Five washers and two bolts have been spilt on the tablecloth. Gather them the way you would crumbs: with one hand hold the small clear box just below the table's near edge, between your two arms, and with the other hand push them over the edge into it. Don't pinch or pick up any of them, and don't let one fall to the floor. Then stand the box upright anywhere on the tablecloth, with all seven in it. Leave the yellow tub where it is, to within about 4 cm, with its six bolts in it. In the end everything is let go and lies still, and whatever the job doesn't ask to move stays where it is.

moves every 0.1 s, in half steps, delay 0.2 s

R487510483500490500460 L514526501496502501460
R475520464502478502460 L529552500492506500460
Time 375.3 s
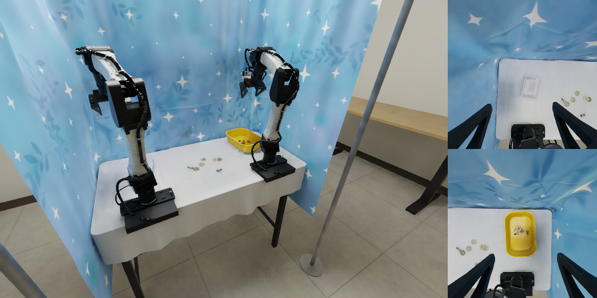C528 R538568530479590539589500546094 L386567450479588543588498548094

R469522455502472502460 L537564500491508502470
R460514447507466506460 L539558500494506507490
R455508450511464508460 L534550503498504510495
R457512452509464508475 L530548504500504510500
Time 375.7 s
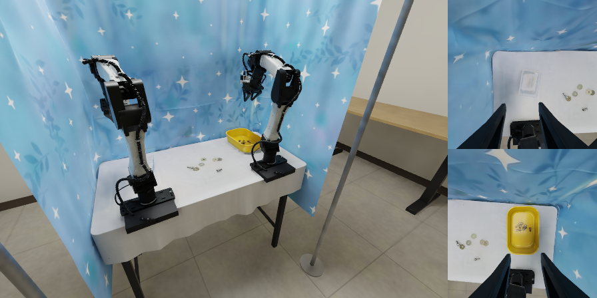C528 R536573525478591535585501553036 L391577450484592537590498544048

R457514452507464508492 L528552504498502510500
R453516451507462508500 L530556504498502510500
R455516452507464508500 L529554506498502508500
R455514450509464508500 L527554506498502508500
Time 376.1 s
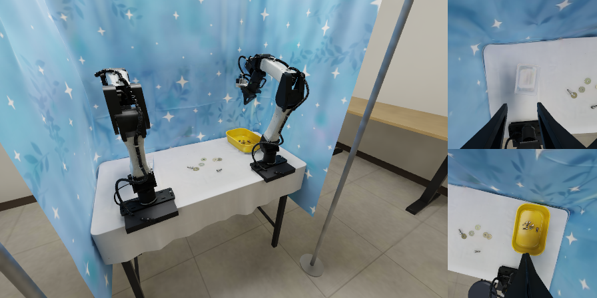C528 R530577517471590532575501566000 L398588449485594532592502538046

R455514450508464510500 L527556508498502508500
R457514452506466509500 L527554506498502508500
R457516452506466509500 L529556506498502508500
R455516452506464509500 L529558506498500508500
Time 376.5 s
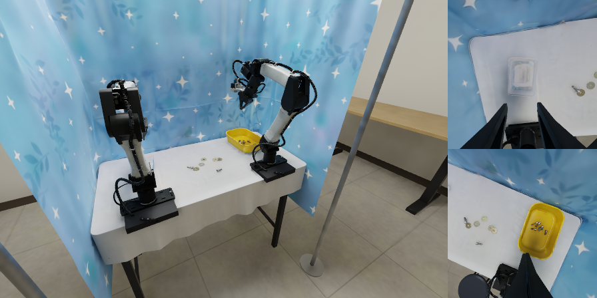C528 R525581509465590527562501578000 L405600449486595527594505533046

R457516452506466509500 L529556506500500508500
R457514450506466509500 L529558506498500508500
R455516450506464509500 L529560508499500506500
R457514452504466509500 L527560510497500505500
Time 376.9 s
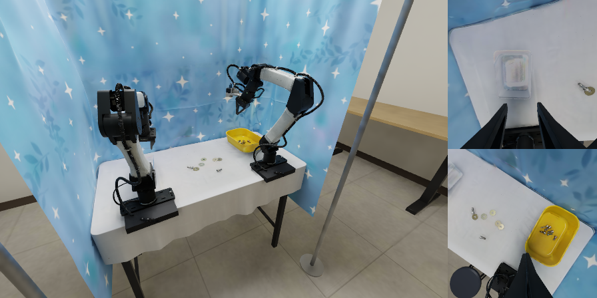C528 R519585501460589521548502588000 L412612449485596522596508528046

R457516450504466511500 L514540509
R457516450504466511500 L502518509501496504500
R459514451504468511500 L494502509505494505500
R470504469504478511500 L493500503503496505500
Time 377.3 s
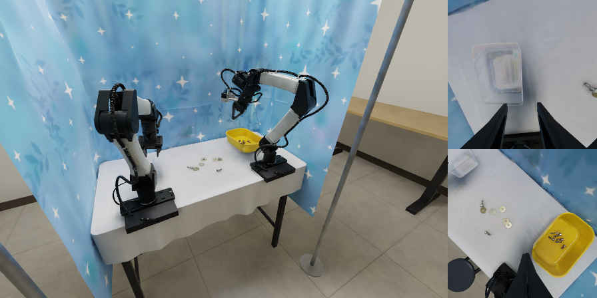C528 R513590493456589514532501595000 L417620449485597519596510525046

R472502476504482511500 L496502499
R476502477502484511500 L496502497
R475502472502482509500 L496502497
R479500475502484509500
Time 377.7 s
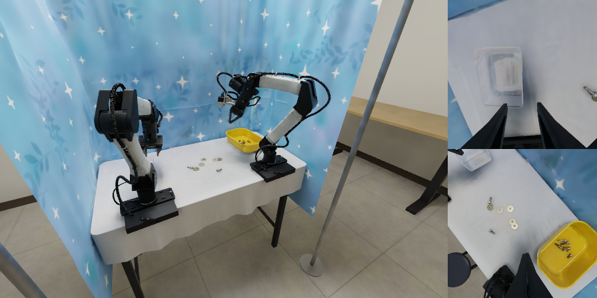C528 R509593488453588509521501598000 L416620450484596521596511526046

R480500477502486509500
R484500480500488508500
R483500482500488508500
R483500482500488508500
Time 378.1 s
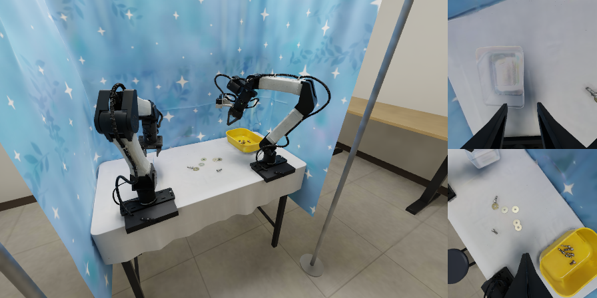C528 R507594485452588506514501599000 L416621450483596520596512527046

R485500483500488508500
R489498485501490506500
R492494490501494506500
R492494490501494506500
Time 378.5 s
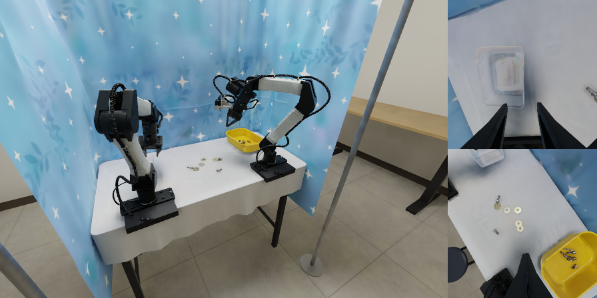C528 R506595483451587505511501599000 L416621450482596520596512527046

R493494492501494506500
R493494492501496506500
R495494493501496506500
R497496495
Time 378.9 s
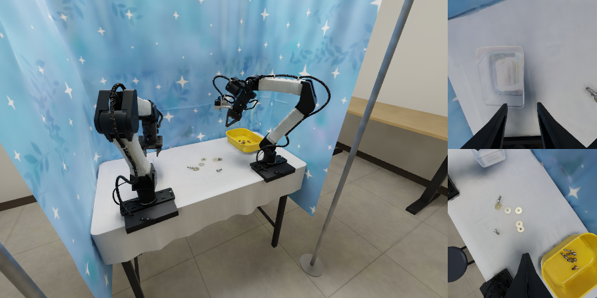C528 R505595483451587505510500600000 L416621450482596520596512527046

R498498498
hold
hold
hold
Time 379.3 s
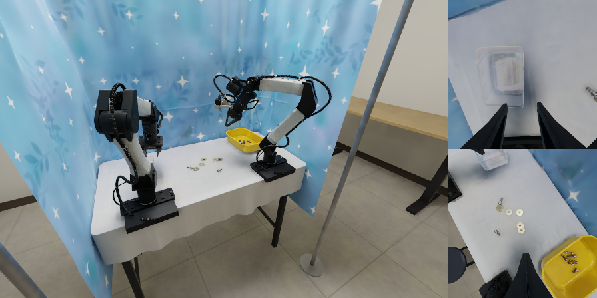C528 R505594482449586504508500600000 L416621450482596520596512527046

hold
L498520520508500500500
L495542542516500501500
L496544546516500501500
L493552543510500500500
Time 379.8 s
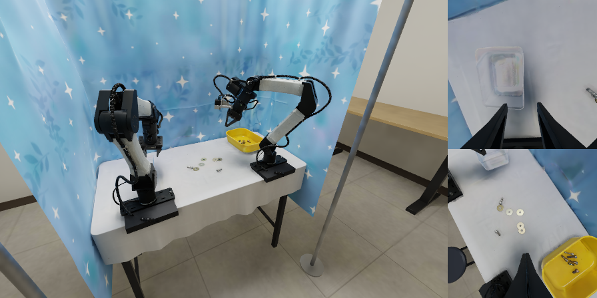C528 R505594482448586504508500600000 L416622450482596522596511527046

L489560534506502499500
L488562518500500500500
L491556506496500499500
L493532505496500499460
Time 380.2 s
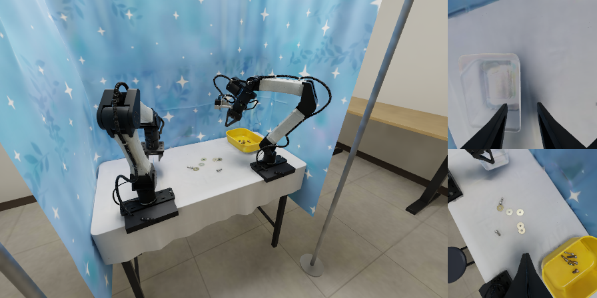C528 R505594482448586504508500600000 L415631454482595524596511527046

L494518499494500499460
L496496497494500499476
L497480495494500499500
L497446495494500499500
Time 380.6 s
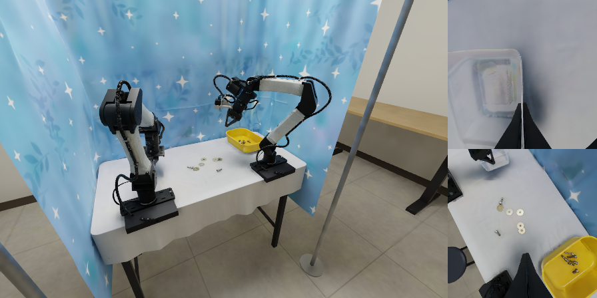C528 R505594482448586504508500600000 L415636454482596523595511527002

L496410499
L495418503
L496448497
L497486483490500498499
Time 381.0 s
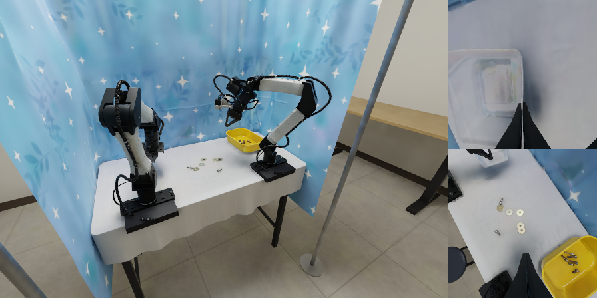C528 R505594482448586504508500600000 L415629455482596523595511527002

L498496481490500498499
L498494491494500499499
L497492495
L498492500
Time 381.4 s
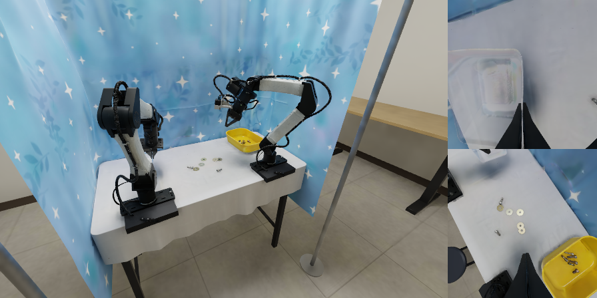C528 R505594482448586504508500600000 L415626454482596522595512527002

L499492504
L501494506
hold
hold
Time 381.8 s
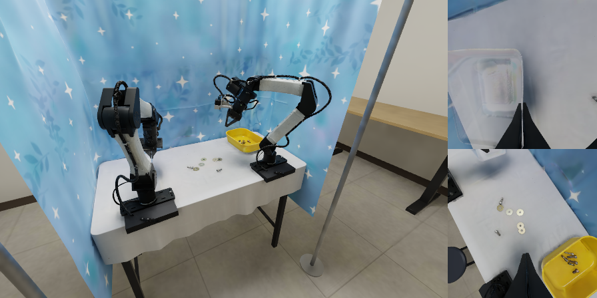C528 R505594482448586504508500600000 L414625453482596521595512527002

hold
hold
hold
L530502494500508498500
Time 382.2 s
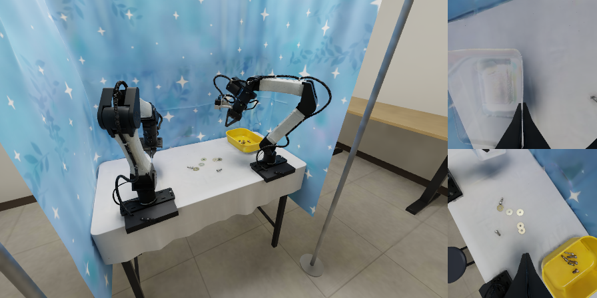C528 R505594482448586504508500600000 L414624453482596521595512527002

L560502488500516500500
L584502481500524500500
L564502479500516500500
L555508471498510500500
L558514465496510501500
L578516459496518501500
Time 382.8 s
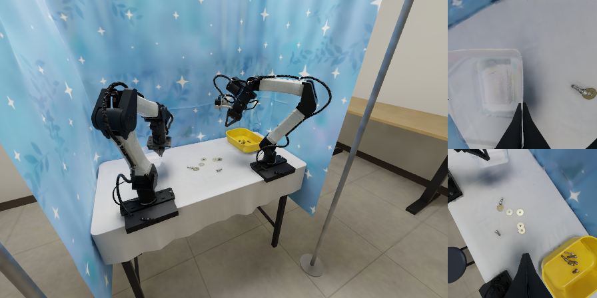C528 R505594482448586504508500600000 L426623454486596525599511513002

L552512466497510504500
L546510467499508504500
L550510468499508506500
L569510463499516506500
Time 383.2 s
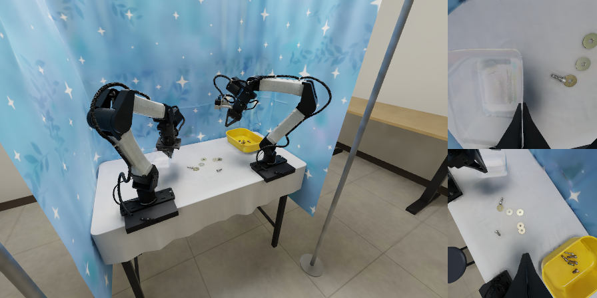C528 R505594482448586504508500600000 L438623451491596525600509501002

L545510471499508506500
L539510471501508506500
L545512471500510508500
L558512465500516508500
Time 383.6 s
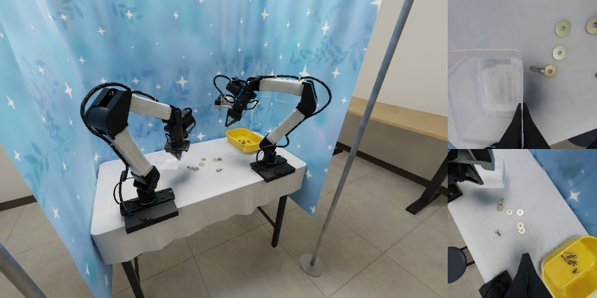C528 R505594482448586504508500600000 L450624447495596526599508490002

L562512460500518508500
L560506459503516507500
L555502463505516505500
L552502456505518505500
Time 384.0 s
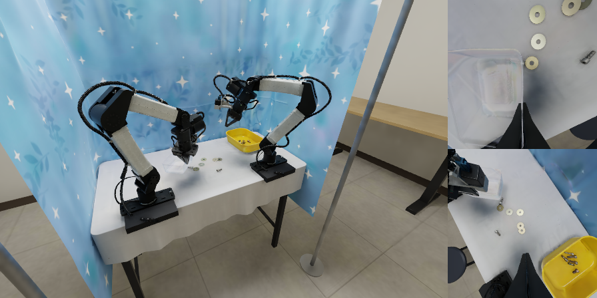C528 R505594482448586504508500600000 L460625441497597525597509476002

L547504451505520505500
L543504452505518505500
L538504447505518505500
L537504442507520506500
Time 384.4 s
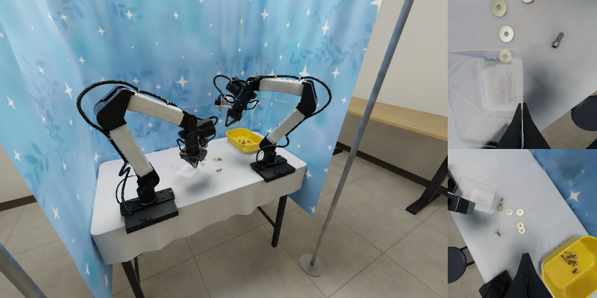C528 R505594482448586504508500600000 L471626432502597525592508461002

L533506440507520506500
R475516495497494505500 L528506436507520506500
R450530487495488513500 L524506434507520504500
R426542484494484519500 L523506429507520504500
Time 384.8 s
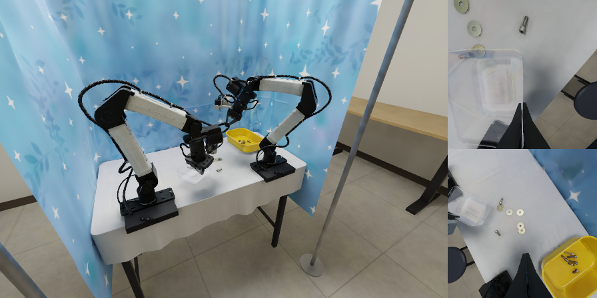C528 R505595482448586504508500600000 L479626421506597524584509447002

R410540481495480525500 L521508429507520504500
R401532483496480530500 L521508429507520504500
R399526485495480534500 L521508429508520502500
R419508489496486530500 L513504456508512502500
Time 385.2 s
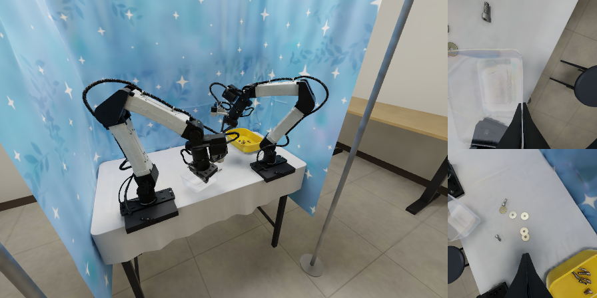C528 R498604479445584497500503600000 L484627407509597523574509433002

R419510489496486530500 L515504456508512500500
R413512484496484530500 L519504449508514500500
R406526480494480529500 L527506432508520500500
R426516484495486525500 L521506451508514500500
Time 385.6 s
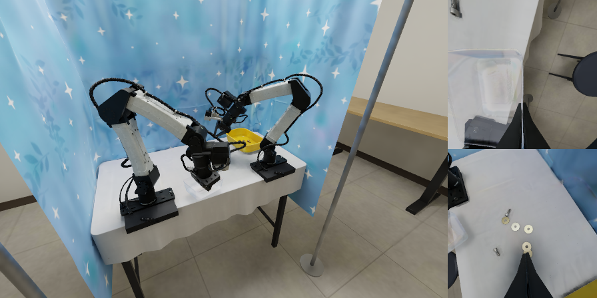C528 R488609478437577492492505600000 L488628397511597522565509425002

R421512485494486529500 L520506453509512498500
R414510482495482532500 L523508448507516495500
R405524478493480531500 L531508431507522495500
R403530475491478533500 L529522441507520495500
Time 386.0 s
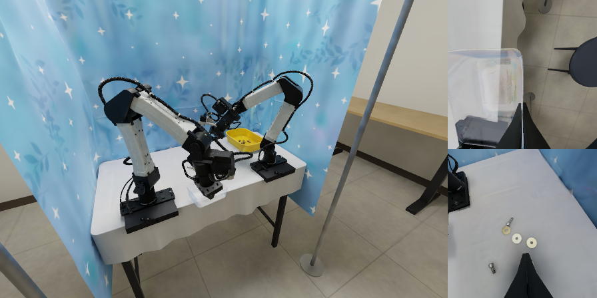C528 R478615476432572485485506599000 L491629386513597521555510417002

R401524475493478535500 L525536458505512495500
R399518475494478538500 L520546472506508493500
R399516473494476540500 L513560488506504493500
R399514475494476540500 L504572499505502495500
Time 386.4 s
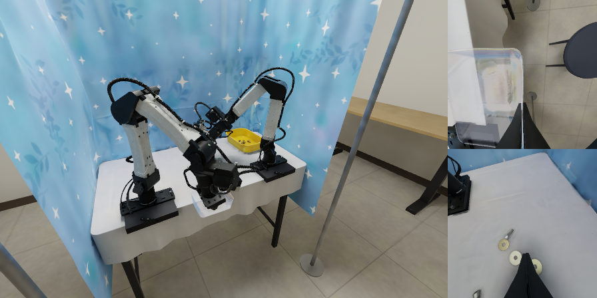C528 R467625473428565476476508597000 L494632376515597519545511411002

R397508476493478542500 L494586511507500497500
R394496478495478542500 L490580516507498497500
R398484480495480542500 L495566515507500495500
R412480483496482538500 L499552514506500493500
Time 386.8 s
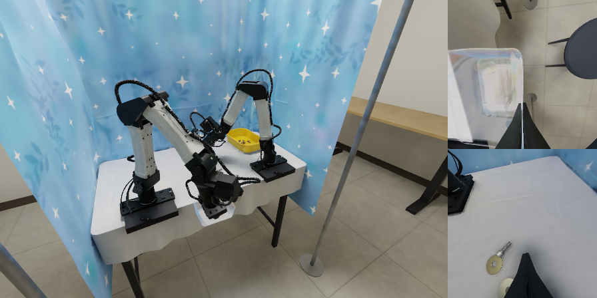C528 R456635470425557467466510593000 L495642375515597519544511411002

R426482484495484532500 L499542514505500495500
R440486483495486525500 L495538515507500497500
R448490485495488522500 L490534518509500498500
R460488485496490518500 L488530518508500500500
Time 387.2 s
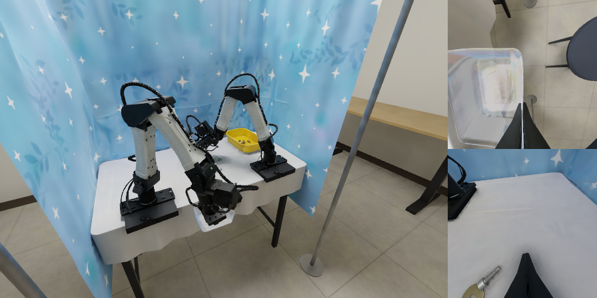C528 R446637468421547461459506591000 L495648375517597518544509410002

R470488488497492514500 L482522525508500500500
R475486491496494511500 L482518529508500500500
R477488491496496509500 L476516534510500502500
R479490492496496507500 L478512534508500502500
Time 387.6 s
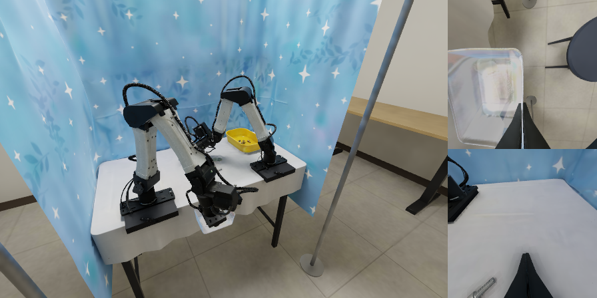C528 R443637468420543458456504590000 L495651375518597518544509410002

R481492492497496505500 L481508531508500500500
R485494493497496505500 L482506525507500497500
R493496496 L486502519507500497500
L490500516507500497500
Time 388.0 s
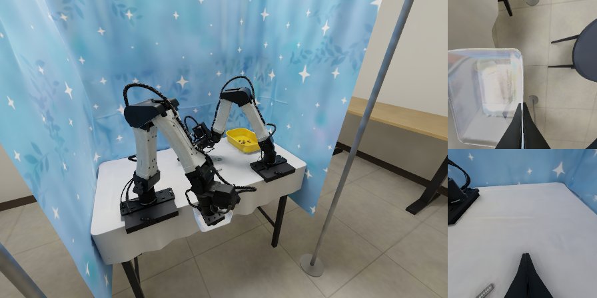C528 R441636467419541457455504589000 L494652378515597519544511411002

L493498515505500495500
L493498515505500495500
L493498513505500495500
L495498513507500497500
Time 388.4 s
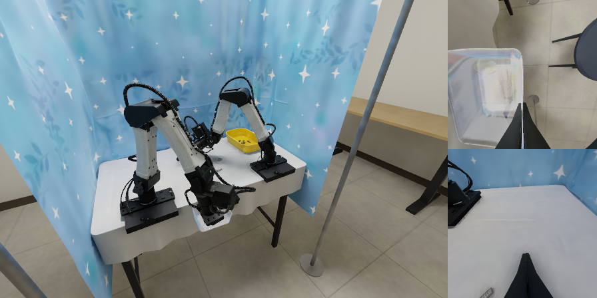C528 R440636467419539456454504588000 L493653379516597519543511411002

L496500511
L496500509
L494500509
L492500509
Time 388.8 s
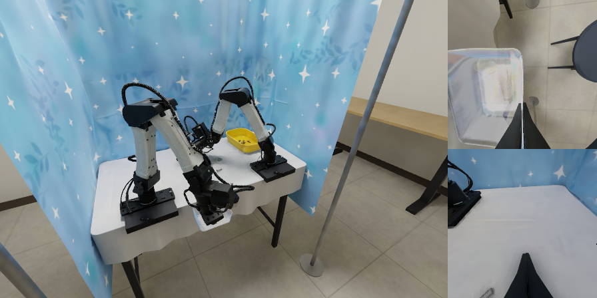C528 R440636467419539456454504588000 L493652379518596519544510411002

L492502509
L492502509
L492502507
L492502507
L492502507
L492502507
L492502507
L492502507
L492502507
L492502507
R500508500502500498500 L492502507
R500514500 L492502507
R500516498503500496500 L492502507
R500518498 L492502507
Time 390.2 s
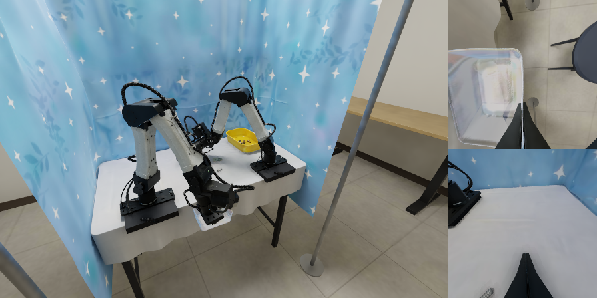C528 R440636467419539456454504588000 L494652379519596520544510411002

R498516498505500497500 L492502507
R498518498 L493502505
R498520498 L492502507
R500522498 L492502507
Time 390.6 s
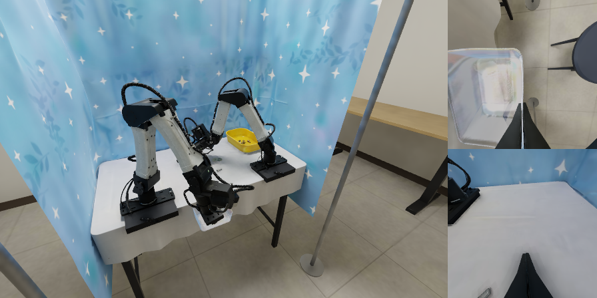C528 R440638466420540455453506588000 L494652379519596520544510411002

R500518500 L492502507
R498514500 L492502507
R496514499506502501500 L492502507
R498518500 L492502507
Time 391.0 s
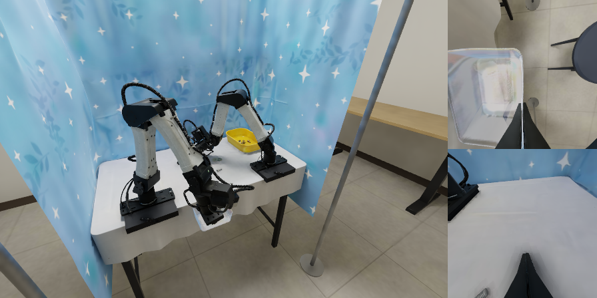C528 R441641466421542455453507588000 L494652379519596520544510411002

R500524500 L493502505
R500500500500500500500 L492502507
R500500500 L492502507
L492502507
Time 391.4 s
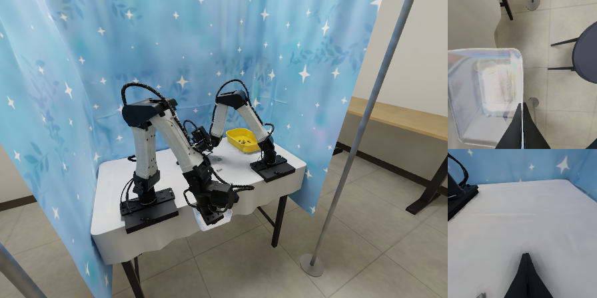C528 R440641466420540455453505588000 L494652379519596520544510411002

L492502507
L492502507
R504504499 L493502505
R513518497499504494500 L492502507
R522532494499506487500 L492502507
R529534469495498487500 L493502505
R536536446493492486500 L493502505
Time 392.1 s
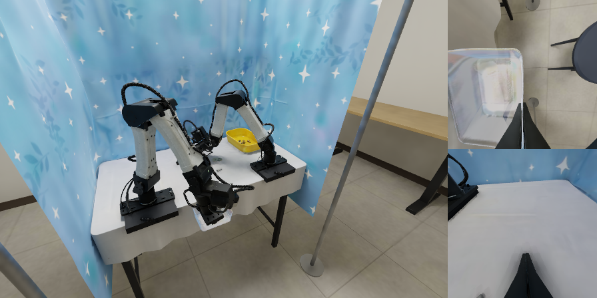C528 R440641466420540455453505588000 L494652379519596520544510411002

R538538424495488485500 L492502507
R541538415497486483500 L492502507
R544538407497484483500 L492502507
R550538408497482483500 L493502505
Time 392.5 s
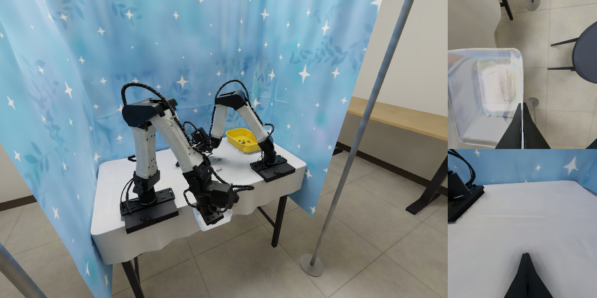C528 R440641459422539451449505586000 L494652379519596520544510411002

R549538424498486481500 L493502505
R555538424500482482500 L493502505
R560538419500478480500 L492502507
R561540425500478480500 L492502507
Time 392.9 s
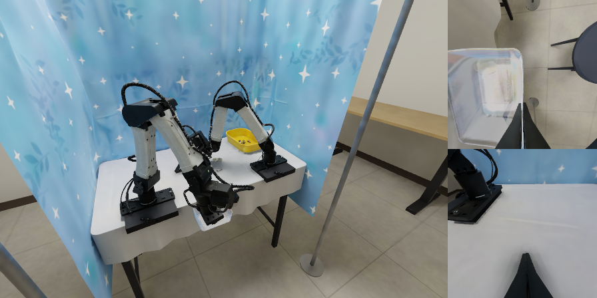C528 R442641446427538443440504580000 L494652379519596520544510411002

R570538419500474480500 L492502507
R577538414500470480500 L493502505
R575538424500472480500 L493502505
R580534421500470482500 L493502505
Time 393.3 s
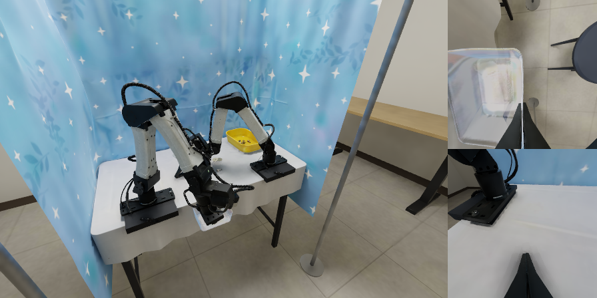C528 R445641435433538436432504573000 L494652379519596520544510411002

R582532421502468482500 L493502505
R577532435502472482500 L493502505
R578528433504476482500 L492502507
R580526433503482484500 L493502505
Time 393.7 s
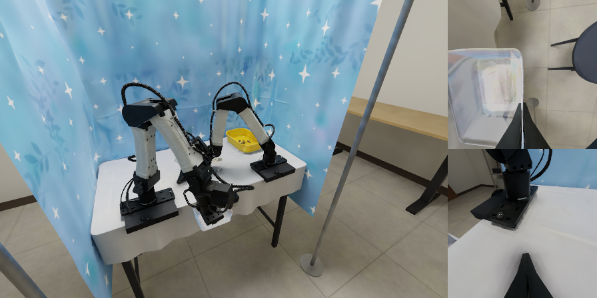C528 R450641423443538427422504563000 L494652379519596520544510411002

R587526428503490484500 L493502505
R586524430503498484500 L493502505
R580524441505514485500 L492502507
R574524450505526485500 L493502505
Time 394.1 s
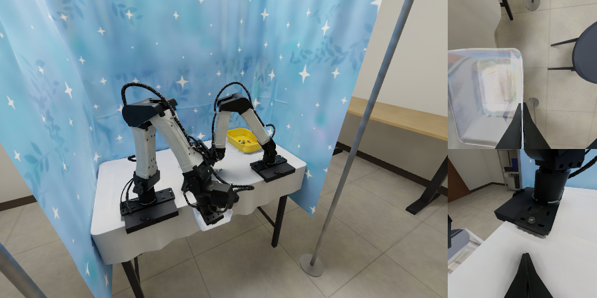C528 R458641411451538421416504554000 L494652379519596520544510411002

R574524458505538487500 L493502505
R573526462505544487500 L493502505
R565526473506540489500 L492502507
R555526481506536489500 L493502505
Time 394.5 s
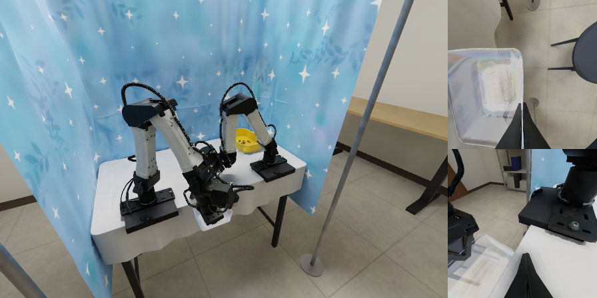C528 R469641399447539425419504559000 L494652379519596520544510411002

R536526502511528486500 L493502505
R525528516515522485500 L493502505
R514502532515518485500 L493502505
R508476539513516488500 L493502505
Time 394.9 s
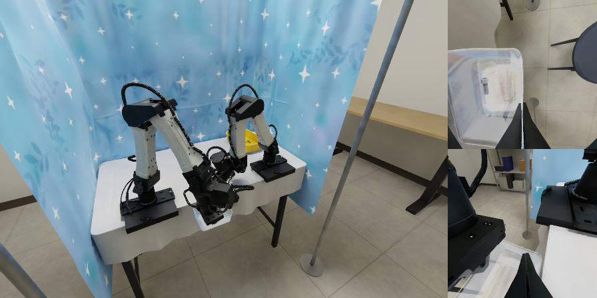C528 R476642391439540431426503567000 L494652379519596520544510411002

R503450542508514491500 L493502505
R496434540505514497500 L493502505
R500460537505512495500 L493502505
R501490533506510493500 L493502505
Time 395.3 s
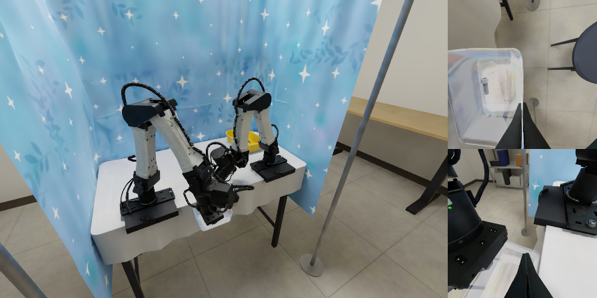C528 R477636393438544435428503570000 L494652379519596520544510411002

R504512528506508493500 L493502505
R503510523505508495500 L493502505
R502502521502508498500 L493502505
R500500518502508498500 L493502505
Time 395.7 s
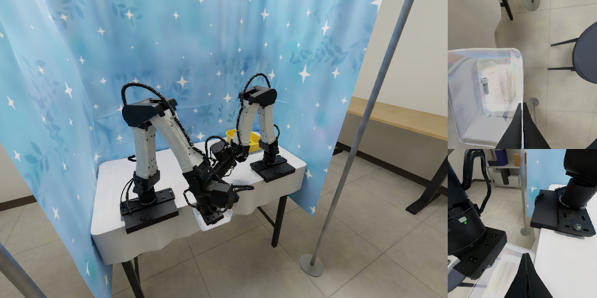C528 R477632394438546436429503571000 L494652379519596520544510411002

R500496518500508500500 L493502505
R498494512 L493502505
R498494508 L493502505
R498494502 L493502505
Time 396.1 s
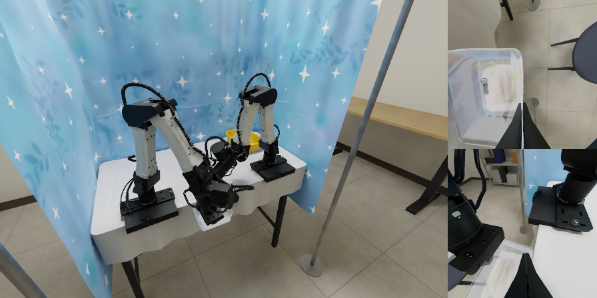C528 R477633396438548438431503572000 L494652379519596520544510411002

R500496500 L491502504
R498496500 L493502505
L491502504
R498496498 L493502505
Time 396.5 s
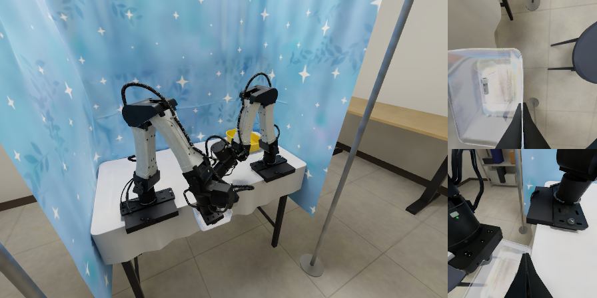C528 R477633397436548439432503574000 L494652379519596520544510411002

R500496498 L493502505
R500496498 L493502505
R500496498 L493502505
R498496498 L493502505
R498496498 L493502505
R498496498 L493502505
R498496498 L493502505
R498496498 L493502505
R498496498 L493502505
R498496498 L491502504
L493502505
L493502505
R506496522500514502500 L493502505
R513492546502530502500 L493502505
R519490567502544502500 L491502504
R515490575501554504500 L491502504
R514492577501556504500 L491502504
R513498583502560502500 L493502505
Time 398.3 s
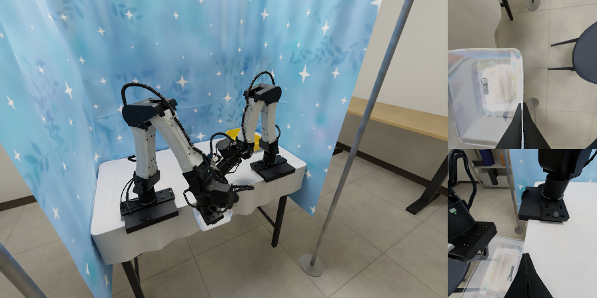C528 R479631404428547448442502582000 L494652379519596520544510411002

R512498586502562502500 L493502505
R514502589502562502500 L491502504
R519512592504562499500 L493502505
R524520597507562497500 L493502505
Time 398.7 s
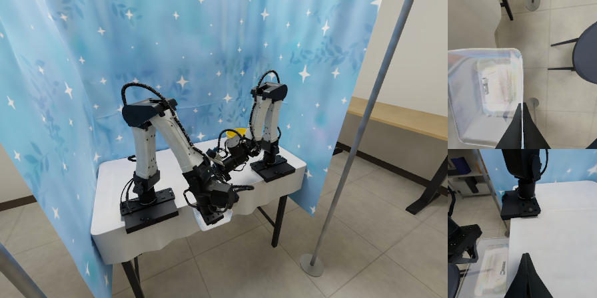C528 R482628414416543467465502594000 L494652379519596520544510411002

R526522600507562495500 L493502505
R530524602509564494500 L491502504
R531524603509564494500 L491502504
R535526604511562494500 L493502505
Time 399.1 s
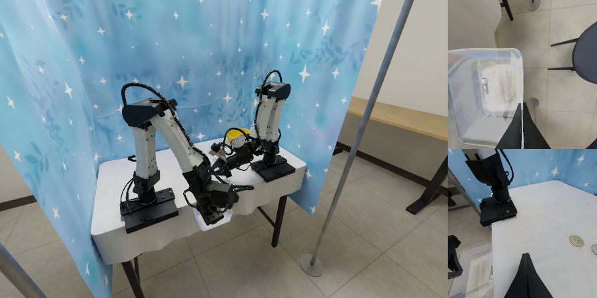C528 R484626425409540491492504600000 L494652379519596520544510411002

R539528606512562492500 L493502505
R541526607514562493500 L493502505
R541524605514562493500 L493502505
R540520602515562495500 L491502504
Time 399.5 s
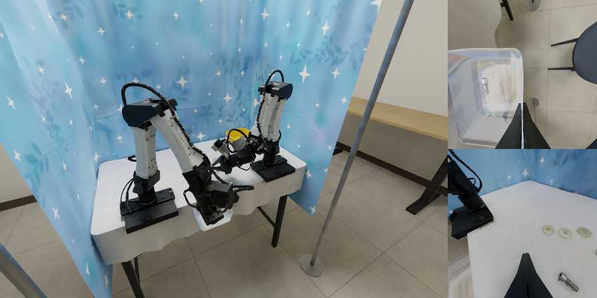C528 R487627437410540515520507598000 L494652379519596520544510411002

R536516600515562497500 L493502505
R537514598515562497500 L491502504
R537520598517560495500 L491502504
R538522592518552494500 L491502504
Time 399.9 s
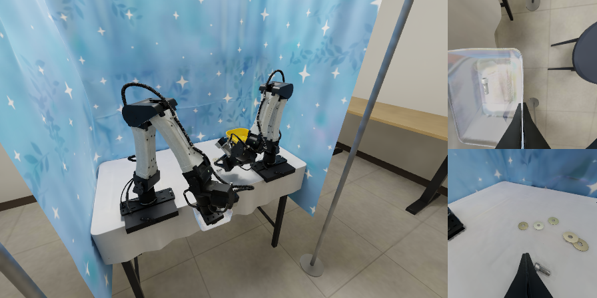C528 R491629449417541539546508589000 L494652379519596520544510411002

R536518581520544494500 L491502504
R530508560520530494500 L493502505
R525504548520526492500 L495502503500500502499
R523502544520522492500 L496500501
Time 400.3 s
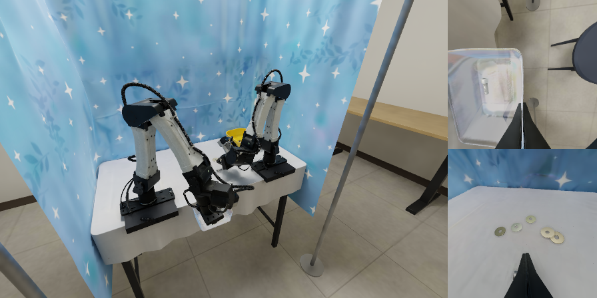C528 R494632459429542556565510575000 L494652379519596520544510411002

R522504543522522492500 L498500500
R523504544522518490500 L500500498498500500499
R522502541522518490500 L501500496
R520498539522516490500 L503500496
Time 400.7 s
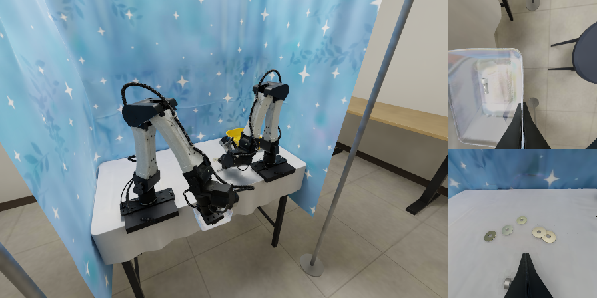C528 R495634463435542563573511568000 L494652379519596520544510411002

R521498537522516490500 L503498495
R519498535523512488500 L505498495
R519496528525508489500 L505498495
R517494524525506487500 L505498495
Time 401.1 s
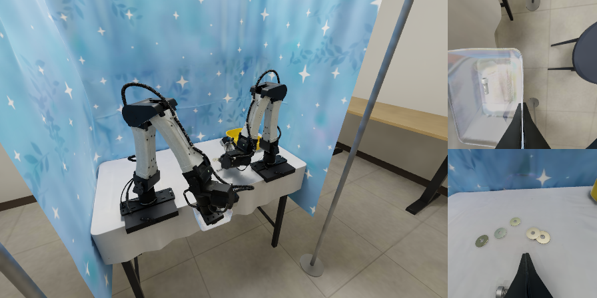C528 R496635466439542567577513562000 L494652379519596520544510411002

R516492522525504487500 L505498495
R514492519523502487500 L505498495
R514492519525502487500 L505498495
R514494519521502488500 L505498495
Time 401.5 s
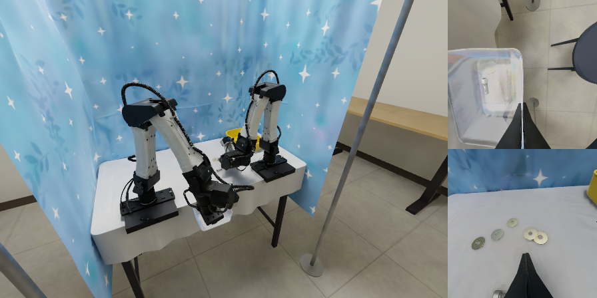C528 R496635467441542569579512560000 L494652379519596520544510411002

R513494515517500489500 L505498495
R512496513512500490500 L505498495
R511498508508500491500 L503500495
R507500506505500495500 L503500495
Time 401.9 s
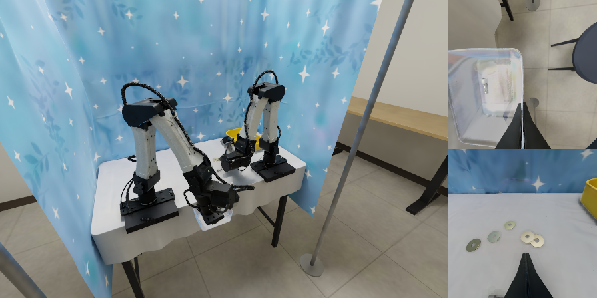C528 R497634468442538572579506560000 L494652380519596521544510411002

L503502495
L503502495
L503502495
L503502495
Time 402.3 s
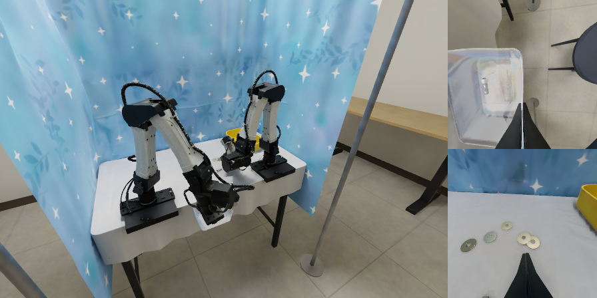C528 R498634469443537573580502560000 L494652380519596521544511411002

L503502495
L503502495
L503502495
L503500495
L503500495
L503500496
L503500496
L503500496
L503500495
L503500495
L503500496
R493518492493500503500 L503500496
R486534489489498504500 L503500496
R488544489489498502500 L503500496
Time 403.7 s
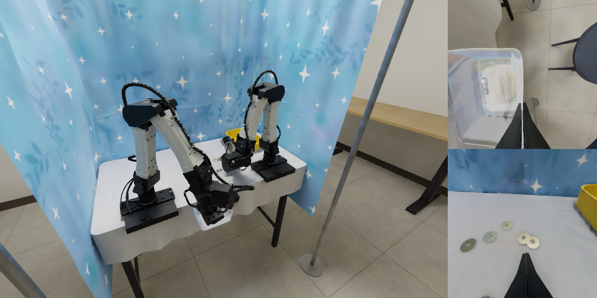C528 R498634469443537573580502560000 L494652380519596521544511411002

R491546494492498500500 L503500496
R495542493491496494500 L503500496
R495538493490494490500 L503500496
R471520482489486496500 L503500496
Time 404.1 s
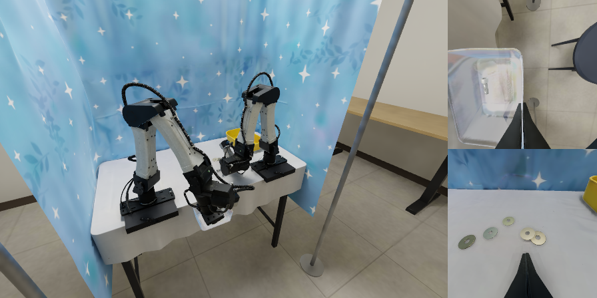C528 R496640468443538573579504561000 L494652380519596521544511411002

R446508474489480502500 L503500496
R454504476491482502500 L503500496
R440498475496474501500
R429492477500466500500
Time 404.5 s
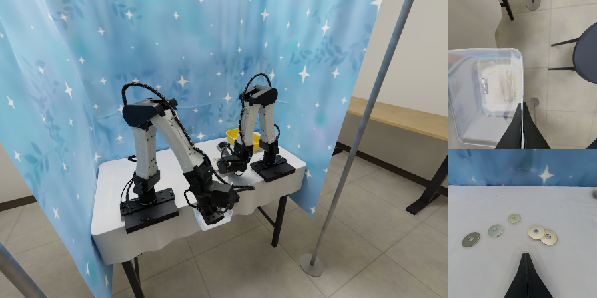C528 R492641466440541569577506564000 L494652379519596521544511411002

R434492482502468500500
R421488475504458503500
R411486469505450503500
R424486472503454505500
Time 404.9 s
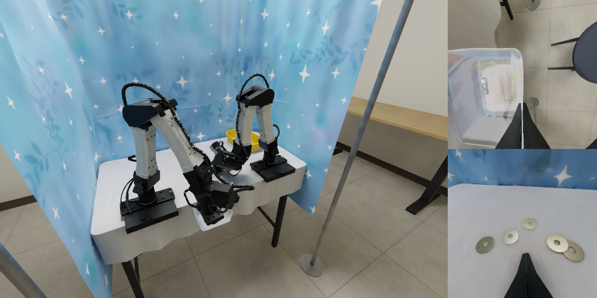C528 R483641465433540563570505571000 L494652379518596520544510411002

R428488464501450504500
R431494457500446502500
R436498456500442502500
R437500450500438500500
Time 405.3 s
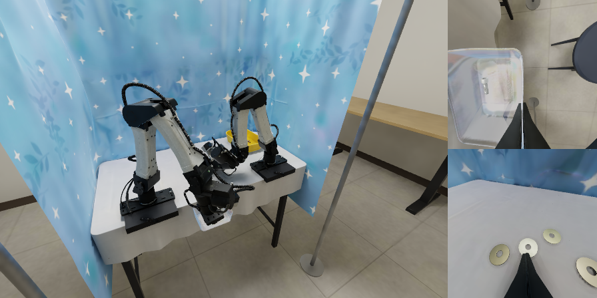C528 R473641464424540552557502582000 L494652379518596520544510411002

R443504441498432500500
R449506434498430498500
R456510427496428497500
R461514424497426495500
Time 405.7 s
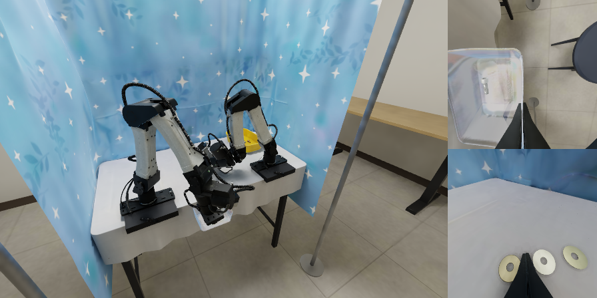C528 R465641462416539537540501591000 L494652379518596520544510411002

R471520422497426493500
R480526420498424489500
R489532418497424487500
R497536418497424485500
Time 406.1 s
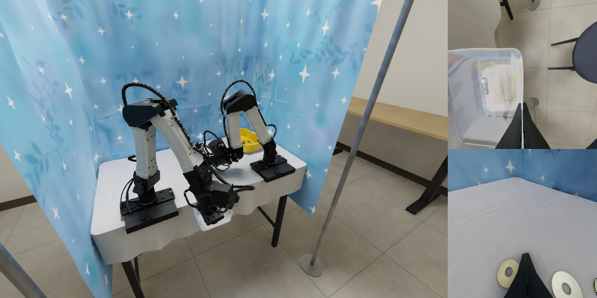C528 R459641458409539516517501598000 L494652379518596520544510411002

R503538417497426485500
R510540416495426483500
R516540415495426483500
R522542417495426483500
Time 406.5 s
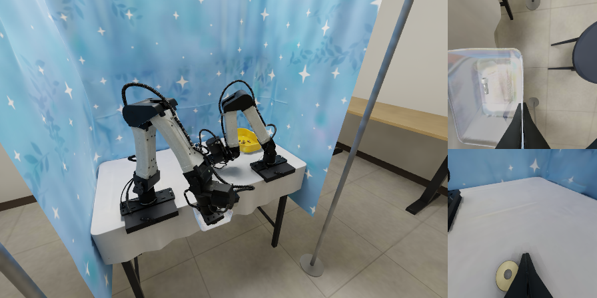C528 R455641452408539492492502600000 L494652379519596520544510411002

R528542418495428483500
R532542417494430482500
R536540416494430482500
R541540415494432480500
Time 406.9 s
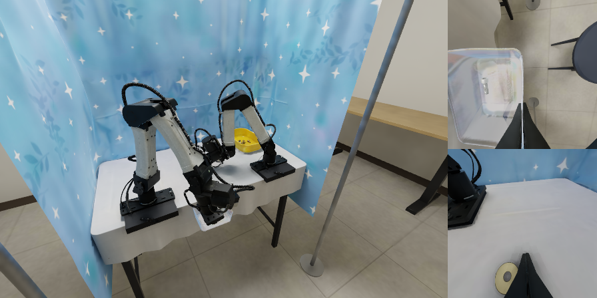C528 R452641445413539469467502594000 L494652379519596520544510411002

R547540412494432480500
R552538411494434480500
R557536404495436483500
R560534398495438485500
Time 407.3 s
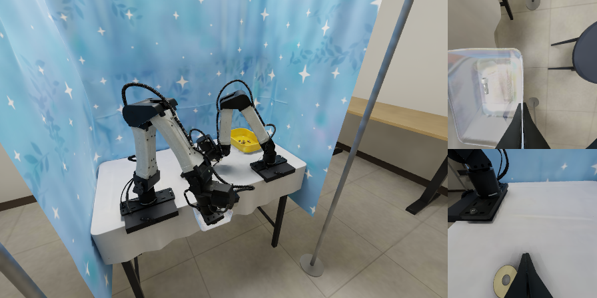C528 R451641437424540449445503584000 L494652379519596520544510411002

R567534385497444483500
R570530380497452483500
R564530409497464483500
R569528416499474485500
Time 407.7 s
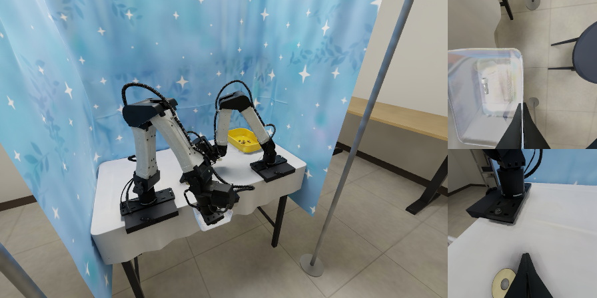C528 R453641425436540434429503571000 L494652379519596520544510411002

R572526419499480485500
R568526429499484485500
R579526427499490485500
R582524433499496485500
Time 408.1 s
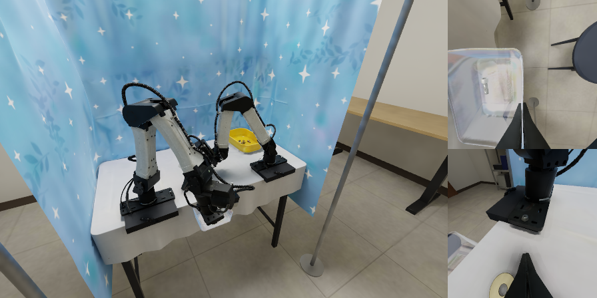C528 R457641413443540428422502563000 L494652379519596520544510411002

R575524444499496485500
R581524444501498486500
R585524446501500486500
R584526450501498484500
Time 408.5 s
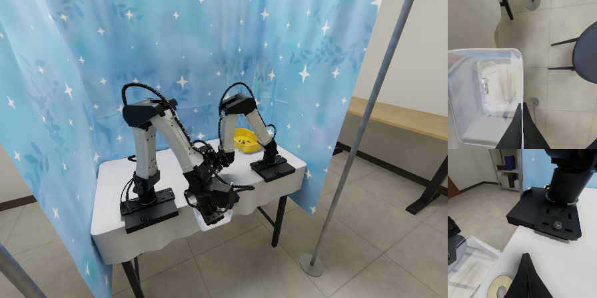C528 R464641403443540428422502563000 L494652379519596520544510411002

R581524456501496486500
R573522464503496486500
R564524477507498485500
R557526483512496482500
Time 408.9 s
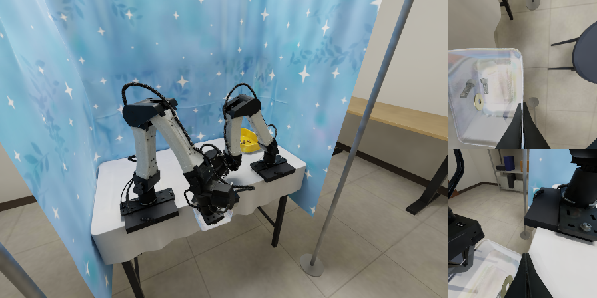C528 R471641395441539430424501565000 L494652379519596520544510411002

R538500502512498484500
R528472514507498485500
R521448519504498491500
R511424517
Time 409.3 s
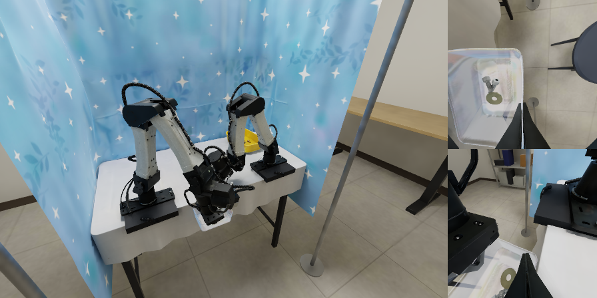C528 R475642393442545432425501566000 L494652379519596520544510411002

R508440510
R509466506
R513486499
R511486494496494501500
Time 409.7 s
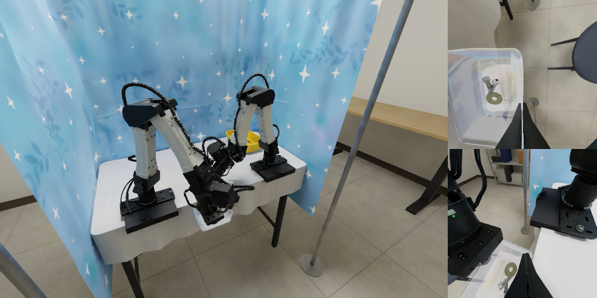C528 R476634395442548434426502567000 L494652379519596520544510411002

R508478491493494505500
R506474491492494507500
R506474491492494507500
R504476493492496507500
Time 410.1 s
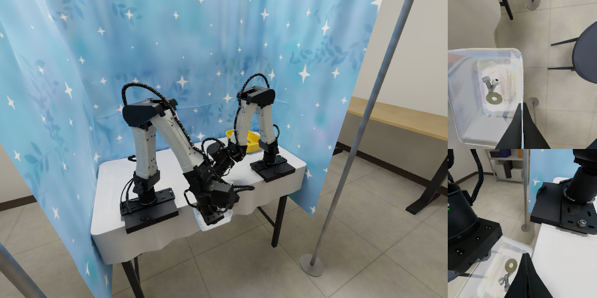C528 R477635396443551435426503567000 L494652379519596520544510411002

R502480492494496507500
R502486492495496505500
R500488492497496504500
R499490494
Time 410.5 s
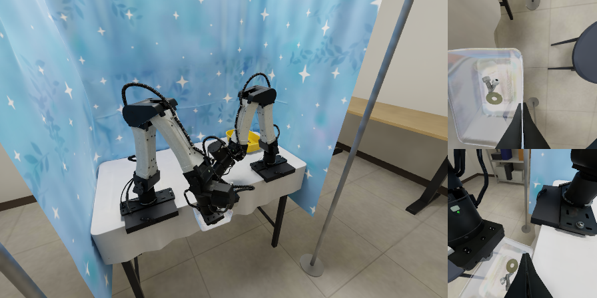C528 R477634396443549434425503567000 L494652379519596520544510411002

R498494498
R498496498
hold
hold
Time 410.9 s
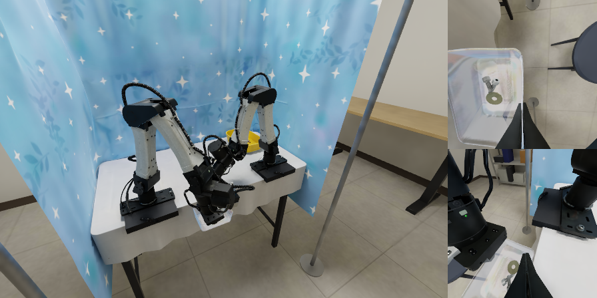C528 R477633395443548433425503566000 L494652379519596520544510411002

R492496529500506502500
R488492559500510502500
R484490585500514502500
R489492569500512502500
R493496564500508502500
R496500567500508500500
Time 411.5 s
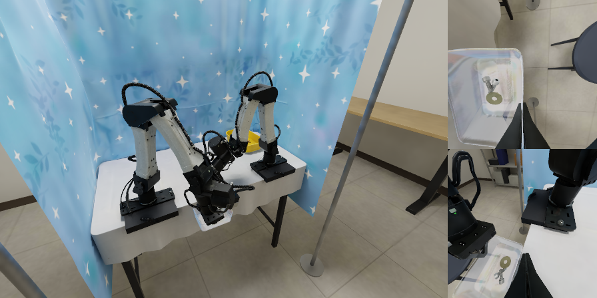C528 R475630404438546436429503570000 L494652379519596520544510411002

R493500582500510500500
R495500564500508500500
R497504561500506500500
R499510565500506498500
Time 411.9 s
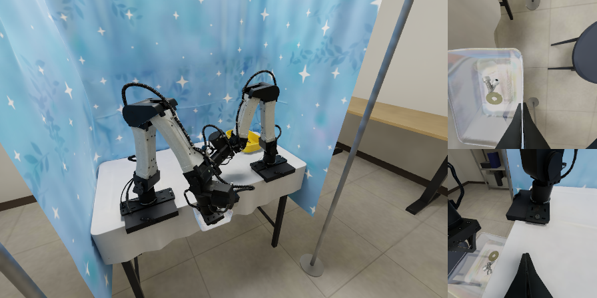C528 R472629416433544441435503576000 L494652379519596520544510411002

R498510579500510500500
R497506563500508500500
R500504557500506500500
R497504563500506500500
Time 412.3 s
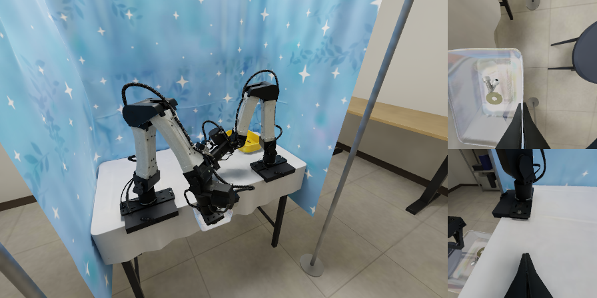C528 R470629428429544445440503580000 L494652379519596520544510411002

R496506579500510500500
R499512561500506498500
R503514556500504498500
R501514562499504496500
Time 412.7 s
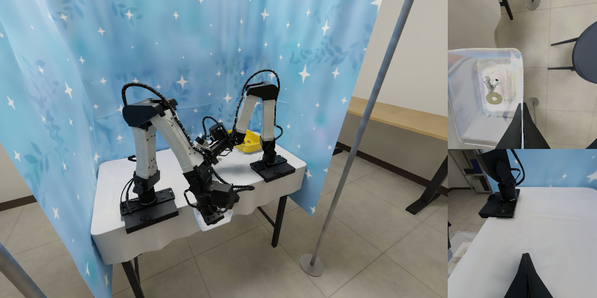C528 R468627440424542451446502584000 L494652379519596520544510411002

R498516577499508496500
R500518557499506494500
R497520553497504493500
R493522560497506493500
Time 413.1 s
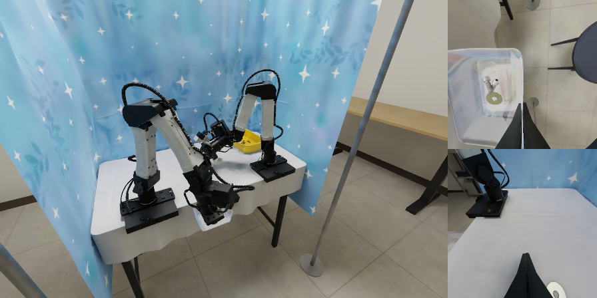C528 R467626453419539456452501588000 L494652379519596520544510411002

R488524577496510491500
R489524561496508491500
R490530557496506491500
R492538560494506491500
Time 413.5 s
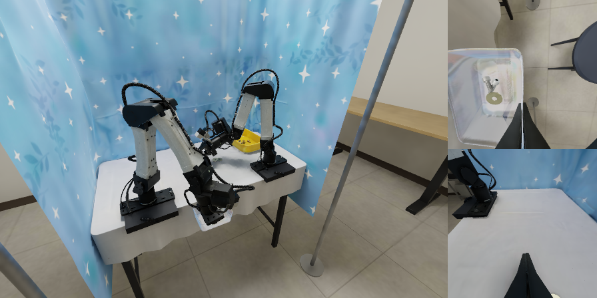C528 R465626464416538461458500591000 L494652379519596520544510411002

R489542573494508491500
R490534559495506493500
R490528547495504495500
R492528537495502495500
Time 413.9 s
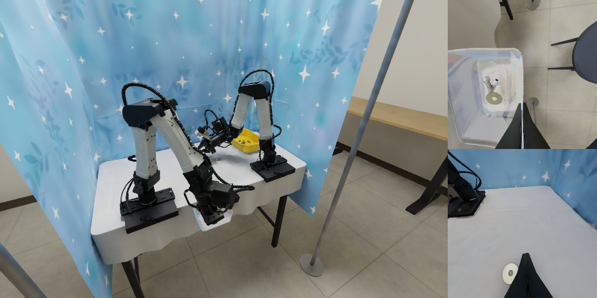C528 R464629475414538466464501593000 L494652379519596520544510411002

R492530539495502495500
R490526537497502495500
R492524529
R493522523497500495500
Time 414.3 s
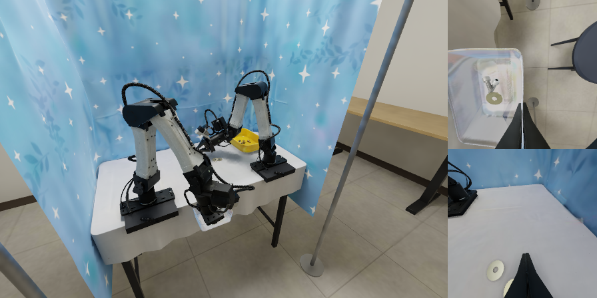C528 R462631482413538469467502594000 L494652379519596520544510411002

R496526520495500495500
R496528518495502493500
R496526518495502495500
R494524519497502495500
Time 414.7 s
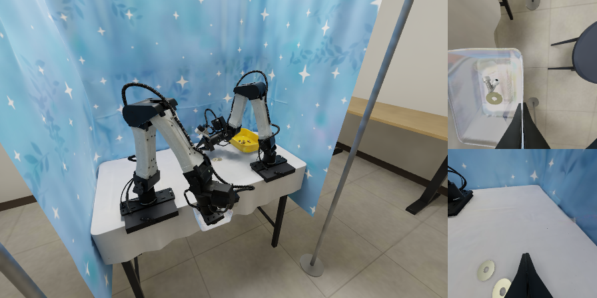C528 R462631486412537470469502595000 L494652379519596520544510411002

R494522517
R494520511
R497518505497498495500
R497520504495498495500
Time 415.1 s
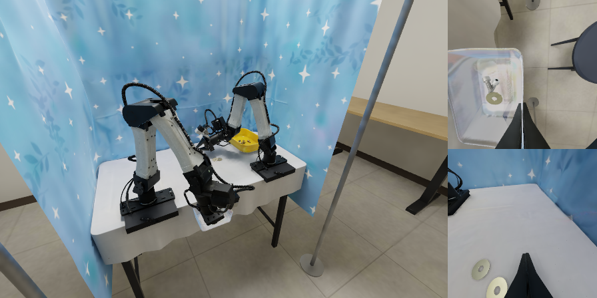C528 R461632488412538472470502595000 L494652379519596520544510411002

R497520504495498495500
R497520504495500495500
R499518504497500495500
R502512500
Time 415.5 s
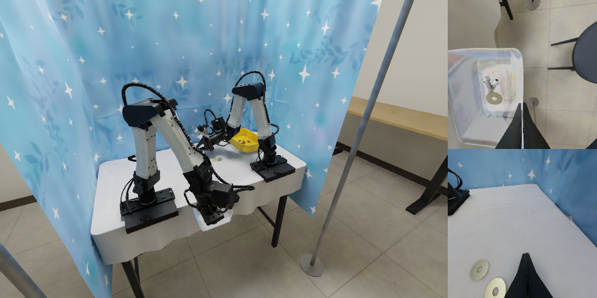C528 R461633488412538471470502595000 L494652379519596520544510411002

R500506500
R500504500
R500504498
R502504498
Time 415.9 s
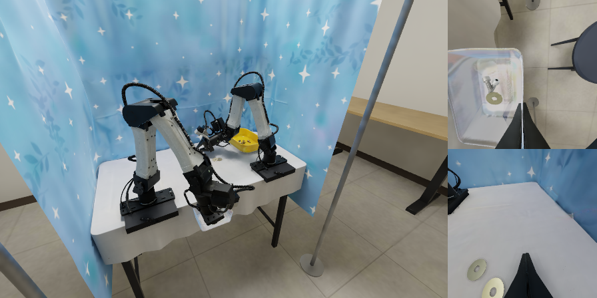C528 R461634489412538471470503595000 L494652379519596520544510411002

R502504498
R502504498
R502504498
R502504498
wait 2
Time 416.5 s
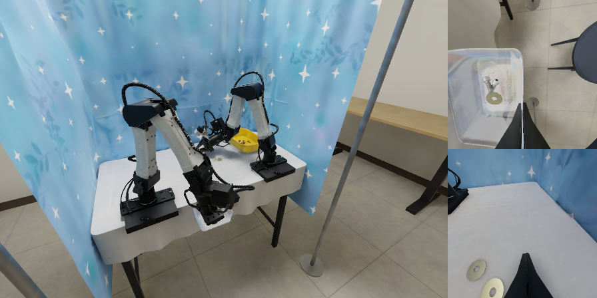C528 R461634489412538471470503595000 L494652379519596520544510411002

hold
R510502502498506500500
R519502506500512500500
R516512510504512499500
R507520514508512500500
R499524514507512504500
R500534510504510503500
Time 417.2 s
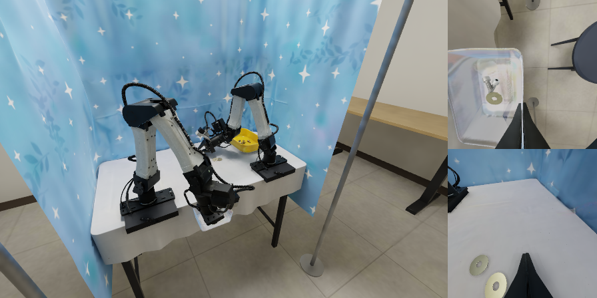C528 R463636488413540472471505596000 L494652379519596520544510411002

R509538496497508495500
R519536486492506490500
R520524463491498492500
R520522443489492492500
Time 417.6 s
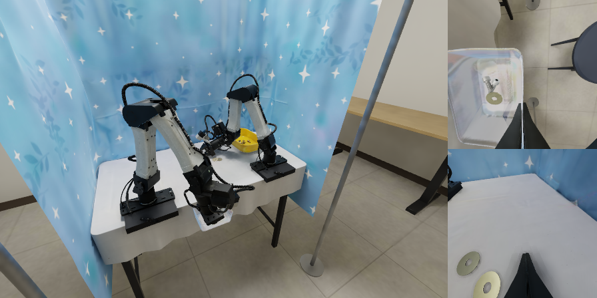C528 R463641489413541473473505596000 L494652379519596520544510411002

R516522426491490492500
R511520417493490492500
R515518409496492491500
R516518407498496491500
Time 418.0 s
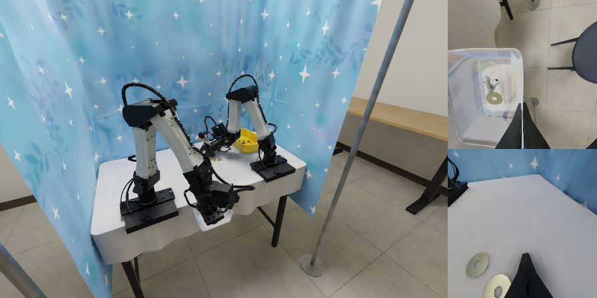C528 R463641483414540469468505595000 L494652379519596520544510411002

R517518430498500491500
R520520433496502489500
R525520432496504489500
R523520437497504487500
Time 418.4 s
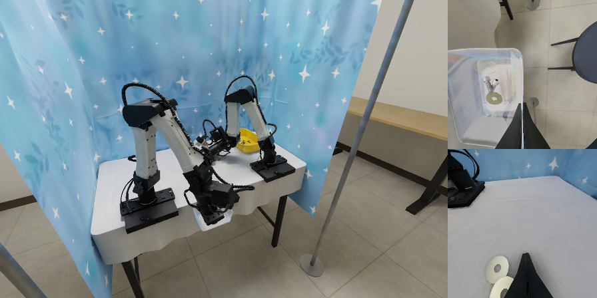C528 R462641469416539462460505592000 L494652379519596520544510411002

R527520430499504487500
R527522432499506487500
R529522441499506487500
R529522439499506487500
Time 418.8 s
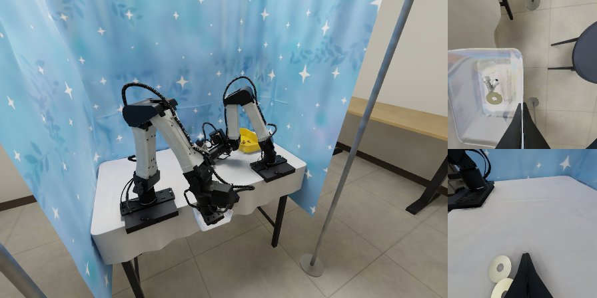C528 R463641458418539459457505590000 L494652379519596520544510411002

R530524437501506488500
R530524445501506488500
R531526441501506486500
R531526441501508486500
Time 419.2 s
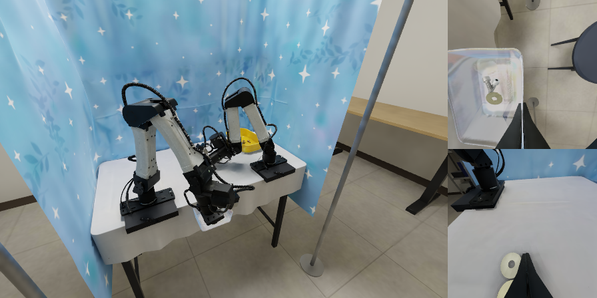C528 R465641445420539456453504588000 L494652379519596520544510411002

R531526449501508488500
R534526446501506488500
R532526445500508490500
R531528451501508488500
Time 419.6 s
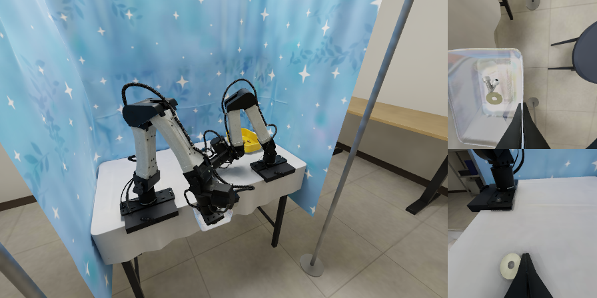C528 R467641433421540453450504587000 L494652379519596520544510411002

R535532448503506486500
R535538448503508484500
R534540456503508484500
R534544448506506483500
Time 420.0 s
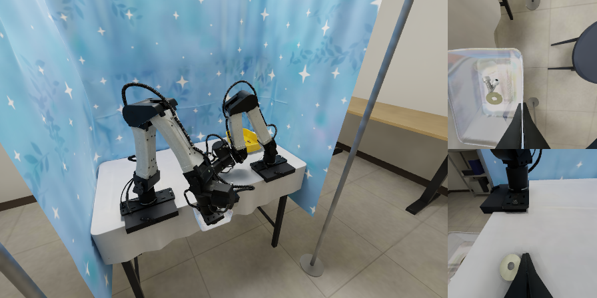C528 R470641423422539451448503585000 L494652379519596520544510411002

R534546446508506481500
R534548454508504481500
R535548452508504481500
R533546452508504481500
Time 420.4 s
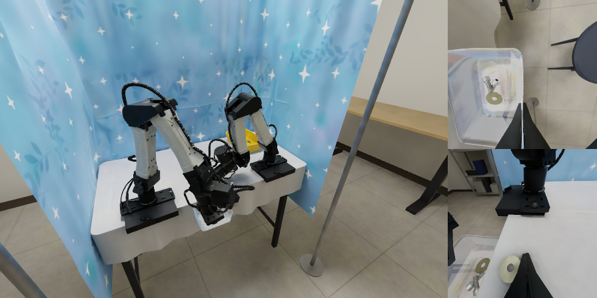C528 R473641411423538449445502584000 L494652379519596520544510411002

R532546454510502482500
R531540458509502486500
R524534466509506488500
R520532484511510488500
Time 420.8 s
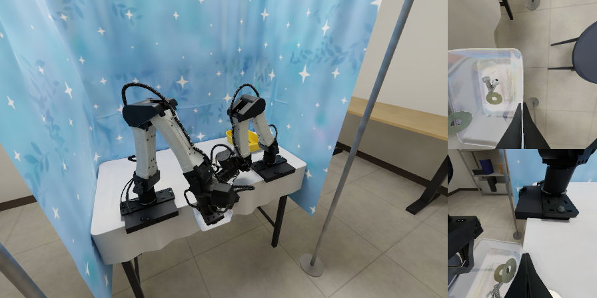C528 R475641399425539446442502581000 L494652379519596520544510411002

R516530499514514484500
R506500520511516488500
R500474529507516487500
R497450532504516491500
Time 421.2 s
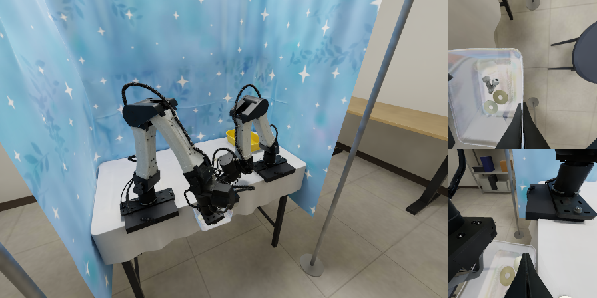C528 R477642394426541447442501581000 L494652379519596520544510411002

R491424531499516496500
R492442529498514500500
R493470525500514500500
R496492520500512498500
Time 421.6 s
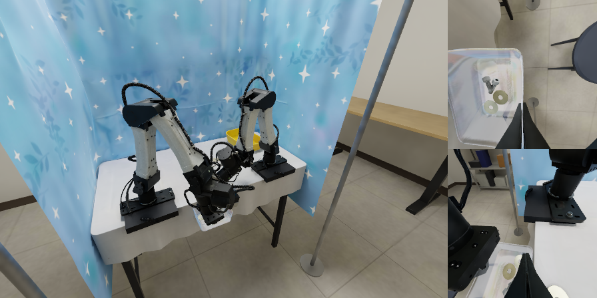C528 R477635396427545449443502582000 L494652379519596520544510411002

R497494516500510500500
R493486513498512502500
R491482512495512503500
R492480511495510505500
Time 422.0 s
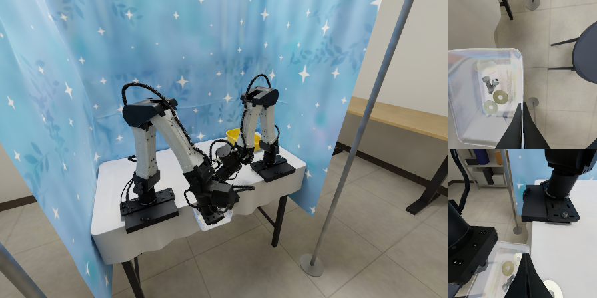C528 R478635397427548451444501583000 L494652379519596520544510411002

R494480507495506505500
R497484504497504504500
R500492502
hold
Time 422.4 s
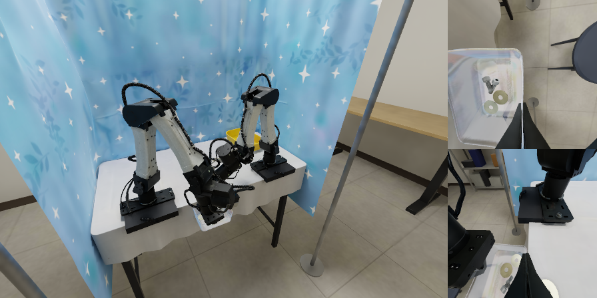C528 R477633398425546453448502585000 L494652379519596520544510411002

R504504501
R504504501
R502502500
R502502498
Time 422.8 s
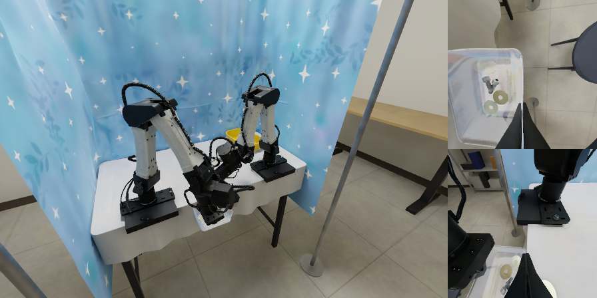C528 R476632399424546454449502586000 L494652379519596520544510411002

R500500498
hold
R508496528500512502500
R517494557500526502500
R514488560499530504500
R506478567497536505500
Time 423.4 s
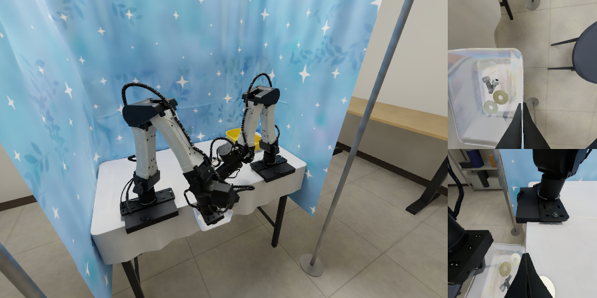C528 R478633401424547456451501587000 L494652379519596520544510411002

R509480573497540505500
R512488568499536504500
R515494575500540502500
R518500579502542500500
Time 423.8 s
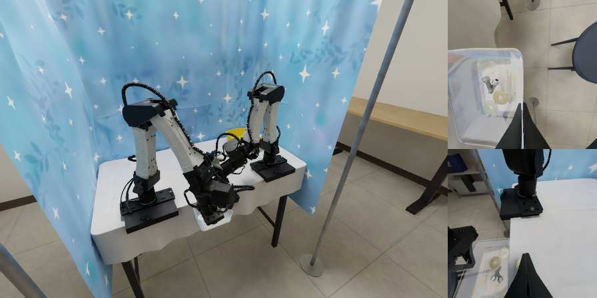C528 R480630412416544469466501594000 L494652379519596520544510411002

R518504571502536498500
R520506578504540499500
R523508585504542499500
R523510576505538497500
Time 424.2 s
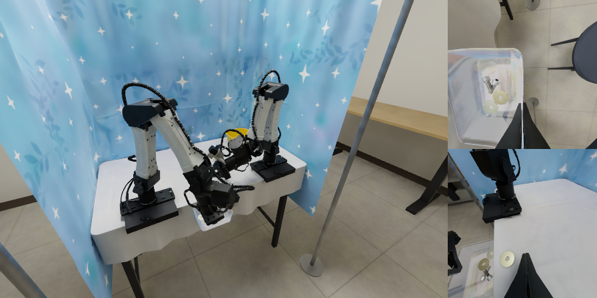C528 R482628422411542484484502599000 L494652379519596520544510411002

R523512583505540497500
R524512589505544497500
R524514581507538495500
R525514587507542495500
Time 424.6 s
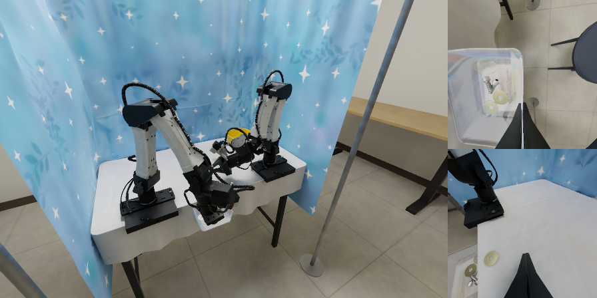C528 R485628433409541500501503600000 L494652379519596520544510411002

R526514598507546495500
R526516589507540495500
R530516592507542495500
R531516596509544494500
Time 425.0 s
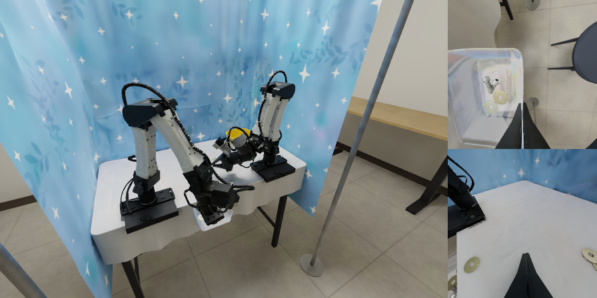C528 R488627444410540517520504598000 L494652379519596520544510411002

R529514586509540494500
R532514589509542494500
R535516593509544494500
R533516587509538494500
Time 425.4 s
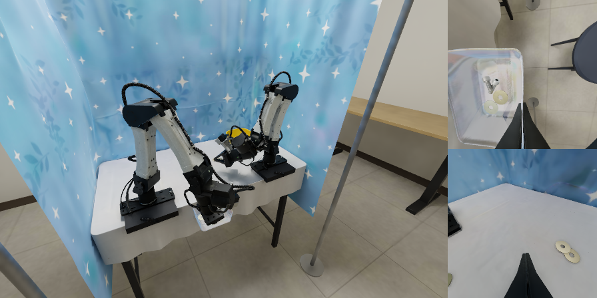C528 R490627455414539533538505592000 L494652379519596520544510411002

R536518589508540493500
R538520592508542493500
R534518579508536493500
R534522579508536491500
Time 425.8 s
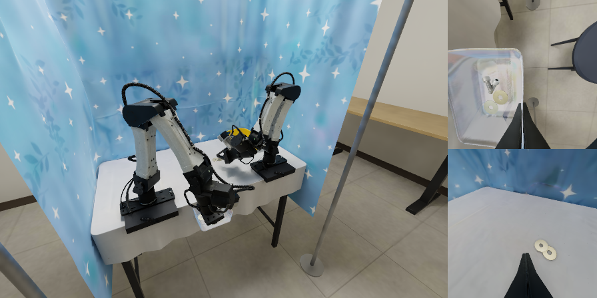C528 R494628467422539549555506583000 L494652379519596520544510411002

R535524577508536491500
R533526576508536491500
R524518550508524493500
R518510541506520499500
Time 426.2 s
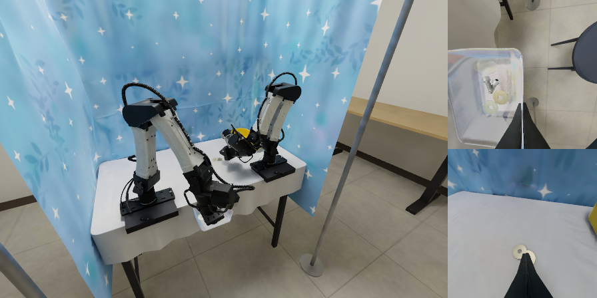C528 R498630479433540563570504572000 L494652379519596520544510411002

R515508536504518501500
R518510541504520499500
R515508536505518497500
R512506529505516497500
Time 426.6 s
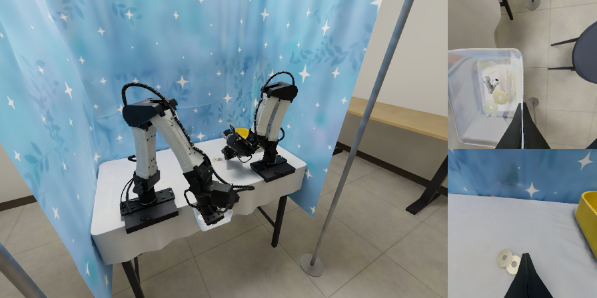C528 R500633485440540569577503564000 L494652379519596520544510411002

R513508525505514497500
R511508525505512497500
R511506525505514497500
R513506525505512497500
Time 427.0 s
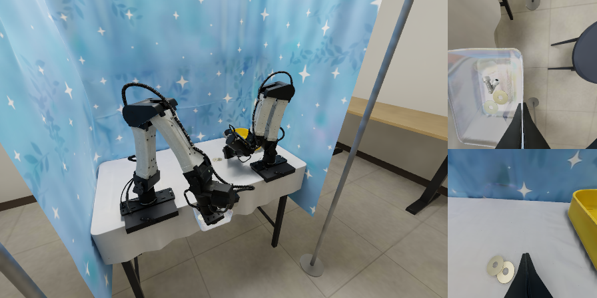C528 R501633489444540573580504559000 L494652379519596520544510411002

R511506517505510497500
R510504512505506497500
R509506508505504495500
R511504508505504495500
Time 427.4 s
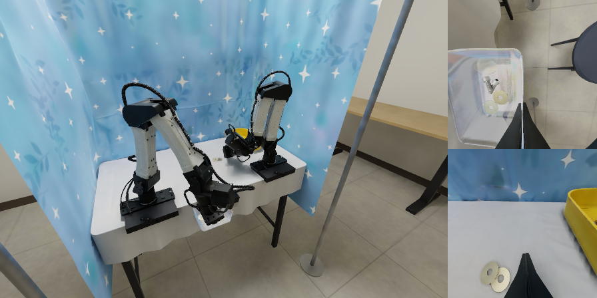C528 R501634491447539575583505556000 L494652379519596520544510411002

R511506508506504493500
R511506508506504493500
R511506508506504493500
R507502506505504495500
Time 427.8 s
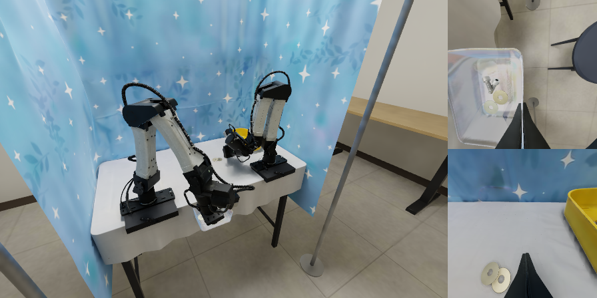C528 R501634491447539576583505556000 L494652379519596520544510411002

R505500503
hold
hold
hold
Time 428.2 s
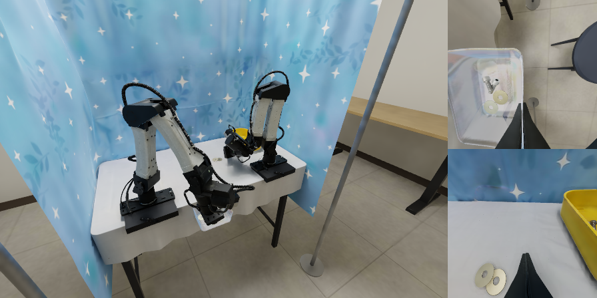C528 R502634492449538577584503554000 L494652379519596520544510411002

hold
hold
R488510498494498507500
R478516495490498516500
R479528493491498512500
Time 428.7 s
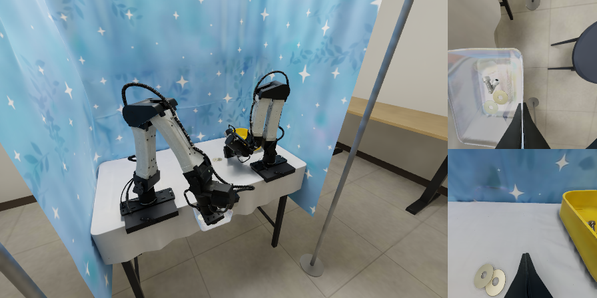C528 R503634492450538578584502554000 L494652379519596520544510411002

R481530492494496511500
R482526488493492505500
R481522482490488500500
R454506468486476507500
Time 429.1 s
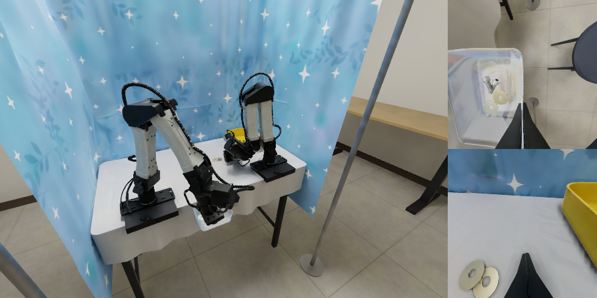C528 R503641493452539578585498553000 L494652379519596520544510411002

R428500456485466511500
R433500459485468511500
R422498455490462508500
R412496451493456505500
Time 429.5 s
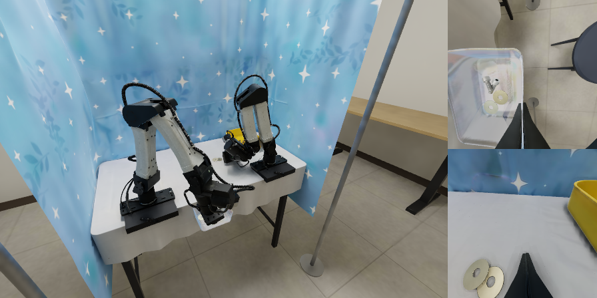C528 R500641491448539576582500557000 L494652379519596520544510411002

R402498442495446503500
R397496437495438503500
R404500433495434503500
R407502425494432501500
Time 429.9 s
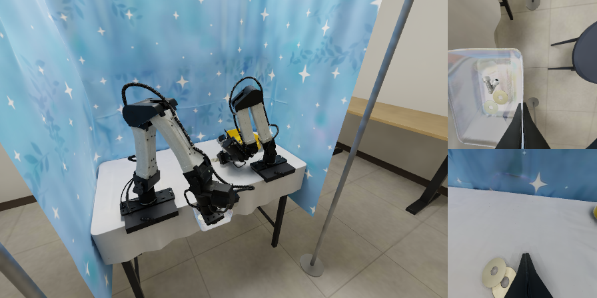C528 R491641487437539567573500568000 L494652379519596520544510411002

R417504419494430501500
R424508416494428499500
R434512417495428497500
R441516414493428494500
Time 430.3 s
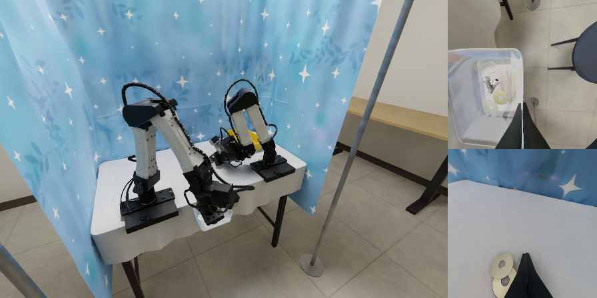C528 R481641482423539551555500583000 L494652379519596520544510411002

R452522410493428492500
R460528408492428488500
R468532407493428486500
R476536403491428484500
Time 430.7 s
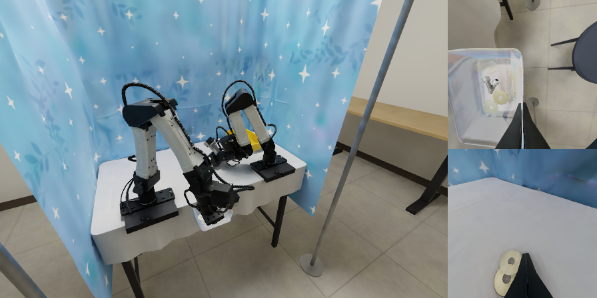C528 R474641475413539531534500594000 L494652379519596520544510411002

R484538403491428484500
R490540400491428484500
R497540397492430482500
R502540394492430482500
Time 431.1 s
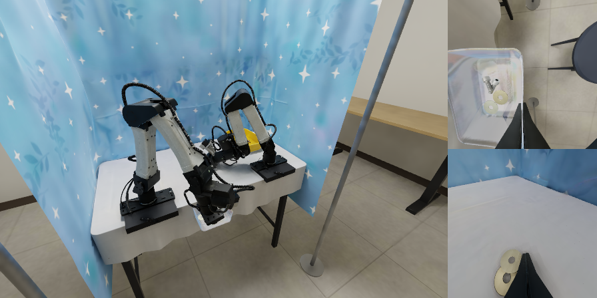C528 R468641467408539509510501600000 L494652379519596520544510411002

R508540393492432482500
R513538390492432482500
R520538386494432480500
R526538379494432480500
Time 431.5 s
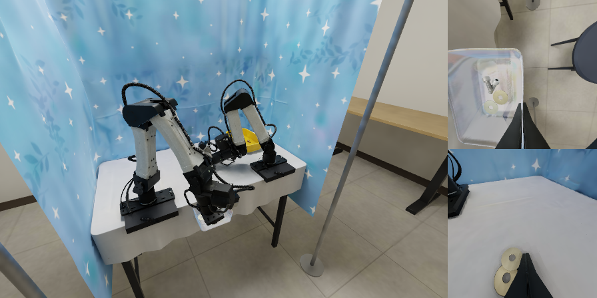C528 R465641457409539486486501599000 L494652379519596520544510411002

R534538370494432480500
R543538366494434480500
R542538397494448480500
R546538399494454478500
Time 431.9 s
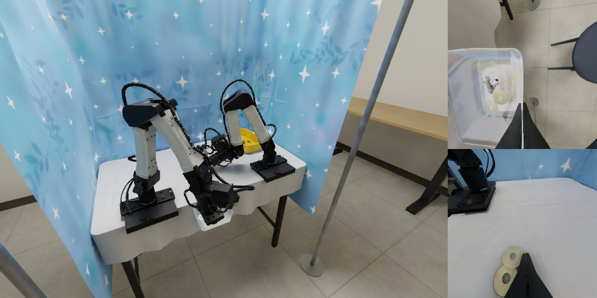C528 R464641444415539465463501593000 L494652379519596520544510411002

R548536398496458479500
R547536404496460479500
R552536401496462481500
R551534402498468481500
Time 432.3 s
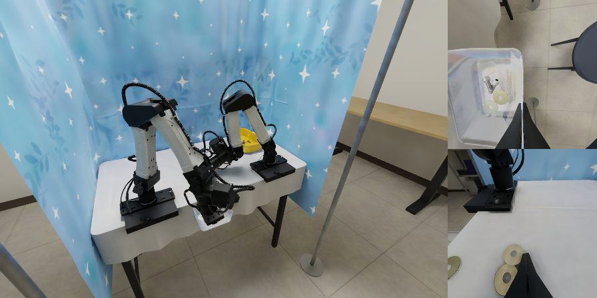C528 R465641432421539452448501585000 L494652379519596520544510411002

R549534412498472481500
R549534412498474481500
R548534416500480482500
R544536428500482482500
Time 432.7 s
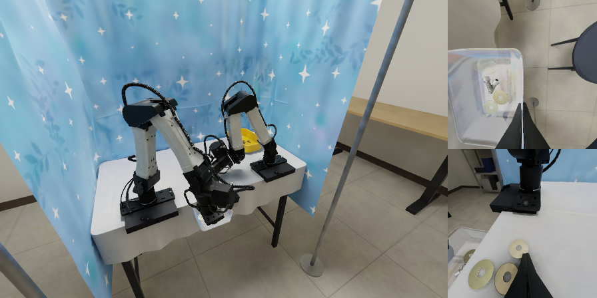C528 R469641419428539442438501578000 L494652379519596520544510411002

R547534422500486482500
R545534422499490484500
R543532431501492484500
R539530439501494486500
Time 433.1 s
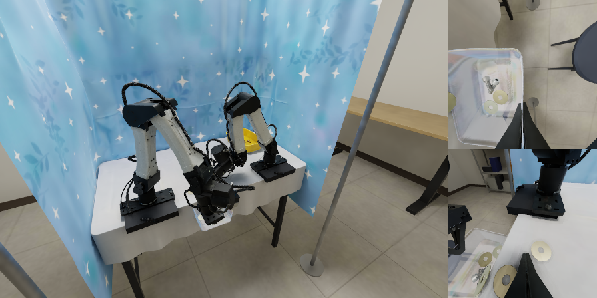C528 R473641408432539438433501574000 L494652379519596520544510411002

R531526449501500488500
R529528461505500485500
R529530471510500482500
R518504494510500484500
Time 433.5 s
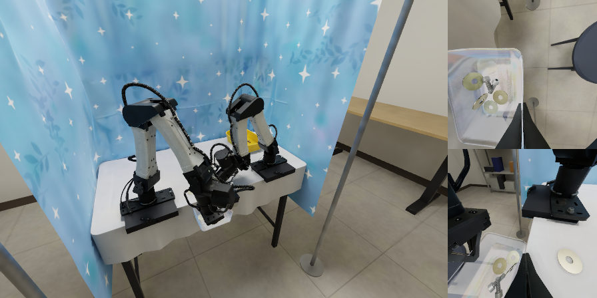C528 R477641399432539438433500574000 L494652379519596520544510411002

R509476504505500485500
R506454509503500486500
R500428510497500493500
R509438535498508491500
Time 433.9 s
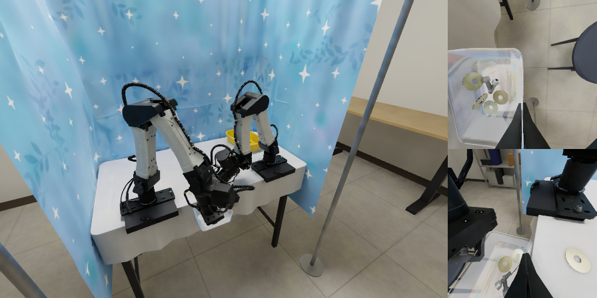C528 R479641398433545441434500575000 L494652379519596520544510411002

R520460559501514486500
R535484577506520481500
R530496562506516483500
R530494562504516482500
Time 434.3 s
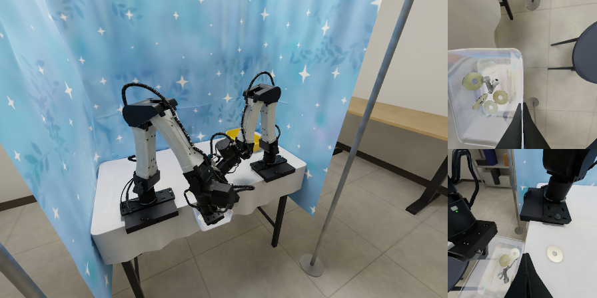C528 R480631404431548446438500579000 L494652379519596520544510411002

R531492568504520482500
R536488581504522480500
R528488561501518484500
R530496563504518482500
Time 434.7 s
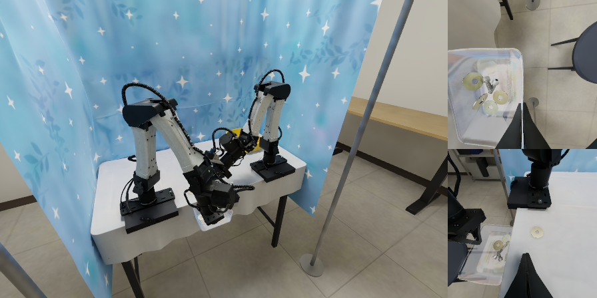C528 R484630415429555456447500585000 L494652379519596520544510411002

R537504569505518478500
R542498580505522478500
R536496563504518482500
R539496559504518480500
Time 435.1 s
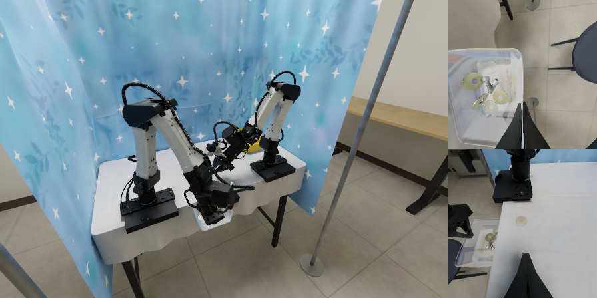C528 R487628427428561466458500591000 L494652379519596520544510411002

R541496566505520477500
R539482576505524478500
R533444574503528478500
R529412567501528476500
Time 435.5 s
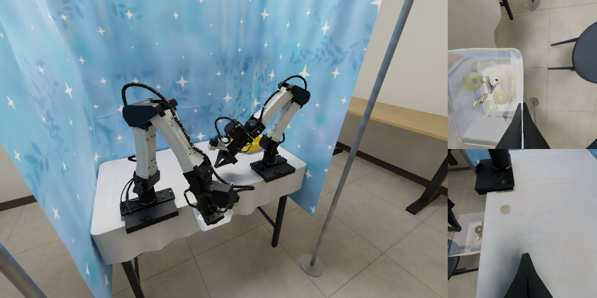C528 R492627439431569478469499595000 L494652379519596520544510411002

R524378558500530473500
R532368552500532469500
R534416532500522473500
R535468518499512477500
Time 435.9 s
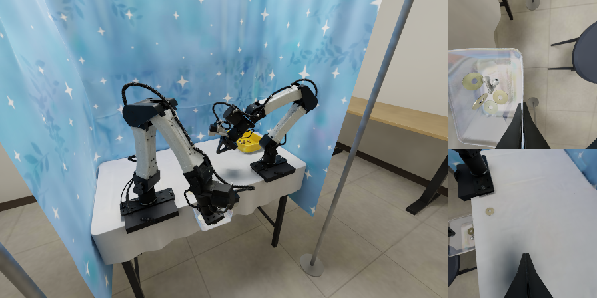C528 R494612450434575492485498599000 L494652379519596520544510411002

R533510509498506481500
R520506502494504489500
R507494497492502498500
R501488494493502503500
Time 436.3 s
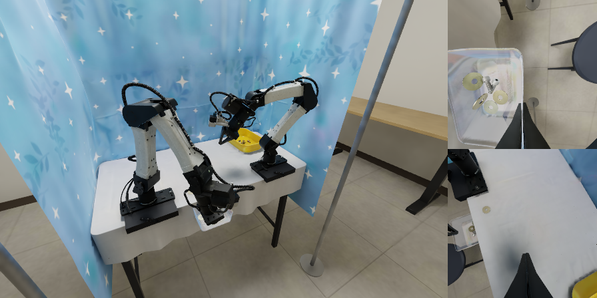C528 R498606454442582498491497600000 L494652379519596520544510411002

R498486491493500503500
R496486491493498505500
R496486491495498505500
R496486491495498505500
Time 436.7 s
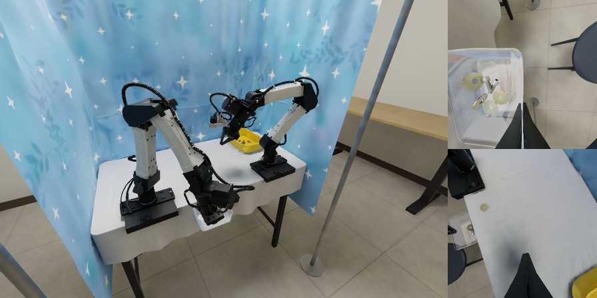C528 R499606454444583498494497600000 L494652379519596520544510411002

R495488493
R495490495
R496496497
hold
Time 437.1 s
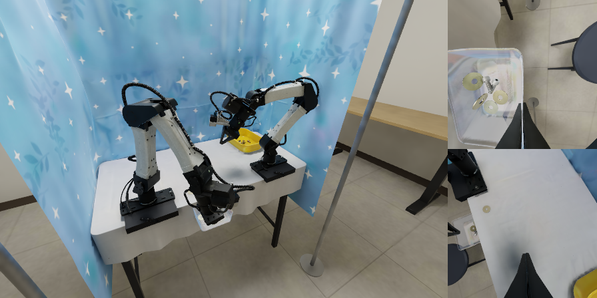C528 R498605454443582497493499600000 L494652379519596520544510411002

hold
hold
R477512481496488507500
R457524462493478513500
R446534454493474515500
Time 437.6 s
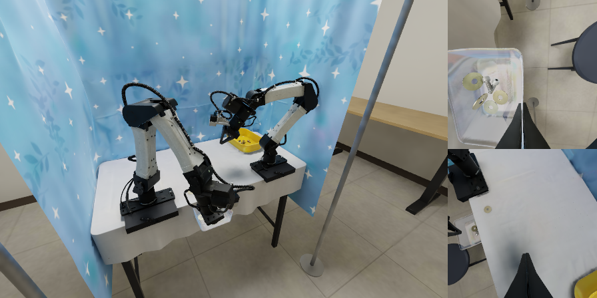C528 R498605453442582496493500600000 L494652379519596520544510411002

R441552449493470515500
R438554444492466519500
R440546444492466521500
R435538439491464525500
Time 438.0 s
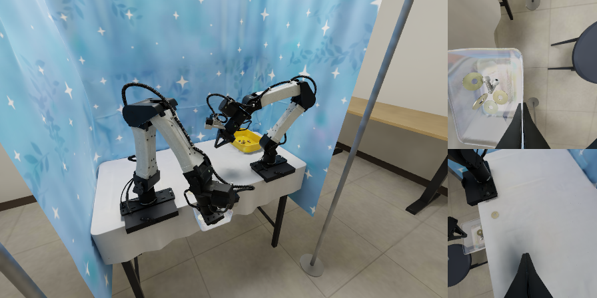C528 R491609448439578486483504599000 L494652379519596520544510411002

R432536437488462528500
R439536440490464527500
R439538438490462527500
R438534438488462528500
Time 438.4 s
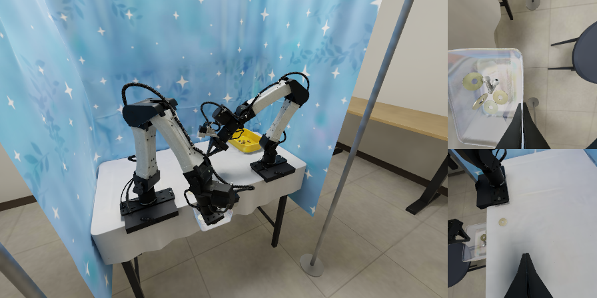C528 R482615440436572473469508595000 L494652379519596520544510411002

R443532441488464526500
R447534442488462528500
R446532437488460530500
R449530442490464529500
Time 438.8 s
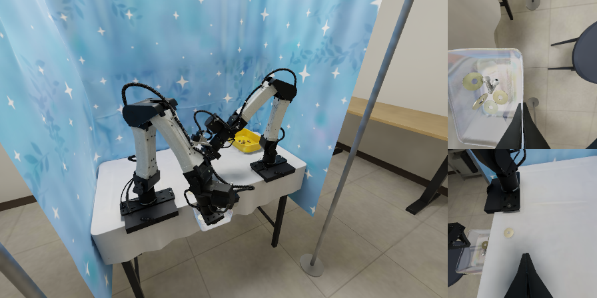C528 R472622432436565459453510588000 L494652379519596520544510411002

R445524441489464530500
R437508440487464534500
R435502441486464536500
R456496456490472529500
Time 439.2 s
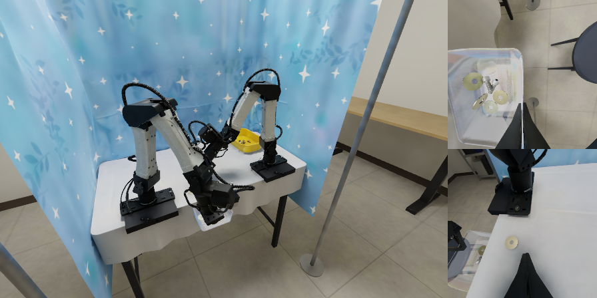C528 R466630424439558446440511579000 L494652379519596520544510411002

R469498465493476525500
R474500468493478521500
R474510470494480519500
R481516474495482515500
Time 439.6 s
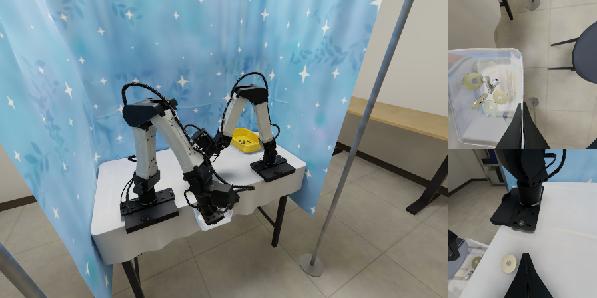C528 R458631418441548436430508571000 L494652379519596520544510411002

R488514479495484513500
R490512481498486512500
R490512481498486510500
R491514484498488510500
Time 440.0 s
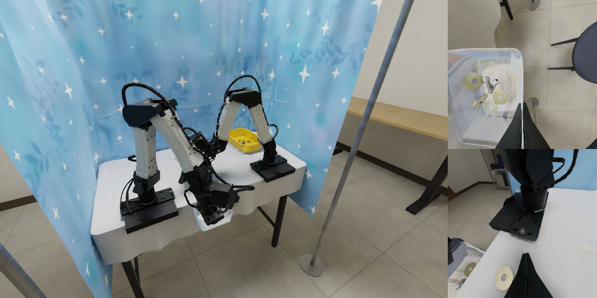C528 R454633414443544431425507566000 L494652379519596520544510411002

R493518484498488508500
R499520487499490506500
R500516492499490506500
R503514495499492506500
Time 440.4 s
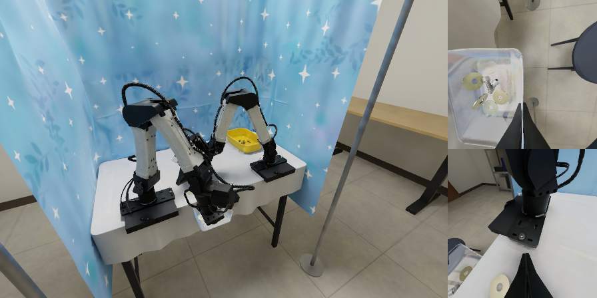C528 R452633412444541428423505563000 L494652379519596520544510411002

R503514495501494504500
R505514497501494504500
R505516497
R504514499
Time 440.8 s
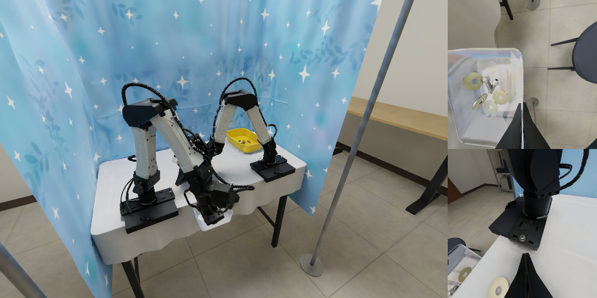C528 R452633412445540427421505562000 L494652379519596520544510411002

R504508499
hold
hold
R502504502
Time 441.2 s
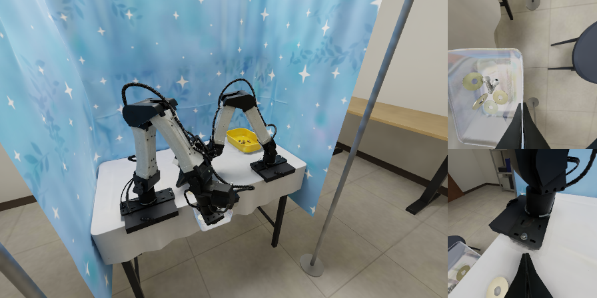C528 R452634411446539426420503560000 L494652379519596520544510411002

R502506502
R502506502
R502504502
R502504502
R502504502
R498514502502502498500
R495524503506502501500
R496536501504504499500
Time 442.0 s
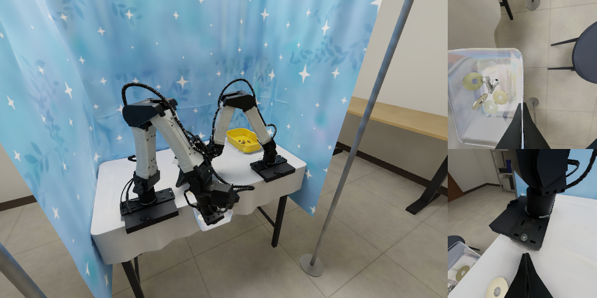C528 R452634411446539425420503560000 L494652379519596520544510411002

R496538499
R508542500502504492500
R522548501504504482500
R537540489502502482500
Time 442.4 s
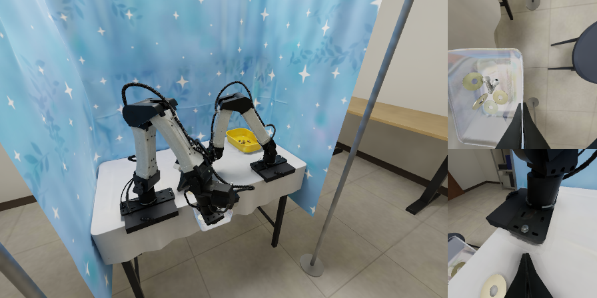C528 R453641411447541426420504559000 L494652379519596520544510411002

R554540477500498480500
R564536467501502484500
R569530462503508486500
R576528461505516487500
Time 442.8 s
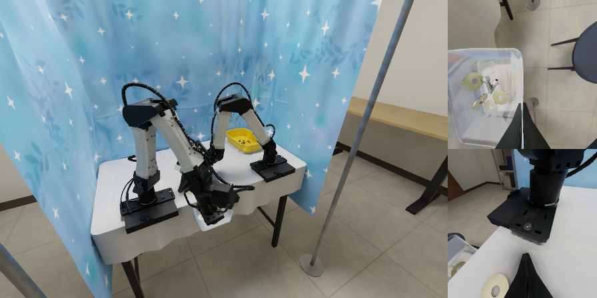C528 R454641410447540425419504559000 L494652379519596520544510411002

R580526462505524485500
R587528463506532483500
R587530467506538483500
R575528475507536485500
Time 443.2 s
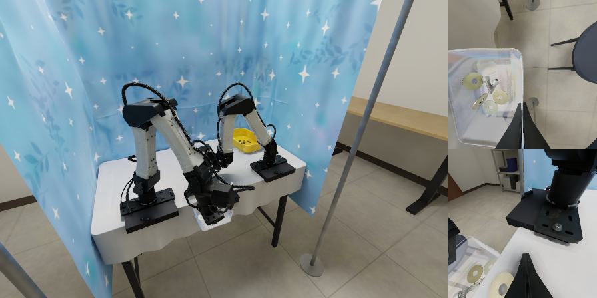C528 R464641402444538427421502561000 L494652379519596520544510411002

R561526484507534485500
R541526500512528484500
R529528510516522481500
R515502524516518483500
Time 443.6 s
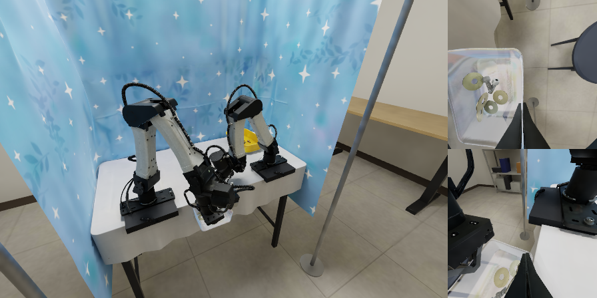C528 R475641394436538433428502569000 L494652379519596520544510411002

R508476530514516484500
R503450533509514488500
R497434534506514493500
R512458558507520487500
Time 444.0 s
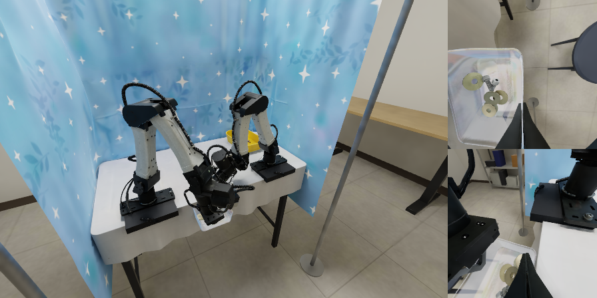C528 R476639394435544438431502573000 L494652379519596520544510411002

R525486583512526480500
R537508596515530477500
R540512602516532475500
R540510602515532477500
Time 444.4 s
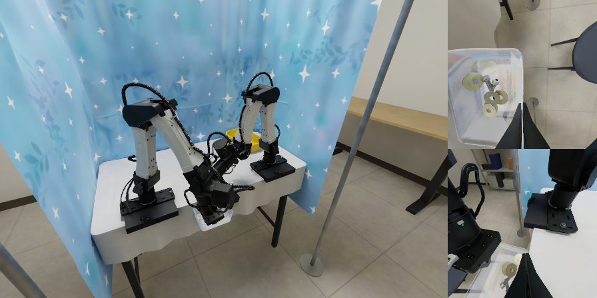C528 R477629400433545441435502576000 L494652379519596520544510411002

R540508602513532476500
R542508603515532477500
R545514606516534475500
R548518604516532475500
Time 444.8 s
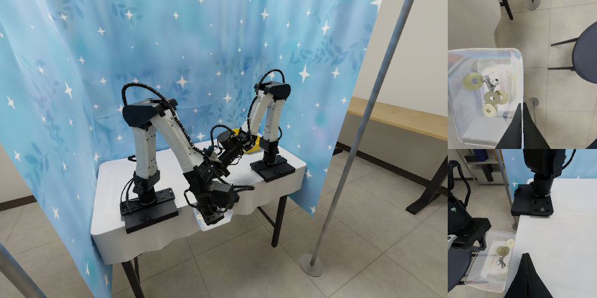C528 R482627413430552452445503583000 L494652379519596520544510411002

R551520605516532473500
R555522608516532471500
R556522604516532471500
R557516600517532469500
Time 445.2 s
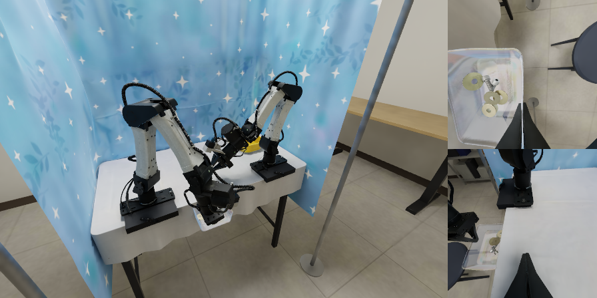C528 R486624426428558463456503590000 L494652379519596520544510411002

R559510598517532467500
R552502584516528471500
R541462576514530472500
R536432571512532472500
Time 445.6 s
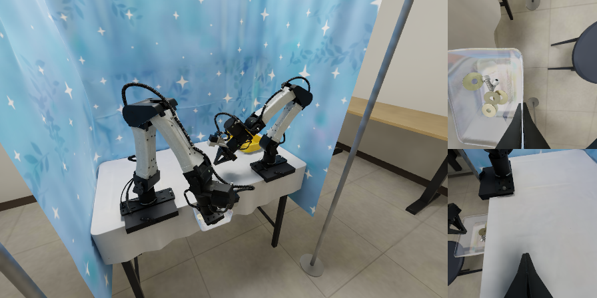C528 R492623439431568475469503595000 L494652379519596520544510411002

R534404571511536470500
R540394570511538468500
R546438553508530471500
R547486539510520473500
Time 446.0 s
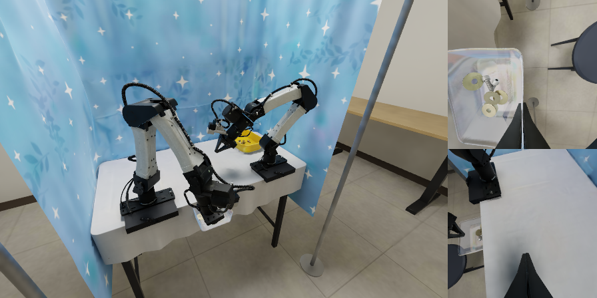C528 R492609447434574486482502598000 L494652379519596520544510411002

R547526530509514475500
R535520526508512483500
R522508521506510491500
R518504520506510493500
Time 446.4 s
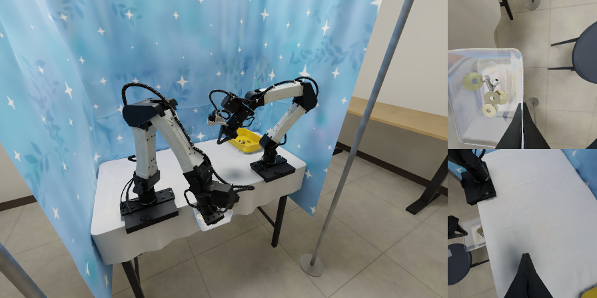C528 R495604451440579491488502599000 L494652379519596520544510411002

R513500515505508497500
R508496510504506499500
R503492505
R500492502
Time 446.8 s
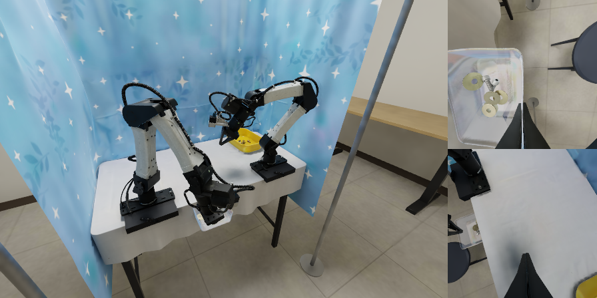C528 R498606453443582495492500600000 L494652379519596520544510411002

R498492500
R496492497
R497492495
R496496497
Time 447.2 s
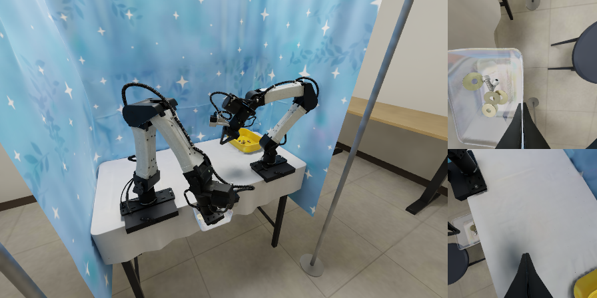C528 R498605454443582497493499600000 L494652379519596520544510411002

hold
hold
hold
L506472483
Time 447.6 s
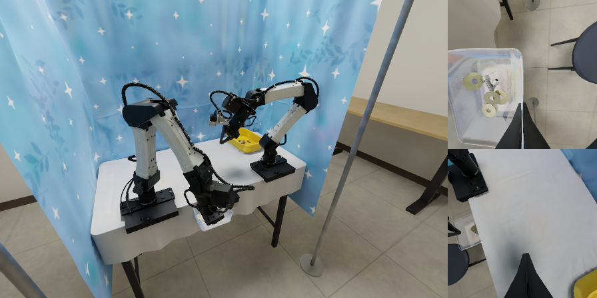C528 R498605454443582497493499600000 L494652379519596520544510411002

L509444465504500503500
L512398470
L508364481
L482368525504496503500
L458390554507496508500
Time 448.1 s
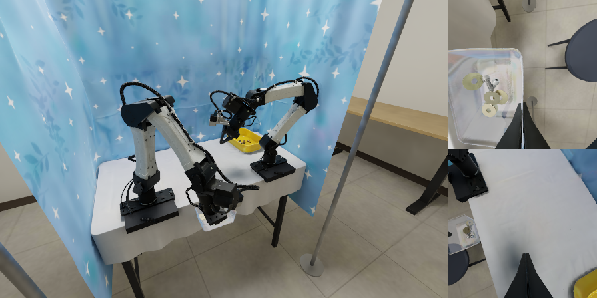C528 R498605454443582497493499600000 L497644374520596519543509410002

L440440581509496514500
L437472593509498514500
L439494593508502512500
L447504567506506511500
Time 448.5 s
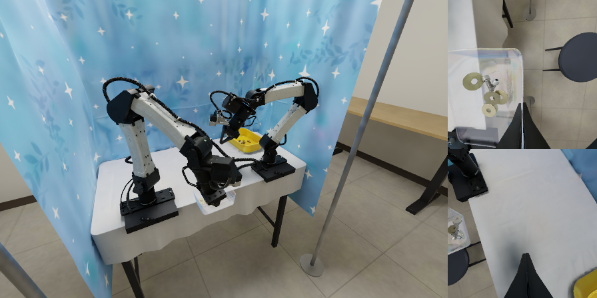C528 R498605454443582497493499600000 L496628380522596519547507412002

L452502561504508509500
L458500563501508506500
L453502578499506504500
L464500554499508504500
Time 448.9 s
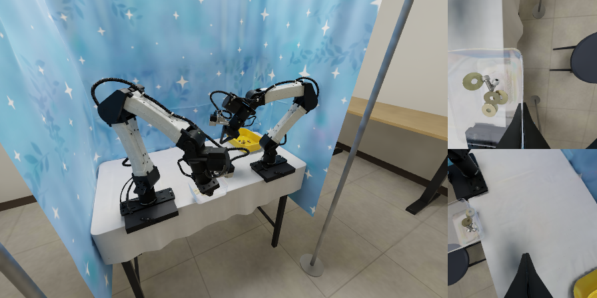C528 R498605454443582497493499600000 L489628392518596522548511413002

L468504546497512504500
L468506546495512503500
L464508554495508503500
L474502544496510499500
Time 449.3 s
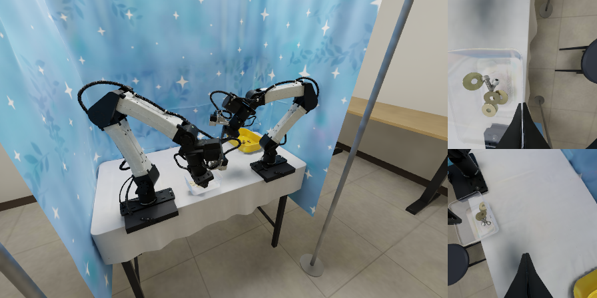C528 R498605454443582497493499600000 L483628404516596524549513414002

L489514522496514499500
L496524509496512497500
L502530502495510497500
L506526501495508495500
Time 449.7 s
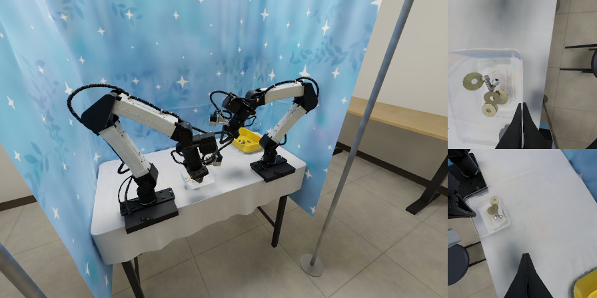C528 R498605454443582497493499600000 L477629412514596524549514414002

L512518502495506493500
L513518499495506493500
L511520496495504495500
L509524494495504495500
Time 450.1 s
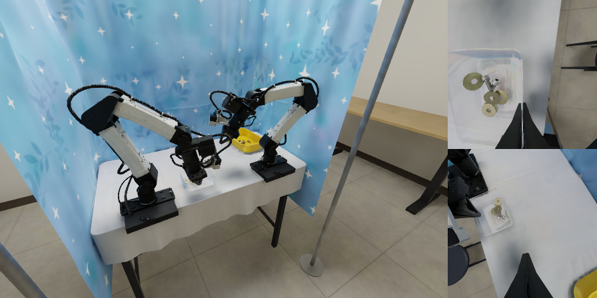C528 R498605454443582497493499600000 L476633413514596523547514413002

L509524496496504497500
L509518496496504497500
L509512496496504497500
L503512495
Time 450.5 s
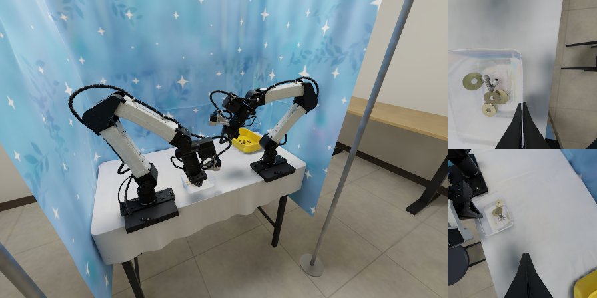C528 R498605454442582497493499600000 L477635413515596523547514413002

L501512494
L501510494
L500510492
L499510494494502501500
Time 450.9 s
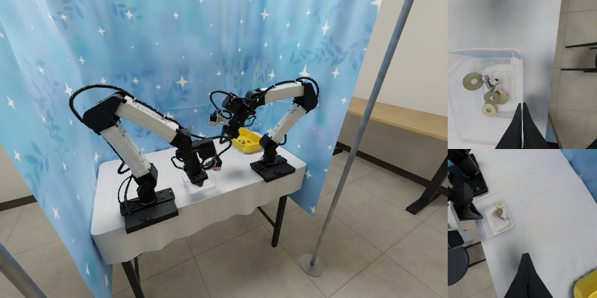C528 R498605454442582497493499600000 L478635413517596524547514413002

L497510493494502501500
L495510493
L493508492
L491508492
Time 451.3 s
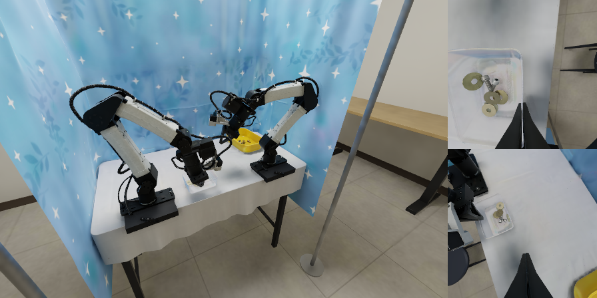C528 R498605454442582497493499600000 L478636414518595524546513412002

L491508492
L493510492495500503520
L491510492495500503520
L487472485497500504524
L491424484500500498511
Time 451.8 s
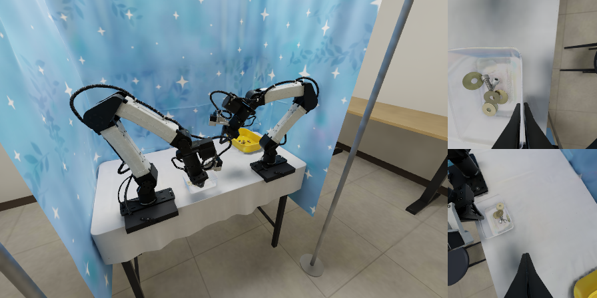C528 R498605454442582497493499600000 L478637413517596523546513412013

L490386479503500496505
L490366478501498494500
L483404484
L475448491501494504500
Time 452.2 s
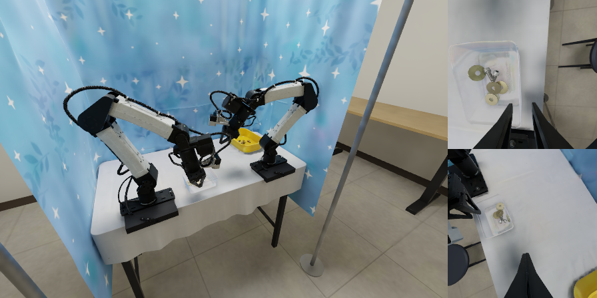C528 R498605454442582497493499600000 L477628410518596521544511411030

L477478495501494506500
L488480498502494502500
L498478502502494498500
L502478502503496496500
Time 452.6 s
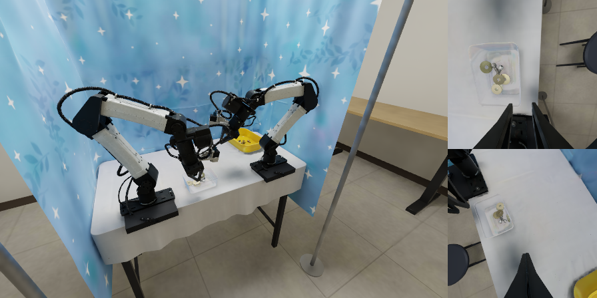C528 R498605454442582497493499600000 L475622409516597520544511411030

L505478503503496495500
L505482503503498495500
L503488505
L501494504
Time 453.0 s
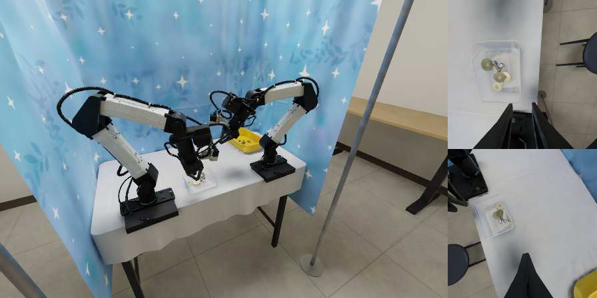C528 R498605454442582497493499600000 L474620408516597520545511412030

L501498504
L501500504
hold
hold
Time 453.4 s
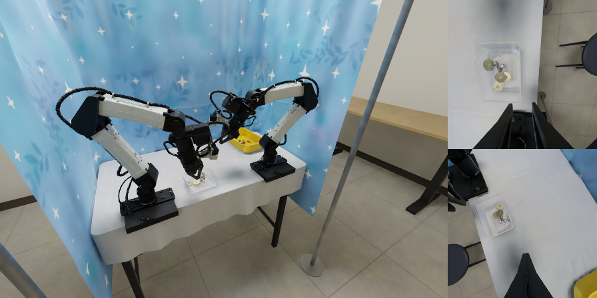C528 R498605454442582497493499600000 L474619408517596521546511412030

hold
hold
hold
hold
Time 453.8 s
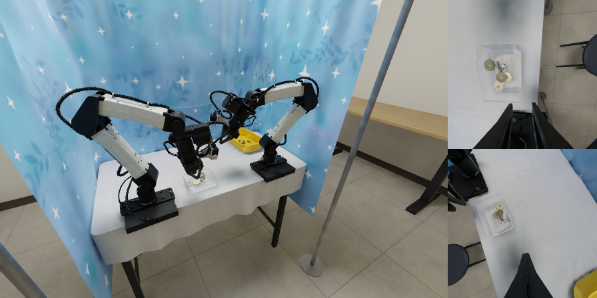C528 R498605454442582497493499600000 L474619409517596521546511412030

hold
hold
hold
hold
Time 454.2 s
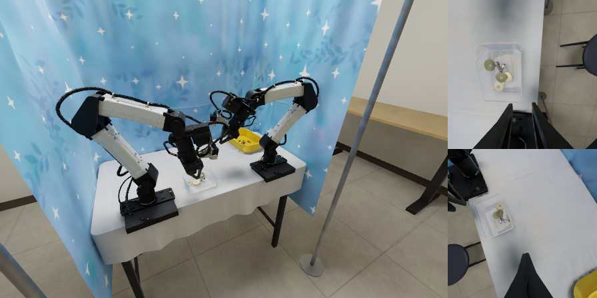C528 R498605454442582497493499600000 L474619409517596521546511412030

hold
hold
hold
hold
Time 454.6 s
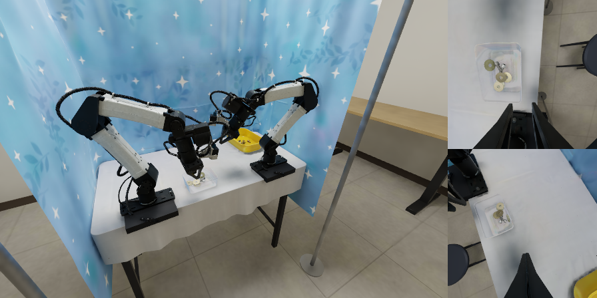C528 R498605454442582497493499600000 L474619409517596521546511412030

done
